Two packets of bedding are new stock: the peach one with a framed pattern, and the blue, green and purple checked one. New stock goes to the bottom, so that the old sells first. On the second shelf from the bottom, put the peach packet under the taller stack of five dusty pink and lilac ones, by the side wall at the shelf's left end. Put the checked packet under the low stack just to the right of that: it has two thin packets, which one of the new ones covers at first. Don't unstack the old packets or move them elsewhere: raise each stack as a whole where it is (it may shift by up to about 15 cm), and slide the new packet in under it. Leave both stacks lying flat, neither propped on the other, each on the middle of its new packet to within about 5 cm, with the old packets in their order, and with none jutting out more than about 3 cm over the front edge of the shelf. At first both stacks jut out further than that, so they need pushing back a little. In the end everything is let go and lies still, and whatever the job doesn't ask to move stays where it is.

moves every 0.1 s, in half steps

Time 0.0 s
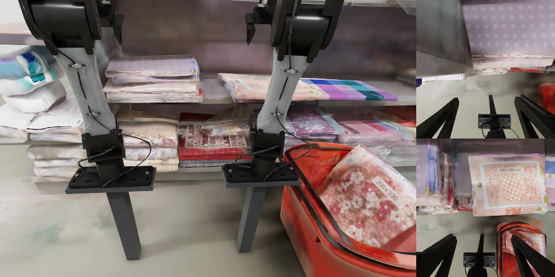C532 R540524432492588548599503511093 L420527420494590544600502509093

R513514501510490489477 L509514502507490488500
R525528502521480476477 L515530504514480474500
R543546498532468461490 L528546504524468455500
R554554493540460451500 L539546501531458441500
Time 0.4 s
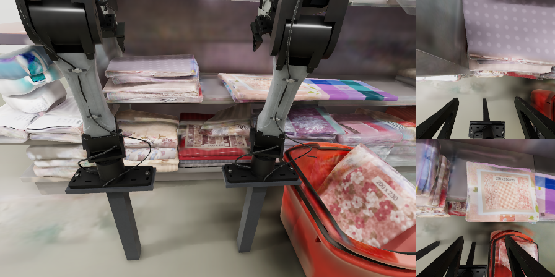C532 R545529434498579561598488519070 L421534422499587549598490519093

R556562493540452443500 L549548500535452432500
R550566492539446441500 L552550504536450427500
R542568496539442439500 L552554502534450422500
R536570497539438439500 L550554502532450420500
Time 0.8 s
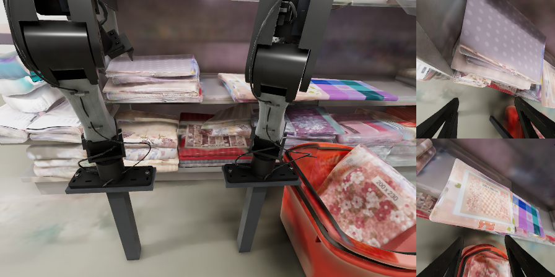C532 R557537434507562578586457527070 L426544423509575566586461534093

R531570499539436439500 L548556503531450418500
R523568501539434441500 L548558505530450419500
R517570504541432441500 L548572513527450417500
R514574505542430442500 L546582520527452415500
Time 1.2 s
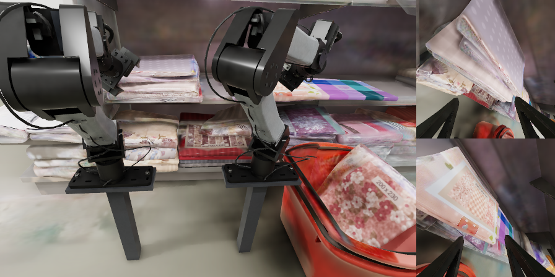C532 R570548435505535593552420528070 L434555427515550585552423536093

R512586507540430445500 L534590522519450419500
R508590506541432447500 L523592519514450422500
R503588503540436451500 L510574516509454436500
R500586498535440458500 L498566511504460448500
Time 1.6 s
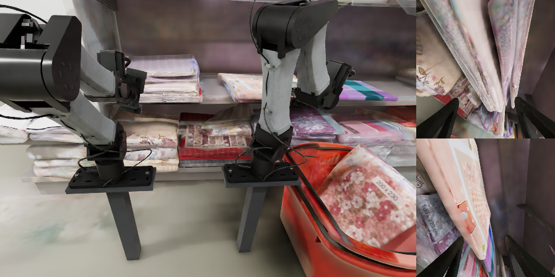C532 R579561439486515598515402516070 L441568431513534593517407532093

R493566496528448471500 L489538505500470467500
R490550494521458478500 L486520501497478480500
R491516496515470486500 L488502501500486490500
R493504496509482494500 L492496502503492495500
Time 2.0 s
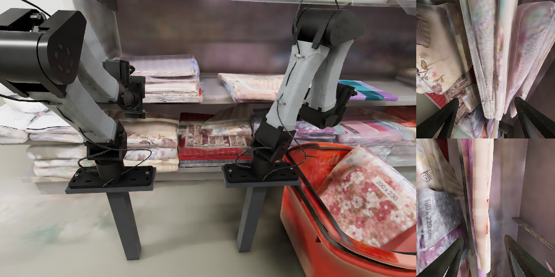C532 R579570439470507595501400507070 L439572432507535594504406534093

R492496494505488497500 L496494501503496497500
R497498495502494500500 L498496500
hold
hold
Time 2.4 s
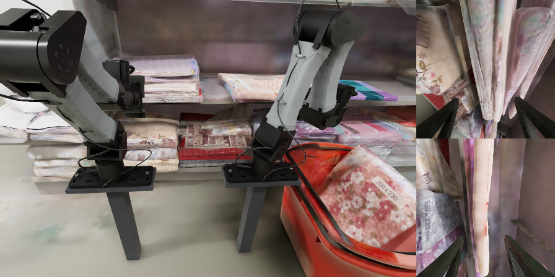C532 R578569438468506594499400506070 L439572432506534594502406533093

hold
hold
hold
hold
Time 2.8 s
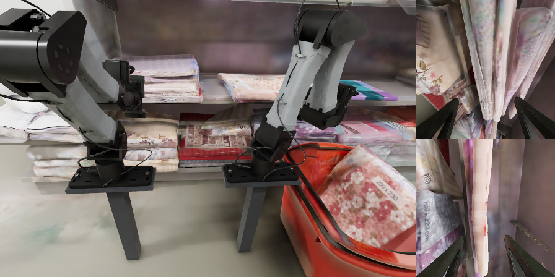C532 R578569438467505594499400505070 L439572432506533594502406533093

hold
R493502522500500500490 L503500520506500501494
R486502543500500500490 L506502540513500501494
R480504561499500502495 L507514552510498500500
R478504569497502505500 L505524554508496498500
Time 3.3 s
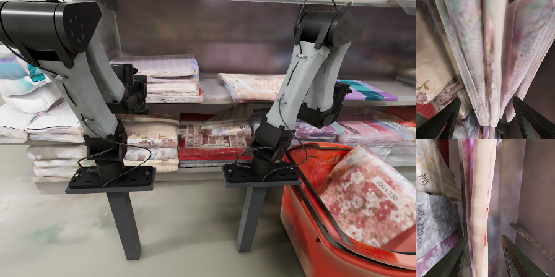C532 R575570443464505593497400504060 L440571438506524597503403524087

R484502562497506505500 L504516550508496498500
R489502554497508505500 L501508547508496498500
R496500536499508504500 L498494535508498500500
R501500520499508504500 L498490525
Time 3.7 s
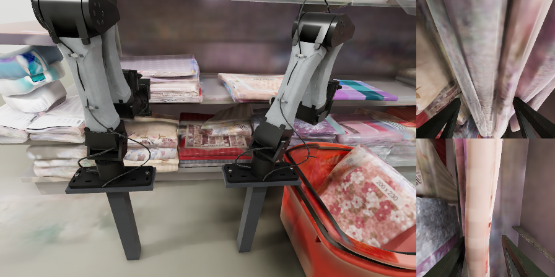C532 R573570450464506593498400505060 L441574443505521598502402521087

R501500512499506504500 L497488515
R498498509 L497488515
R496498509 L497488515
R496500507 L497488515
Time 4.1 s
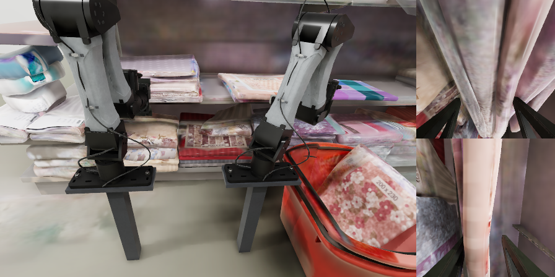C532 R574570451466505594499400505060 L441574444505521598502402521087

R496500507 L498490511
R499500504 L500490510
R499500502 L500490508
L499490506
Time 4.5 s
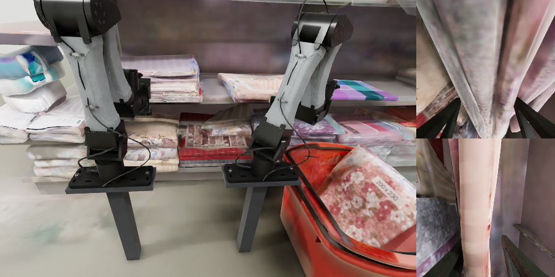C532 R574570452467505594500400506060 L441574445505521598502402521087

L499490504
L499492504
L501492504
L501492504
L500492502
L499494502
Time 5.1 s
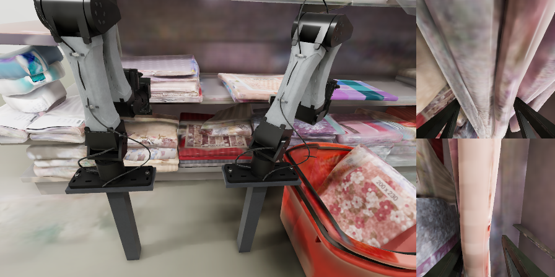C532 R573570452467505594500400506060 L441574445505521598502402520087

L498496500
L500496500
L500496500
hold
hold
L500496500
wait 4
R500500500500500498460 L502498500500500500460
R500500498500500498460 L502496500500500500460
R500500500500500498461 L501510496496500499460
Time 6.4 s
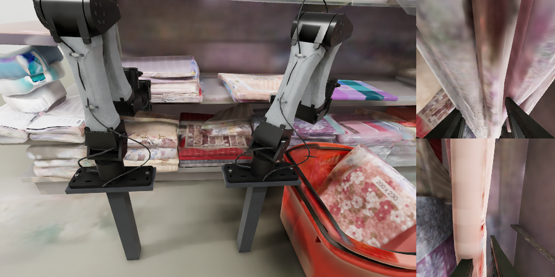C532 R574568452466504594498400504023 L441573446505519598502402519062

R500512498497500503478 L499506496498500500460
R500510498497500503480 L499506496498500500460
R500510498497500503480 L501506496498500500460
R500510498497500503480 L501506496
R500510498 L499506496
R500508498 L499506496
R500508498 L499506496
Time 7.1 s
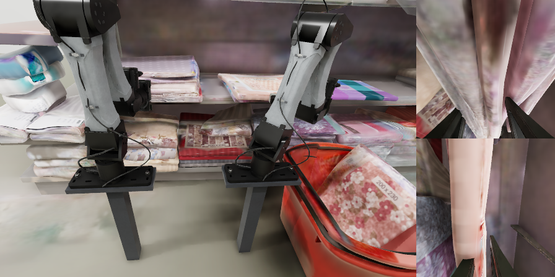C532 R574568452466504594498400504020 L441573446505519598502402519062

R500508498 L499504496
R496486491495504503490 L500494500492500500490
R490462484493506506490 L499482504487500499490
R483430473491510506490 L499472515485500499490
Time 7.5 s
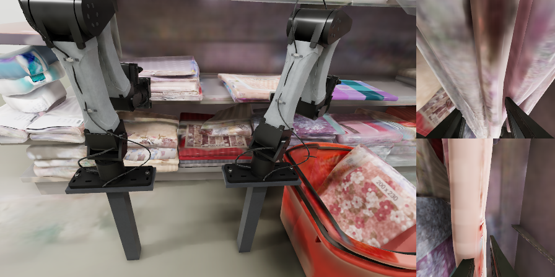C532 R573566451468508594498400508020 L441570446505524597502403524061

R481402465492514508490 L499470523485500497490
R477392458492518502490 L498466533485500497490
R474396453491522498490 L499462546485500497490
R471394447491524490490 L497460556483500498490
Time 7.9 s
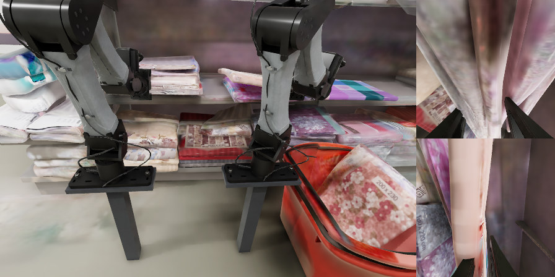C532 R567555443476520595506403522020 L441565449505532594501405532060

R469390448492526483490 L494460559483500496490
R466378445491526482490 L492462562485500497490
R465368443489528480490 L491468564487500497490
R462358435486528477490 L492470568489500497490
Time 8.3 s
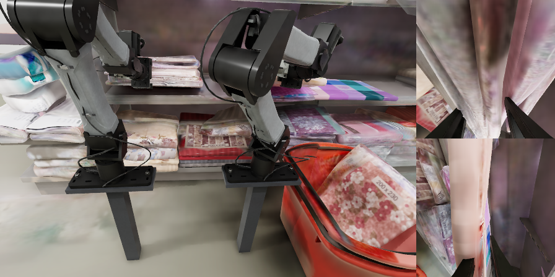C532 R558545431487539591508409540020 L441560457506541591501409541060

R460350429486526475490 L490470570489500497490
R462348427484520475490 L489474566489500497490
R462346427486514477490 L490476562491500496490
R464358439490502478490 L491486547495498497490
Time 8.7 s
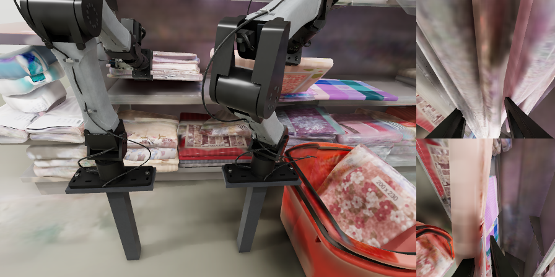C532 R548531415496562579509422562020 L440556464507547588501412547060

R468376452495496481490 L492492535
R472398472502490483490 L492496525
R471412484507488486490 L494496524
R481426497516490488490 L494496524
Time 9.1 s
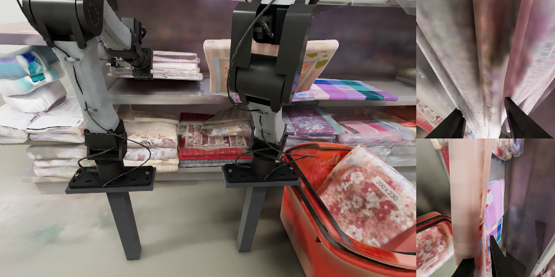C532 R544523409496572569504431572020 L440556465507547588501412547060

R489436505522494490490 L492496525
R494442508525498494490 L492496525
R494442508525496494490 L494496524
R492442508525496494490 L494496524
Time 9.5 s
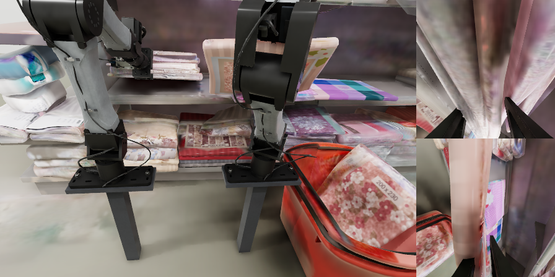C532 R543522408496573568502432573020 L440556465507547588501412547060

R492442508525496494490 L494496524
R491452506524496496490 L494496524
R490466502518496500490 L494496524
R490482500511496502490 L491496523
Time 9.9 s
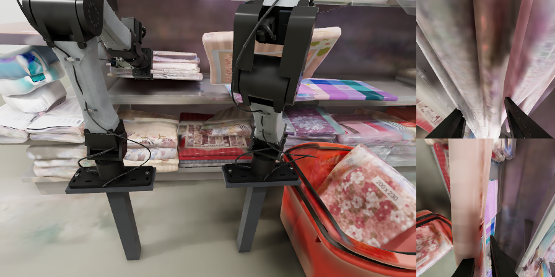C532 R543517409498567574499426567020 L440556465507547588501412547060

R492490502505498503490 L494496524
R499494502 L494496524
R502496501 L493496522
L492496525
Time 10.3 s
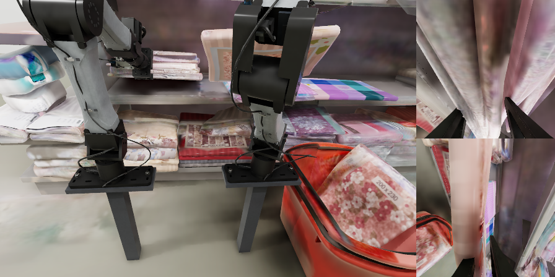C532 R542515409496566575499425566020 L440556465507547588501412547060

L494496524
L494496524
R480494493492494500490 L497500511
R461486483484486500490 L498502500
R438486484480476501490
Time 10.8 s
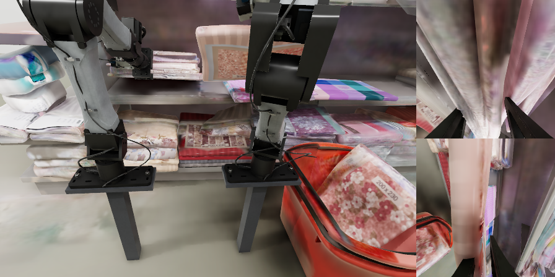C532 R537513407490568573494427568020 L440556465507547588501412547060

R432492492480476501490 L498504500
R425504506485474497490 L498504500
R421514513489476497490 L498504500
R414532511499478496490 L498504500
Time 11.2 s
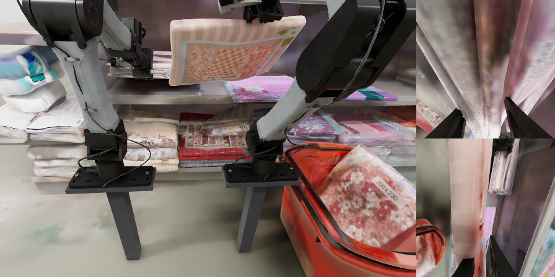C532 R518511407469570564476429566020 L440556465507547588501412547060

R408546510509480496490 L498504500
R423574488511488495490 L498504500
R444590473513498495490
R463592474517510496490
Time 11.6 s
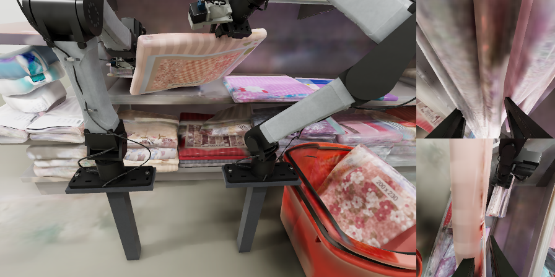C532 R498521401451566557464425555020 L440556464507547588501412547060

R476582479525520500490
R468592494532534505490
R458602504537542509490
R445608536543556514490 L498502500
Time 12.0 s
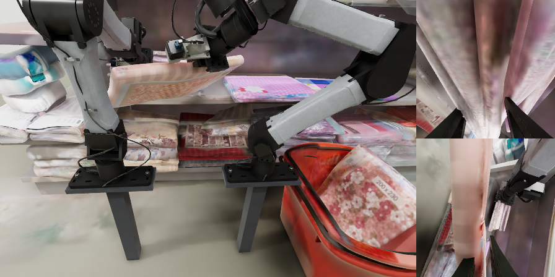C532 R483536392442556559469418547020 L440556464507547588501412547060

R441606562547566515490 L498502500
R451590592550570512490
R464584606550568504490 L496502501
R481576616546560495490 L498502500
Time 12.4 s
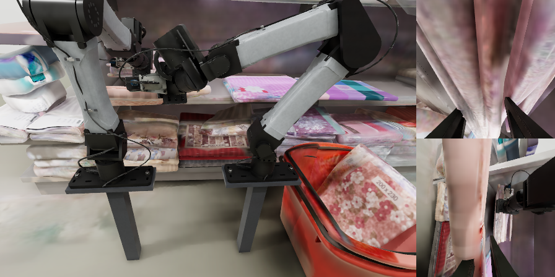C532 R462553395443543570483411541020 L440556464507547588500412547060

R498562643548568492490
R500500500500500500490 L500500500500500500490
R500500500500500500478
R532484531504522507481
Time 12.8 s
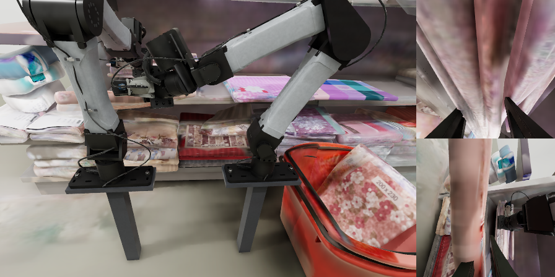C532 R451553391431539561485410541020 L440556464507547588500412547060

R538488538509528504481
R537492534510526500481
R535490533510524500490
R535490533510524500490
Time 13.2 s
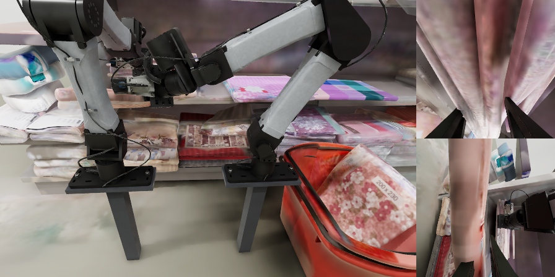C532 R452552391431539561487410542020 L440556464507547588500412547060

R546478530509526496490
R557464529506526490490
R564442527504528491490
R558414525502528500490
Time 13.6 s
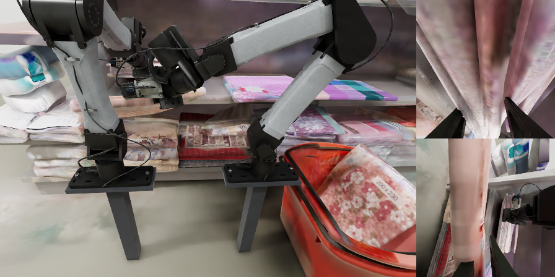C532 R459554392440550562476414546020 L440556464507547588500412547060

R562400526503530505490
R569406530505530503490
R581426538511532502490
R589442542515534501490
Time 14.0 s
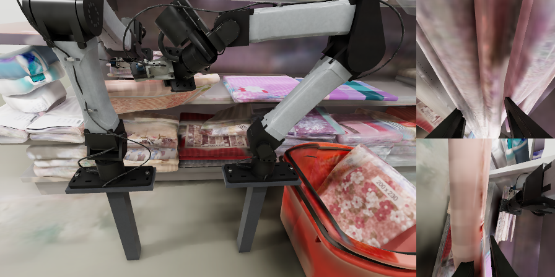C532 R468545392445555562475418551020 L440556464507547588500412547060

R582470542526536504490
R576492541535538508490
R558520543543542508490
R547546542546542501490
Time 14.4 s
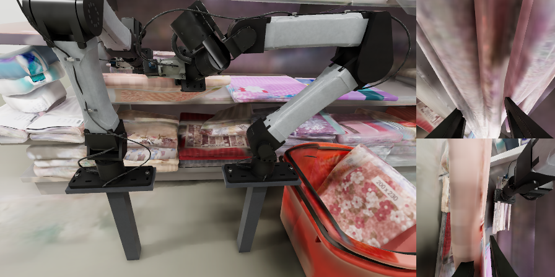C532 R474545394447545572488412547020 L440556464507547588500412547060

R530550546543542498490
R523542550542544496490
R515536554539544492490
R516534558538544487490
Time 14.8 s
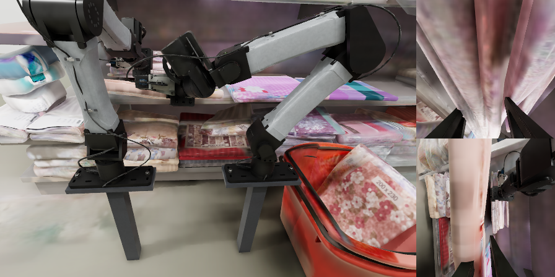C532 R469551398451532581502407538020 L440556464507547588500412547060

R515532562533544482490
R519528568530544478490
R522522565527542475490
R524514556523538476490
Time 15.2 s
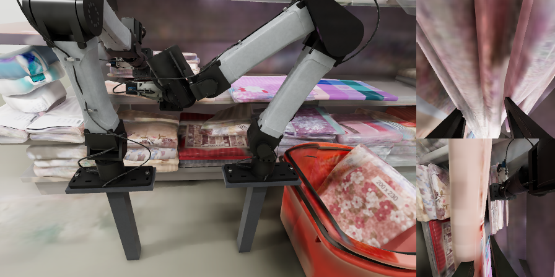C532 R464555405460527588504405531020 L440556464507547588500412547060

R530504540520530479490
R532488529517526486490
R532478521517524492490
R533478519515524492490
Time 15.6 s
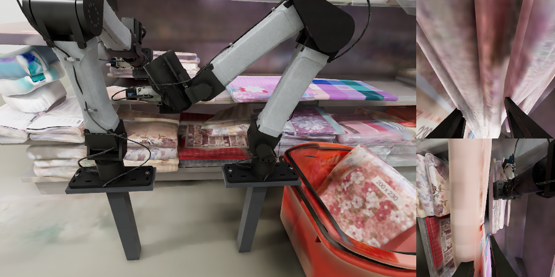C532 R464558407465528589499404529020 L440556464507547588500412547060

R533478519515524494490
R533478519515524494490
R531480519515522494490
R529484516513520495490
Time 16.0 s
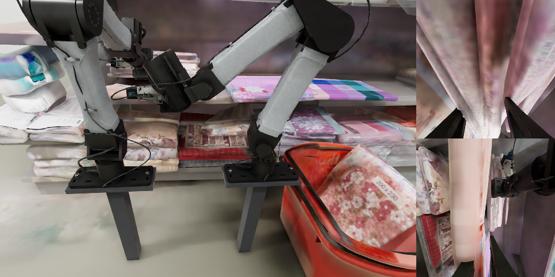C532 R466557409468525591498404526020 L440556464507547588500412547060

R524486513509516496490
R518490508508514498490
R514494505506510499490
R511498503504506499490
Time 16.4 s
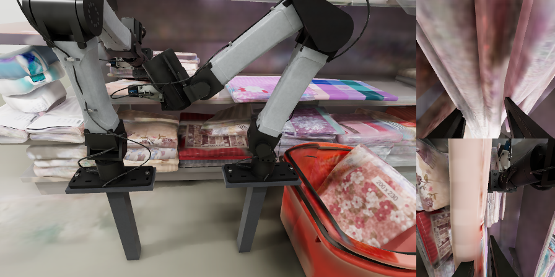C532 R468555410474522594499403523020 L440556464507547588500412547060

R506502501
hold
R500504498
R500504498
R500504498
R500504498
R500504498
R500506498
R500506498
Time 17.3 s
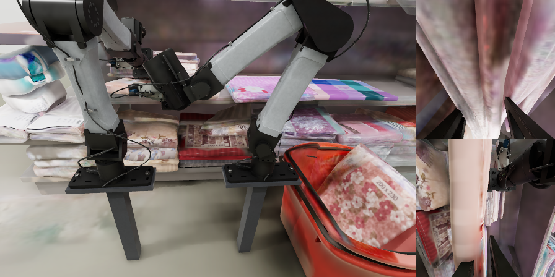C532 R468555410475521595500402522020 L440556464507547588500412547060

R502506500
R502506500
R502506500
R483520508495494495490
R465534519490488494490 L500502500500498498490
R450550541494488493490
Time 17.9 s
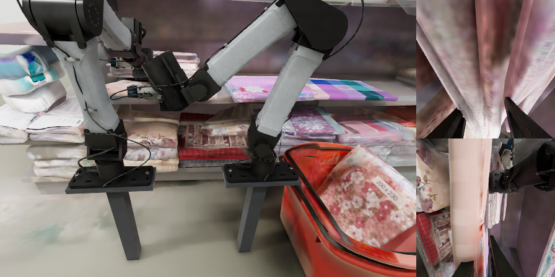C532 R465558412474523594500403524020 L440556464507547588500412547060

R442552557501488494490
R447556571507490488490
R455560577510490481490
R464560579514490480490
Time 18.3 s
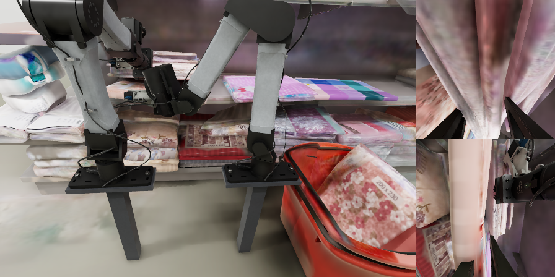C532 R459565423474519595502402520020 L440556464507547588500412547060

R464552579515488484490
R461550577513486486490
R455548577514484488490
R455540560512482489490 L503504489498500499490
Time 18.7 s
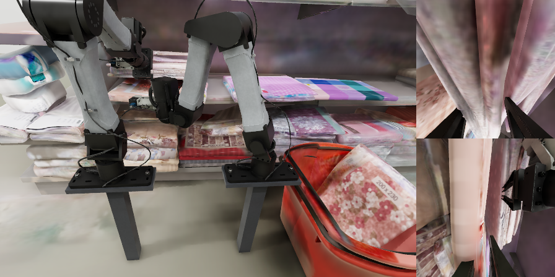C532 R457573439478509597500400509020 L440556464507547588500412547060

R456534548508482490490 L507504480498502499490
R462522528504480491490 L512504456500504498490
R466516521501482494490 L514502433501506498490
R466512514497482497490 L514498414503506497490
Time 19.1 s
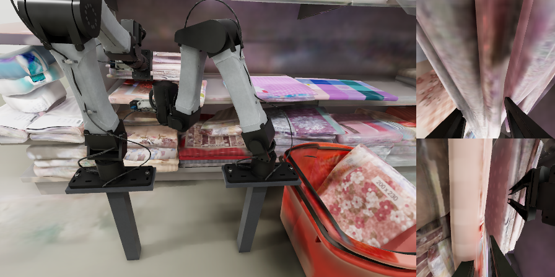C532 R456575442478506597498400506020 L440556461506545589500411545060

R468510514497482497490 L514496406503506497490
R468510514499482496490 L513496408505506497490
R468510514499482494490 L514496412507506496490
R468510514499482494490 L514494414505508497490
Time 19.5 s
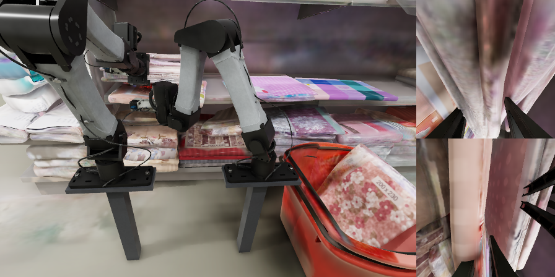C532 R456575442478506597499400506020 L441555448506541591500409541060

R468510514499482494490 L515492416503508497490
R468510514499482494490 L512492431501506498490
R468508514499482494490 L511492444502506501490
R478506526499486494490 L503492481502504501490
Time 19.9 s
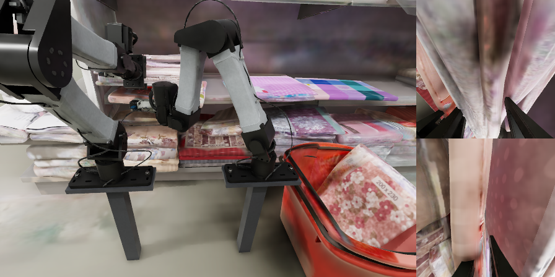C532 R456575442478506597499400506020 L440555438505540591499409541060

R485506539501490494490 L497490505503502503490
R489504566501494494490 L498488533
R496502594501500494490 L501486553505502503490
R495502606 L500484568
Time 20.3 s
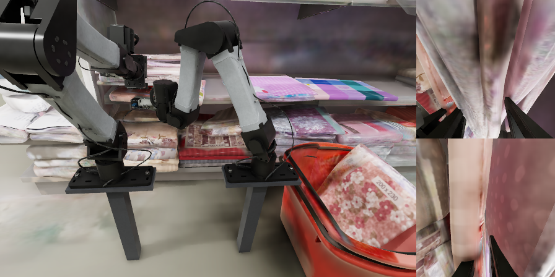C532 R455575449478506597499400506020 L440555443503539592498408539060

R493500607501500494490 L504482573502504501490
R495502604499502496490 L504482577502506501490
R496500602 L507482579502508501490
R498502593501500496490 L507482570502508501490
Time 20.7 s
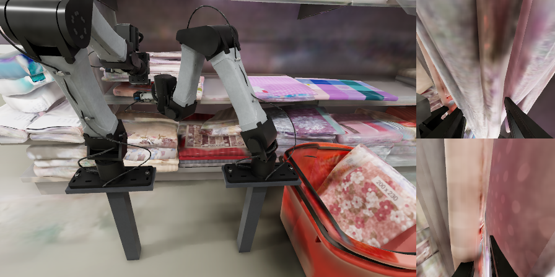C532 R454575461480506598499400506020 L439556454502539592498408539060

R498502583501500496490 L507484564502510501490
R493504564 L510486549502510501490
R491502547499496494490 L511486538502510501490
R481508523499490494490 L514490523500512502490
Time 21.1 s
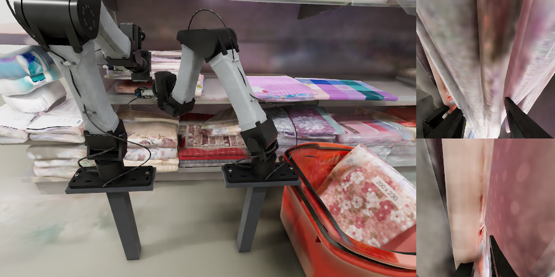C532 R453575469482506598500400506020 L439556461501539592498408539060

R468510506499484494490 L515494513499512502490
R470512503499484494490 L515494511500512502490
R470512503499484494490 L515492511500512502490
R470512503499484494490 L515494511500512500490
R472512503499484494490 L515492511500512502490
R472512503499484494490 L515492511500512502490
R472512505499486494490 L515492511500512502490
R472512505499486494490 L513492511500512502490
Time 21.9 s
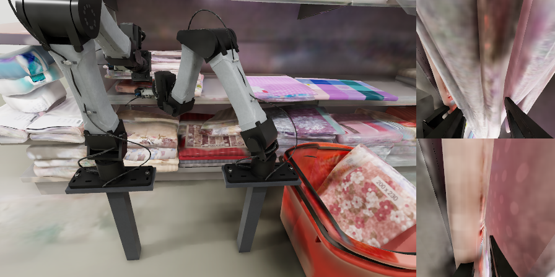C532 R453575469482506598500400506019 L439556462501539592498408539060

R474512502499486494490 L515494509500510502490
R475512500497486495490 L514494507500510502490
R475512500497484495490 L514494505500510502490
R475512500497484495490 L514494505500510502490
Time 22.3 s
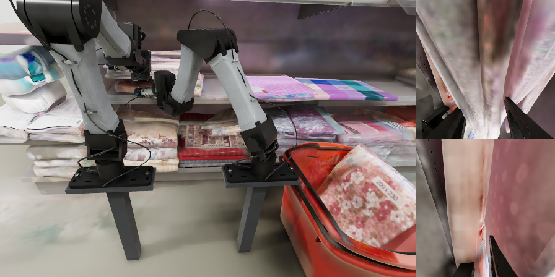C532 R453575470483506598499400506019 L438556462501540592498408540060

R477512497499484494490 L515494504500510502490
R477512497499484494490 L515494504500510502490
R477512497497484495490 L513494503500510502490
R477512497499484494490 L513496503500510502490
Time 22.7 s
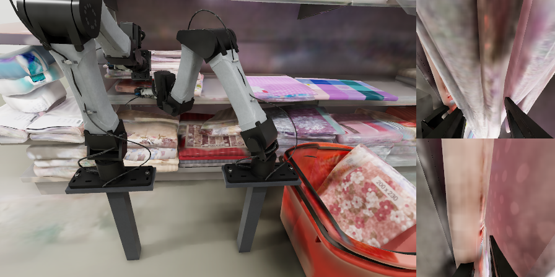C532 R453575470483506598499400506019 L438555462502540592498408540060

R477512497499486494490 L513496503500510502490
R477512497499486494490 L513496503500508502490
R477512497499484494490 L511496502500508502490
R477512497497484495490 L511496502500508502490
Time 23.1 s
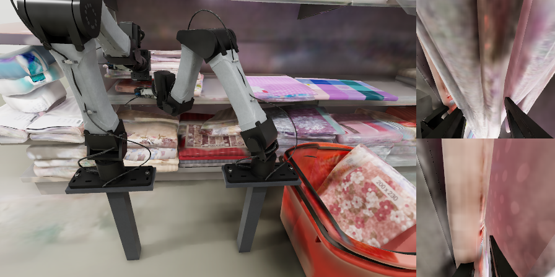C532 R453575470483506598499400506019 L438555463502540592498408540060

R477512497497484495490 L511496502502508501490
R477512497499484494490 L511496502502506501490
R479512497499484494490 L512498499500506502490
R479512497499484494490 L510498500500506502490
R479512497499484494490 L510498500502506501490
R479512497499484494490 L510498500500506502490
R479512497499484494490 L510498500500506502490
R479512497499484494490 L510498500500506502490
R479512497499484494490 L510498500
R488516493499484494520 L508498500
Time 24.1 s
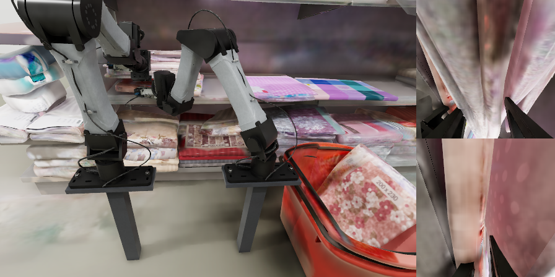C532 R453574470483505598499400505021 L438555463502540592498408540060

R496518491499484494520 L508498500
R507524459497484495514 L508498500
R518540430491486496500 L508498498
R534540405489490497500 L508500498
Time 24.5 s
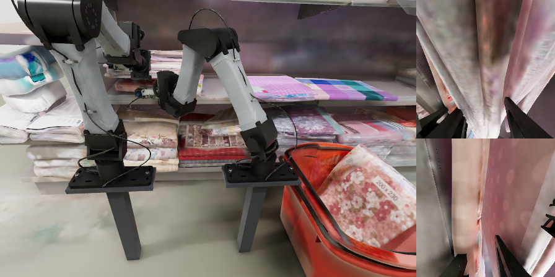C532 R453572468478502597497400501037 L438555463503540592499408540060

R546534392487496497500 L508500498
R579520386481504498500 L506498499
R613504388475510498500 L506498499
R641480404474514502500 L508498498
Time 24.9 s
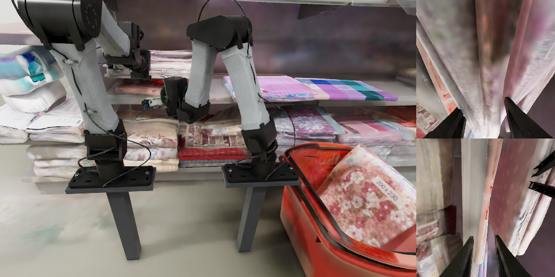C532 R466577449477515596488402513037 L438555463503540591498408540060

R650460416478518512500 L508498498
R657452437479520513500 L512518497511502502490
R668452455478524512500 L513536495519502503490
R671446466481526513500 L516554490524502504490
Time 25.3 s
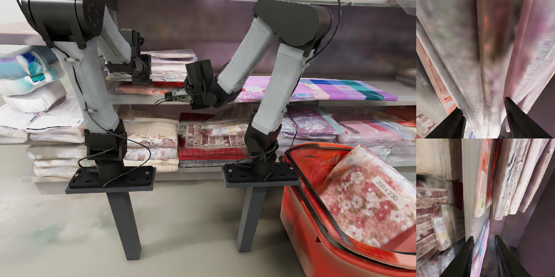C532 R492567440489529595487405527037 L438559463504534594499406534060

R663450468481524515500 L517556486524502504490
R657476478487518515500 L517550486522500505490
R652494492494514516500 L517542486517500504490
R646522497496508509500 L514526488509500504490
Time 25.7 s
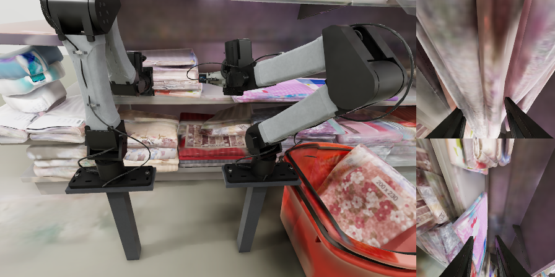C532 R520555440503530595498405530037 L439566462503521598499402521060

R635544498492502502500 L512516489
R606554497490494500500 L512516489
R582548498492490502500 L512516489
R549544498495486503500 L512516489
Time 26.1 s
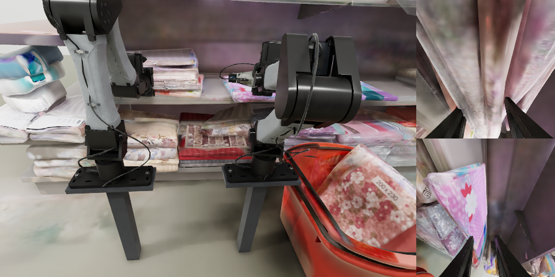C532 R548555441515527595501404528037 L440566462503520598500402520060

R530550497491486504500 L512516489
R502548491489486507500 L511516487
R489542490491488506500 L509516487
R483536490494490508500 L511516487
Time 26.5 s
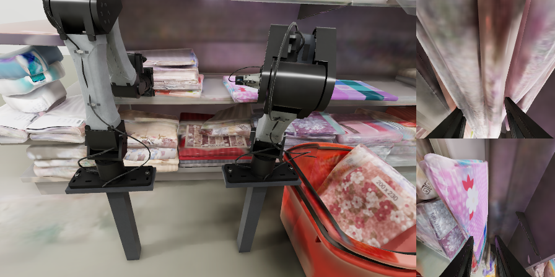C532 R552556442510529595499404529037 L440566462503519598500402519060

R489536488494496508500 L512516489
R491536488494498508500 L511516487
R493536489493500506500 L511516487
R496530491495500505500 L510516489
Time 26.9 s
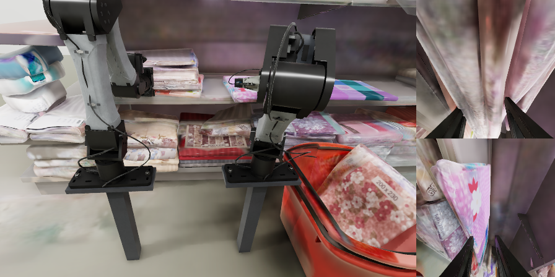C532 R551559441509531595499405531037 L440566462503519598500402519060

R496518493497500505500 L511516487
R497510497 L511516487
L511516487
L511516487
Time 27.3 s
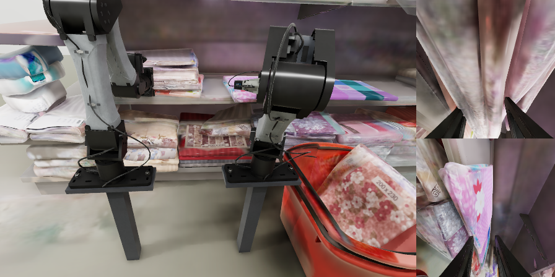C532 R550561441508532594501405532037 L440566462503519598500402519060

L509516487
L509516487
L512516489
R532502505502500500518 L508508492497502503526
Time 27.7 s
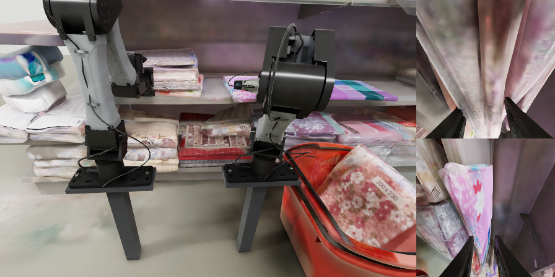C532 R551561441508531595502405531042 L440565462503519598501402519063

R564508509504500499518 L504500493497502503526
R602522514502496500509 L503498481496502501518
R618528519502488500500 L493514465491494490500
R626522525503482497500 L492512440493492487500
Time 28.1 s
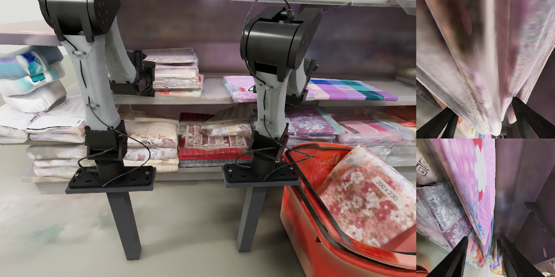C532 R569565442515530594506405530056 L442562463507518598509402517084

R627502533509478494500 L485514415494490483500
R630492534514478490500 L489510406493490496500
R634496533514478490500 L476514411490482511500
R635502531513480493500 L493532421484490543500
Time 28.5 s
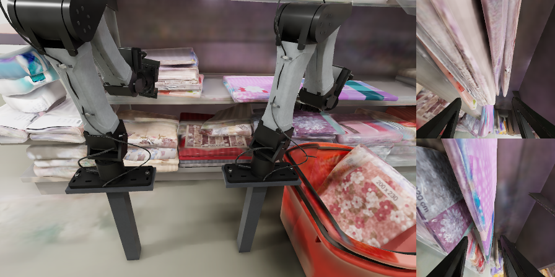C532 R594569446511527596506404527056 L450559451520517596516402514085

R640502532513482493500 L508536430485496572500
R638504532512484491500 L516532438487500592500
R635508531512484491500 L512526448491500605500
R631514530511486493500 L506514466500498609500
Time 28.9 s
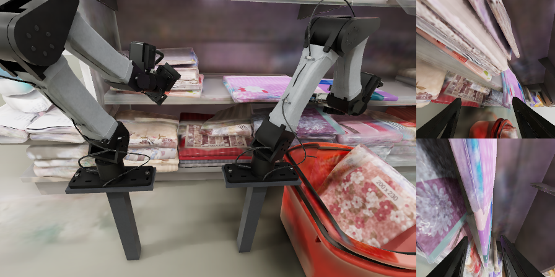C532 R622572452506520598504402520056 L469563436535538586565425507084

R630520528509486496500 L506496484513498612500
R630524528507488496500 L510500500527498611500
R632524525507488496500 L511510512537498608500
R619522524507488494500 L512522522541498609500
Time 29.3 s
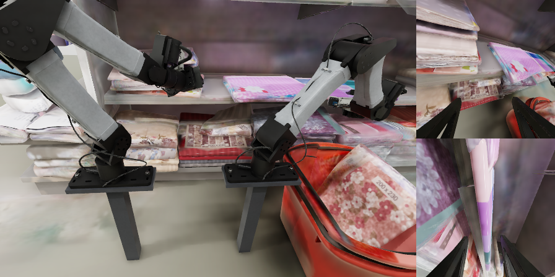C532 R642576456503517599503401517056 L485560432538540583590464476084

R608522521507490494500 L512524526542500611500
R582518515505492495500 L515520527544502611500
R563516511503492497500 L517516529545504608500
R536512504501494498500 L520518532545506608500
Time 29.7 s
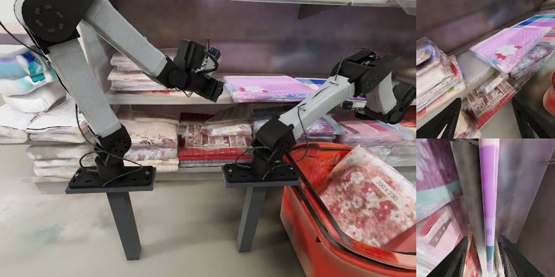C532 R658579460499514599502401514056 L504561432542537583579530446084

R519508502 L523520534545506608500
R508508498 L538530538554504604500
R508508498 L551538541564502600500
R508510498 L558558542566500601500
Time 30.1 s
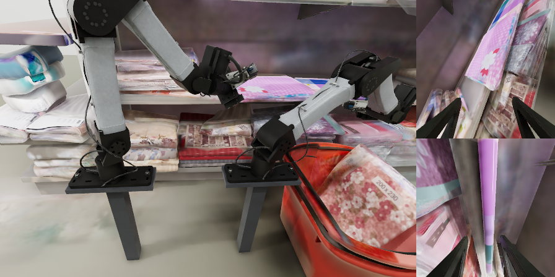C532 R659578460498513599501401513056 L525562433549529582537578450084

R510510498 L556568544568498601500
R508510498 L551566556562492586500
R506508499 L546566563555486573500
L532566572540476544500
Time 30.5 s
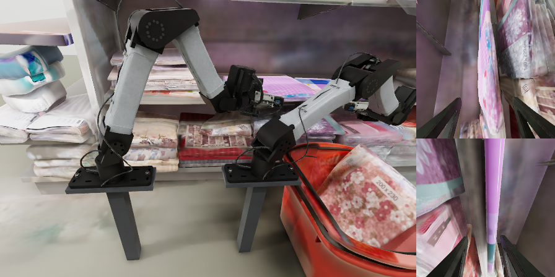C532 R660580460498514599501401514056 L545568435555519581498598479084

L521564577526468521500
L498560575512464505500
L482556568501462498500
L458544556494462493500
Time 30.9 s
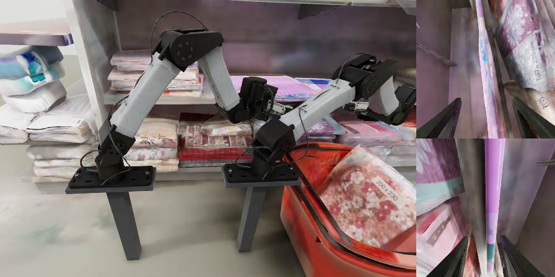C532 R660579460498514599500401514056 L559573441558509581487599498084

L442536549489460490500
L434534543487460491500
L432534543487460489500
L432536541485460489500
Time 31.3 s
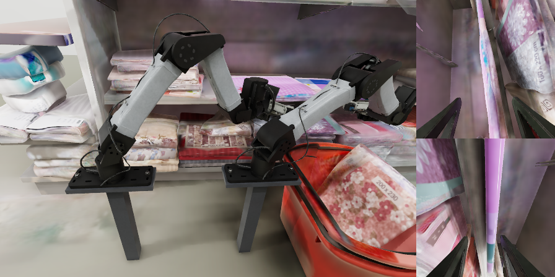C532 R660579460498514599500401514056 L560573442558508581487599500084

L430538542485460489500
L433536539485462489500
L440532533487466491500
L446524530490470492500
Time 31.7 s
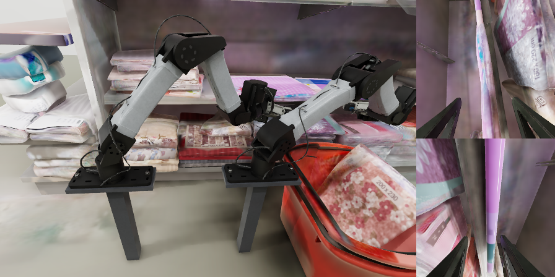C532 R660580460498514599500401514056 L557576443553510584489599495084

L455516525492474492500
L467506518494480493500
L478500512497484497500
L485500506500490498500
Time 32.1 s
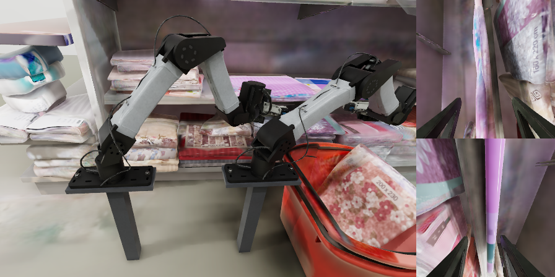C532 R660580460498514599500401514056 L553578446545511588492599492084

L492500502
hold
hold
L504498499
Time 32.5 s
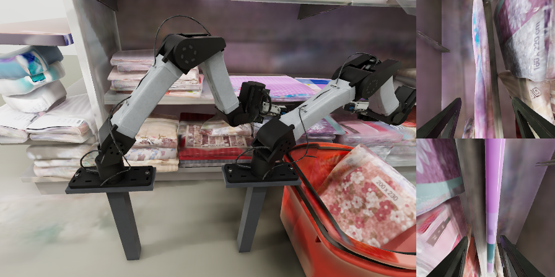C532 R660580460498514599500401514056 L552578446543511589493599491084

L504498499
L504498499
L504498499
L504498499
L504498499
L504498499
hold
R498496519502500500494 L515498519500502502488
R496494536502502500494 L527496537500500500488
R496492550 L539494556500502500494
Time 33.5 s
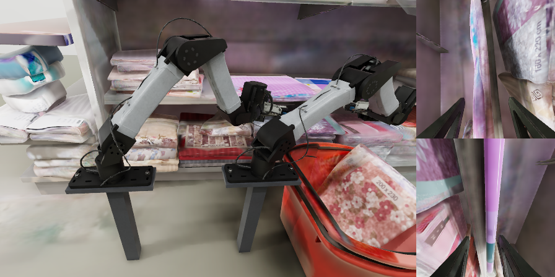C532 R661579461498513599500401513050 L554579449543512590491599491073

R491488566 L540488564
R488488567 L536488555
R490490558501502498500 L533488543
R496498536 L524492523
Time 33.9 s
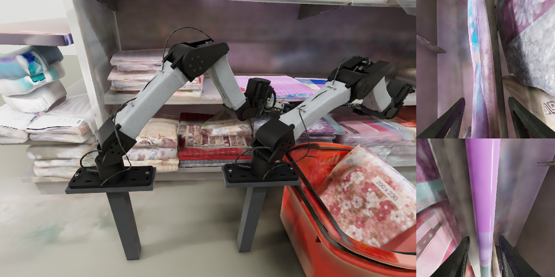C532 R660577469498512599499401512050 L559578458542512590492599491073

R499502521 L517492512
R499502513 L510494506
R499496513 L510492506
R497496513 L508494506
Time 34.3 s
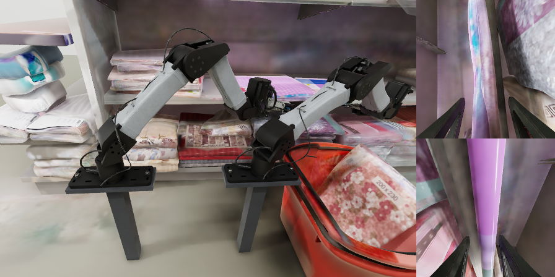C532 R660578470499513599500401513050 L560578458543512589492599491073

R497496513 L508494506
R497498511 L505494505
R496498509 L503498503
R497498505
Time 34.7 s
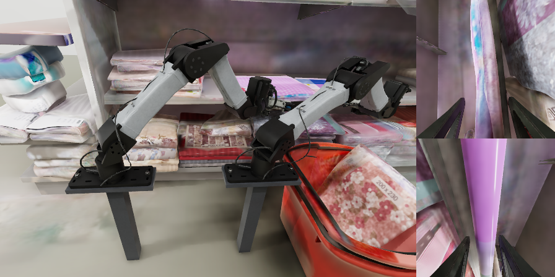C532 R660578471499512599499401512050 L560577459544511589492599491073

hold
hold
hold
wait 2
R500500498500500500460 L500500500502498500460
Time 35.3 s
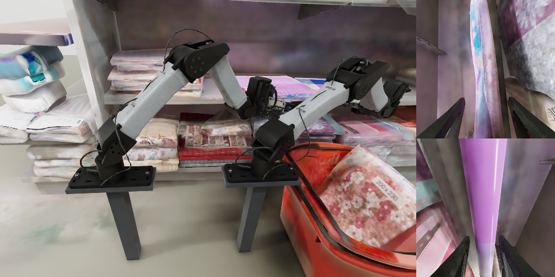C532 R660578471499512599499401512040 L561578459544511589492599491062

R500500498500500500460 L500500500502498500460
R500500500500500500471 L498500500500498500460
R497512497496500501479 L496510499499500504463
R497514497496500501480 L496508499499500504467
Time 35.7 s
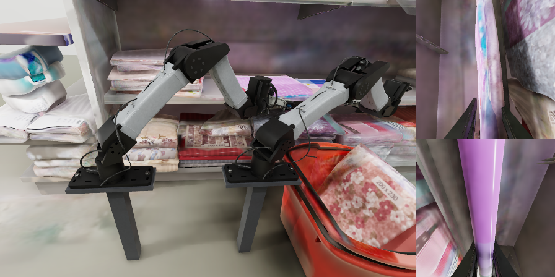C532 R660576472499511599499401511021 L561576459544510589495600492034

R498510499498500499480 L495508497499500504468
R498510499 L496508499499500504468
R498510499 L496508499
R498510499 L496508499
R498510499 L496508499
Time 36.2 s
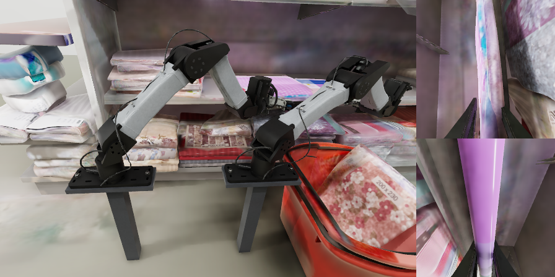C532 R660576472499511599499401511021 L561576459544510589495600492034

R498510499 L496506499
R498510499 L497494503493500504490
R498510499 L496480509486500503490
R498510499 L495456522481500498490
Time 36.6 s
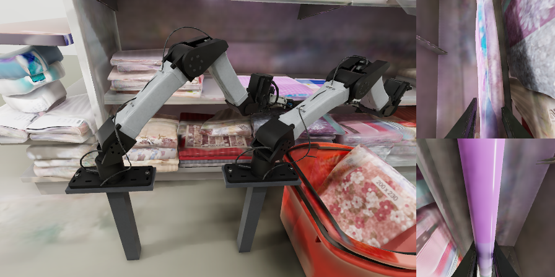C532 R660576472499511599499401511021 L561574459544513589493599488033

R498510499 L494448532476500496490
R498500482 L491442547474500494490
R498488467 L488438559471500493490
R498482443500498500490 L486440567471498493490
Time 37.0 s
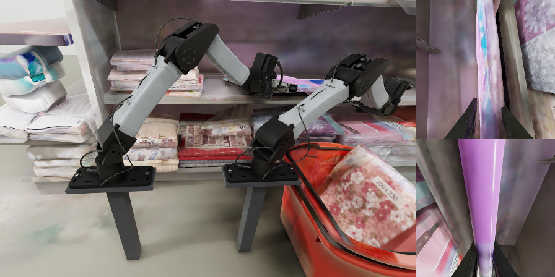C532 R659575470500512599500401512021 L562565464545527585493596474033

R496474425500496502490 L482442570473498490490
R498472418 L480446571473496490490
R503470421503496503490 L481448573473496492490
R507472445 L482460570479494491490
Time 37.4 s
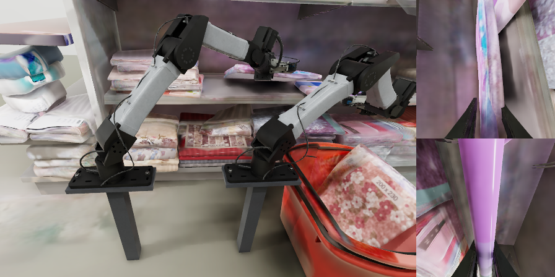C532 R657574461498513599500401513021 L561554472547540579493591458033

R510474465 L485474565484492492490
R511474479 L487496548490492494490
R510474483 L492504533497492497490
R510474483 L491514523500492498490
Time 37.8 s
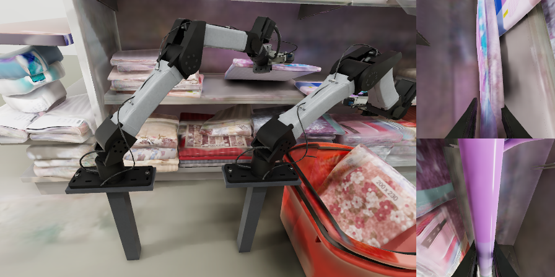C532 R657574460497513599499401513020 L560551477547544577496588453033

R510474483 L491512521500492500490
R510474483 L491514521500492502490
R509474487 L491514521500494502490
R509476494 L490514517500494502490
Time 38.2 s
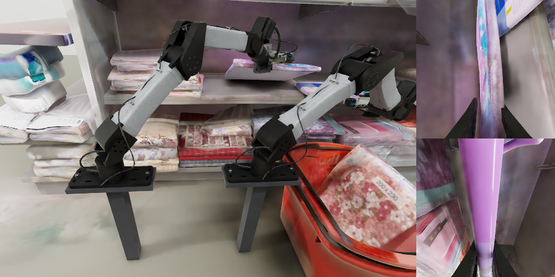C532 R657574458496513599500401513020 L561551478547543577496588453033

R508476498 L489512515500494502490
R508478500501504504490 L489512513500494502490
R508478500501504504490 L489512513500494502490
R506478499 L488512511
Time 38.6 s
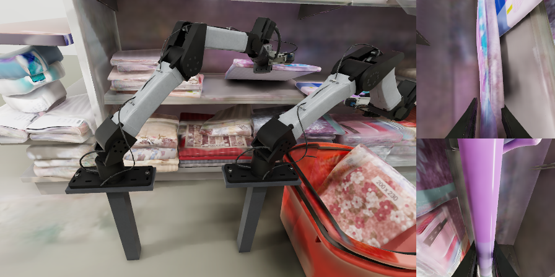C532 R657574457496513599500401513020 L561551478547543577496588453032

R506480499 L490510509
R504482501 L490510509
R502486501 L489510507
R503490503 L489508507
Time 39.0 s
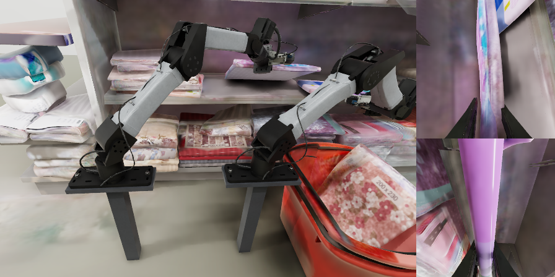C532 R658572457497513599503401513020 L561551478547543577497588453032

R501492504 L489508507
R501492504 L489508507
R501494504 L489508507
R501494504 L491508506
R500494502 L491508506
R500494502 L491508506
R500494502 L491508504
R500494502 L493506504
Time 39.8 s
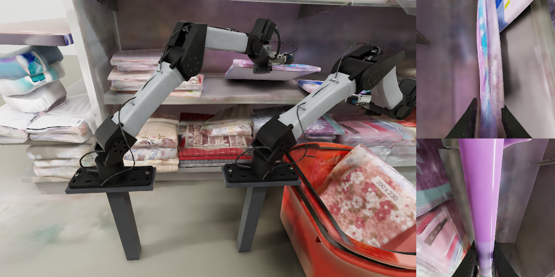C532 R658572457498513599503401513020 L561551478547542578497588454032

R500494502 L493506504
R500494502 L495502503
R500494502 L495502503
R500494502 L495502503
R500494502 L495502503
R499494502 L497502503
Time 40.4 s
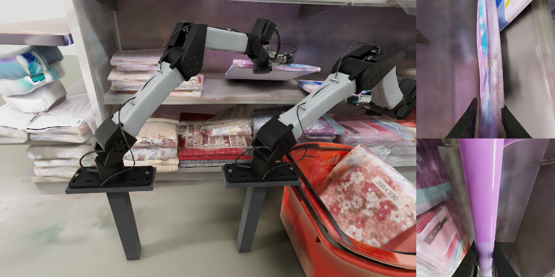C532 R658572457499513599503401513020 L560551479546542578497589454032

R499496502 L497502503
R497496503
R497498503
R466498496
R434498491
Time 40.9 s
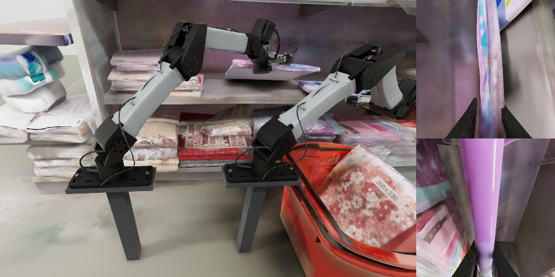C532 R657572456501513599501401513020 L560551479546542578497589454032

R385500483
R351502481501492504490
R328504486501488504490
R317506491501484504490
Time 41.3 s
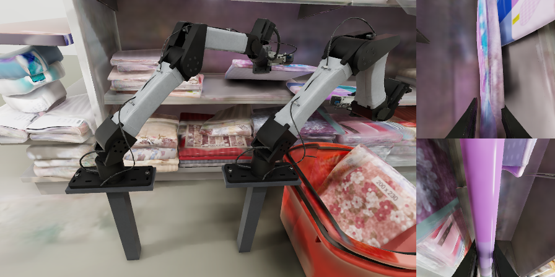C532 R637571451503513599501401513020 L560552479545542578497589454032

R315506494501484504490
R318506495501486504490
R322508494499488502490
R326512495499488502490
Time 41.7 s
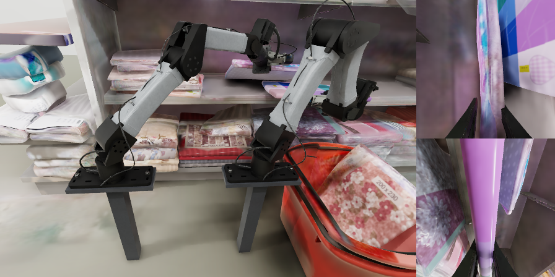C532 R609571450498512599501401513020 L560552479545543578497589454032

R327514493499490502490
R329516492499490502490 L503498497
R339520500499492504490 L503498497
R351520512499494502490 L503498497
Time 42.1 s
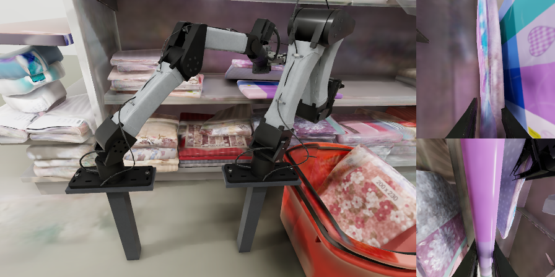C532 R585570449493512599499401512020 L560552479545543578497589454032

R389524542 L503498497
R422528567499502504490 L503498497
R464524579500508502490 L507496494
R492532584499514504490 L510496491500504498490
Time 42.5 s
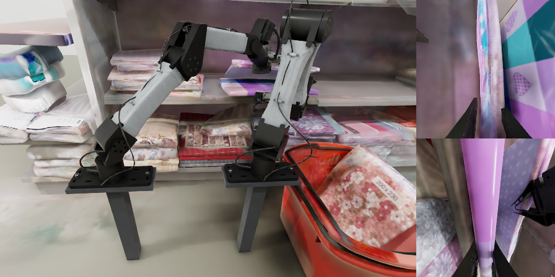C532 R567572461487511599500401511020 L560552479545543578497589454032

R511524586499516502490 L530484472499510494490
R515520587500514500490 L550476451498518492490
R513520587500512500490 L564466433498524490490
R510520590500510500490 L580458416497530488490
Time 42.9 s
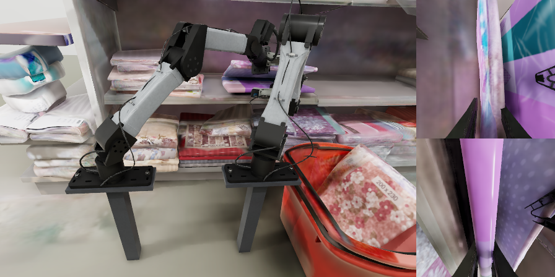C532 R568573472491510599500401510019 L558552480543542580498589454032

R513518587500510502490 L585454411499534488490
R521516577500514502490 L592452405500538490490
R527516553500518502490 L607454389498544490490
R531516534500520502490 L617454381497548488490
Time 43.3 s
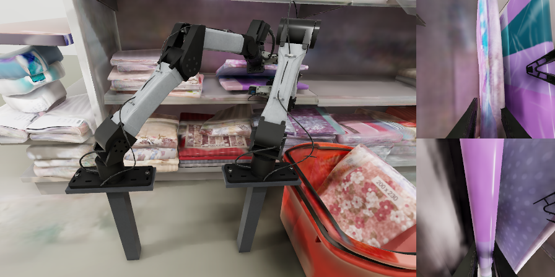C532 R566573482487510599499400510019 L553552485536542584501589455032

R510516508500514502490 L575474428496534493490
R490514492499508502490 L527494477498516499490
R492516492499508502490 L532492472497518497490
R492516492499508502490 L544492462497520497490
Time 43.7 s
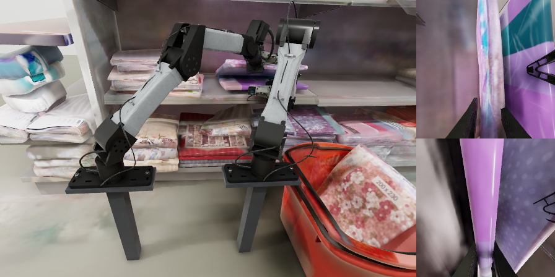C532 R565573482488510599499400510019 L552552486536542584501589455032

R496516493499508502490 L546492460497522497490
R496516493499508502490 L548492460497522497490
R496516493499506502490 L547492458497522497490
R498516492499506502490 L549492457497522497490
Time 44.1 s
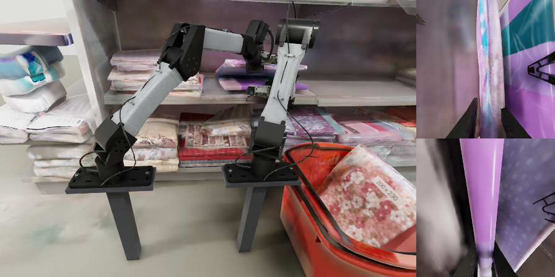C532 R565574482489510599499400510019 L552552486536542584501589455032

R498514492499506502490 L548492460497520497490
R501514494 L546492460497520497490
R501514496 L544492462497520497490
R501514496 L536492469497518497490
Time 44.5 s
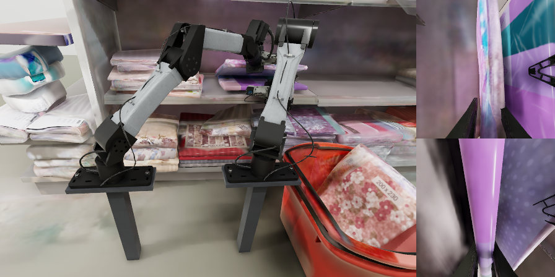C532 R564574481491509599499400509019 L552552486536542584500589455032

R501512498 L534494471497516497490
R501512498 L533492473497516497490
R502510500 L533494473497516497490
R502510500 L531492476497516497490
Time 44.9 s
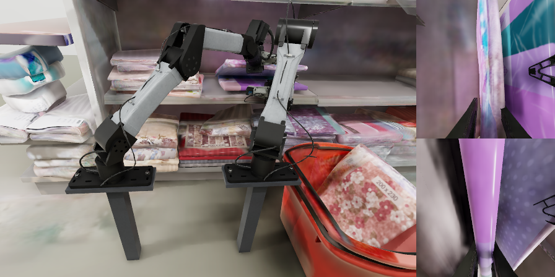C532 R564574481491509599499400509019 L552552486536542584500589455032

R502510500 L531494476497514497490
R500510500 L529492476497514497490
R500508500 L527494477497514497490
R500508500 L528492479497514497490
R500508500 L528492479497514497490
R498508500 L526492479497512497490
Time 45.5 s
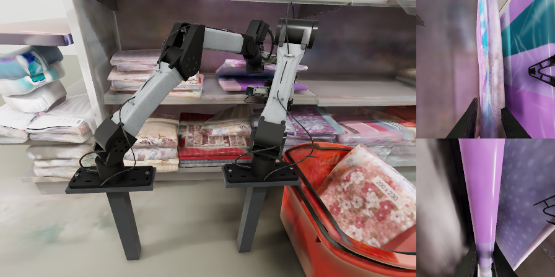C532 R564574481491509599499400509019 L552552486536542583500589455032

R498508500 L526492481499512496490
R498506500 L526492481499512496490
R500506500 L526494481499512496490
R500506500 L524494482499512496490
R498506500 L524494482499512496490
R498506500 L522494482499512496490
R498506500 L522494482499512496490
R498506500 L523496484497512497490
R498506500 L521496485497512497490
R500506500 L521494485499512496490
R500506500 L521494485499512496490
R498506500 L521496485497512497490
R498506500 L521496485497512497490
R500506500 L521494485499512496490
R500506500 L521494485499510496490
R498506500 L521496485497510497490
R498506500 L521496485499512496490
R500506500 L519494487499512496490
R500506500 L519496487497510497490
R498504500 L519494487499510496490
R501504479498498500524 L519494487499512496490
R504502456498498500524 L519496487499512496490
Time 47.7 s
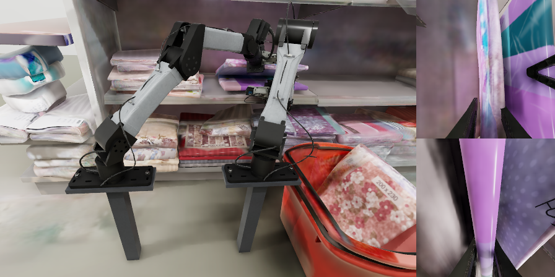C532 R565573480492507599500400507033 L553552484537542583500589455032

R507502428496498501517 L519500487497510497490
R508518407492498500500 L511502495497508497490
R522510396491498498500 L498500509
R535500392490498494500 L486502520
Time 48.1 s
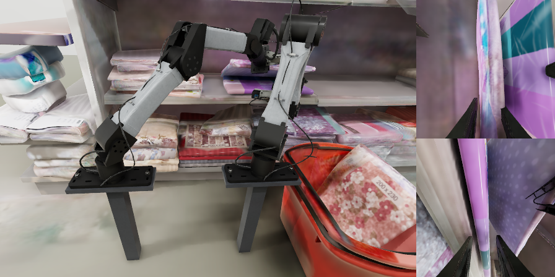C532 R571575466498512599506401512041 L557552481541543581498589454032

R560490393490502492500 L486502520
R570474398492500485500 L488502517
R576466407492498483500 L489524507512498499490
R576462416491496482500 L491546498525498502490
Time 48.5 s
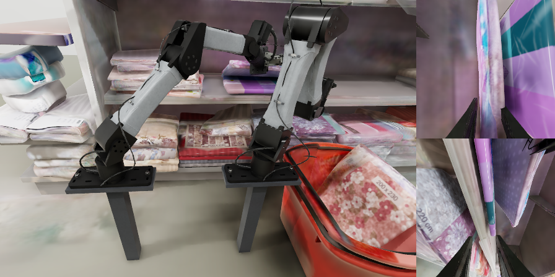C532 R588575449508523597514403522041 L557554481544539581498590457032

R569454436496492476500 L489568488532496506490
R565444453501490471500 L485572481535494508490
R544450469502486473500 L483576480535492510490
R529456474502486475500 L484576475534490512490
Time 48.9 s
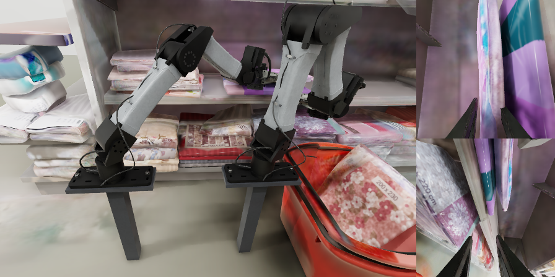C532 R601572440512528595516405526041 L557563478547520586498598478032

R509460487504486474500 L485570479528488512490
R497466497504486476500 L488568484525486510490
R490472500505486478500 L484538494515486511490
R490474502505486480500 L478522503506484509490
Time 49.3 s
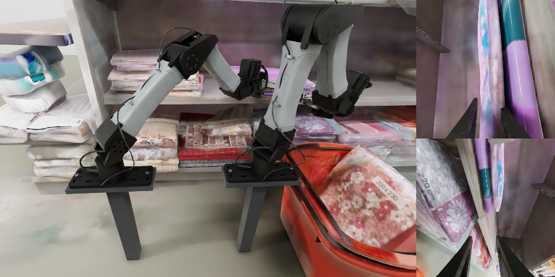C532 R603571438511528595513404526041 L558566476549510586494600492032

R490474502505488480500 L477522508499482504490
R492474502503488481500 L477522508499482502490
R494478501504490483500 L477520508499482502490
R496484501503492487500 L477522506499482502490
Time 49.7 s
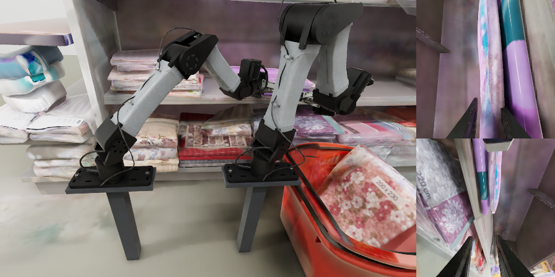C532 R602568439509525596506403525041 L558567476549510586494600492031

R498496499501496494500 L477522508499482502490
L477522508499482502490
L477520508499482502490
L477520508499482502490
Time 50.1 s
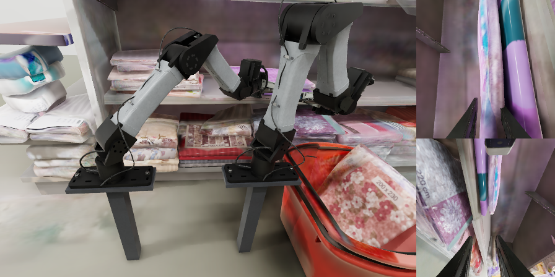C532 R602568439508525597503403524041 L558567476549510586494600492031

L477520508499482502490
L477520508499482502490
L477520508499482502490
L477520508499482502490
L477520508499482502490
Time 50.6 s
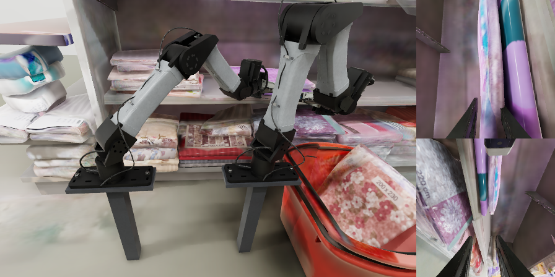C532 R602568439508525597503403525042 L558567476549510586494600492031

L479510507499482502536
L483500506499482502536
L481502497499482502526
L473522492492482500500
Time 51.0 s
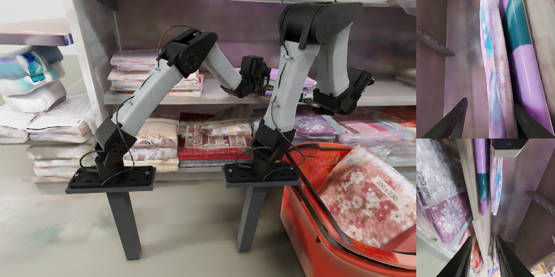C532 R602568439508525597503403525042 L560563473551508586490599497065

L459518477490480494500
L441510469490476492500
L416502469490472492500
L399492473492468492500
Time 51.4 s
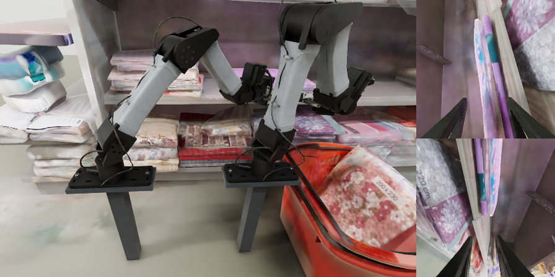C532 R602568439508525597503403525042 L560573458556518581482598490066

L375468471490460492500
L362402474495454487500
L363356480499450480500
L367354485503448477500
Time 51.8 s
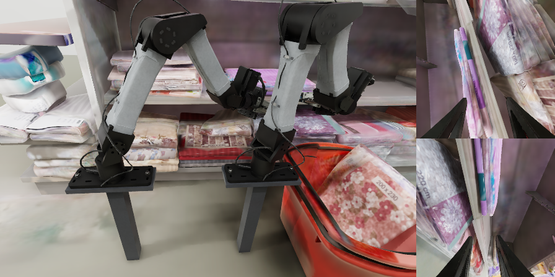C532 R602568439508525597503403525042 L547576440554534577472594478066

L377384503503448479500
L389408519504448483500
L411416542508450482500
L427414557514452480500
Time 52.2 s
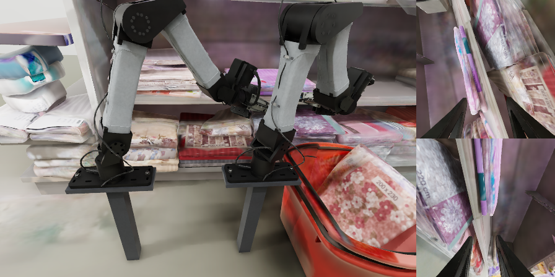C532 R602568439508525596503403525042 L540574432551540576471591471066

L438412565518454479500
L438416565518456479500
L440416564518456479500
L440414564518456479500
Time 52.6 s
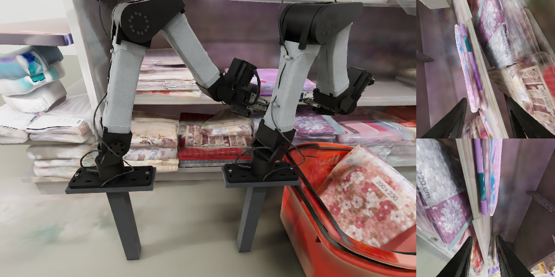C532 R602568439508525596503403525042 L539572433550538578474592471066

L446420558516460482500
L453444551514464488500
L462466540509472496500
L476478527508478500500
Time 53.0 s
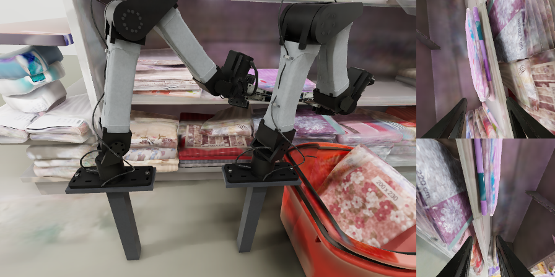C532 R602568439508525596503403525042 L535565438544532584484595473066

L482482519506484501500
L487490514504488501500
L492496508502492501500
L495498503
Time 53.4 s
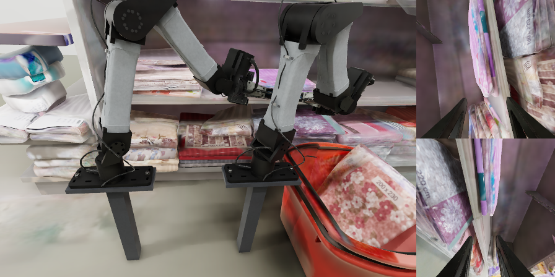C532 R602568439508525596503403525042 L533563440538529588485596474066

hold
L500504500
L502506500
L501504498
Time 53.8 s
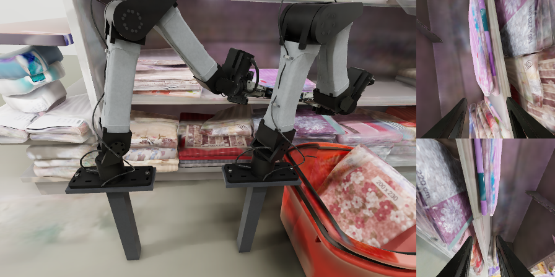C532 R602568439508525596503403525042 L533562440538529588486596474066

L502504500
L502504500
L502504500
L502504500
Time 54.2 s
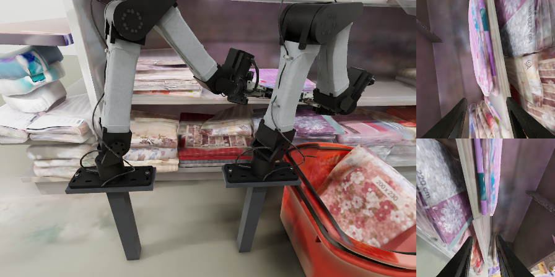C532 R602568439508525596503403525042 L533563440538529588485596474066

hold
L502504500
hold
hold
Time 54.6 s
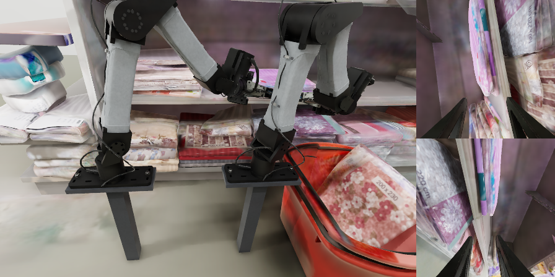C532 R602568439508525596503403525042 L533563440538529588485596474066

hold
hold
hold
hold
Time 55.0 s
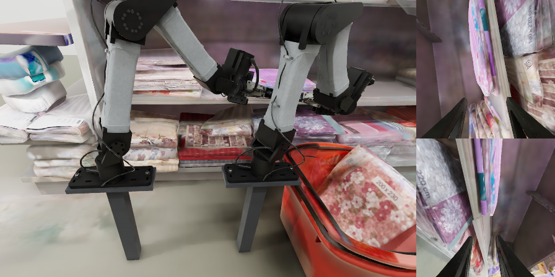C532 R602568439508525596503403525042 L533563440538529588485596474066

done
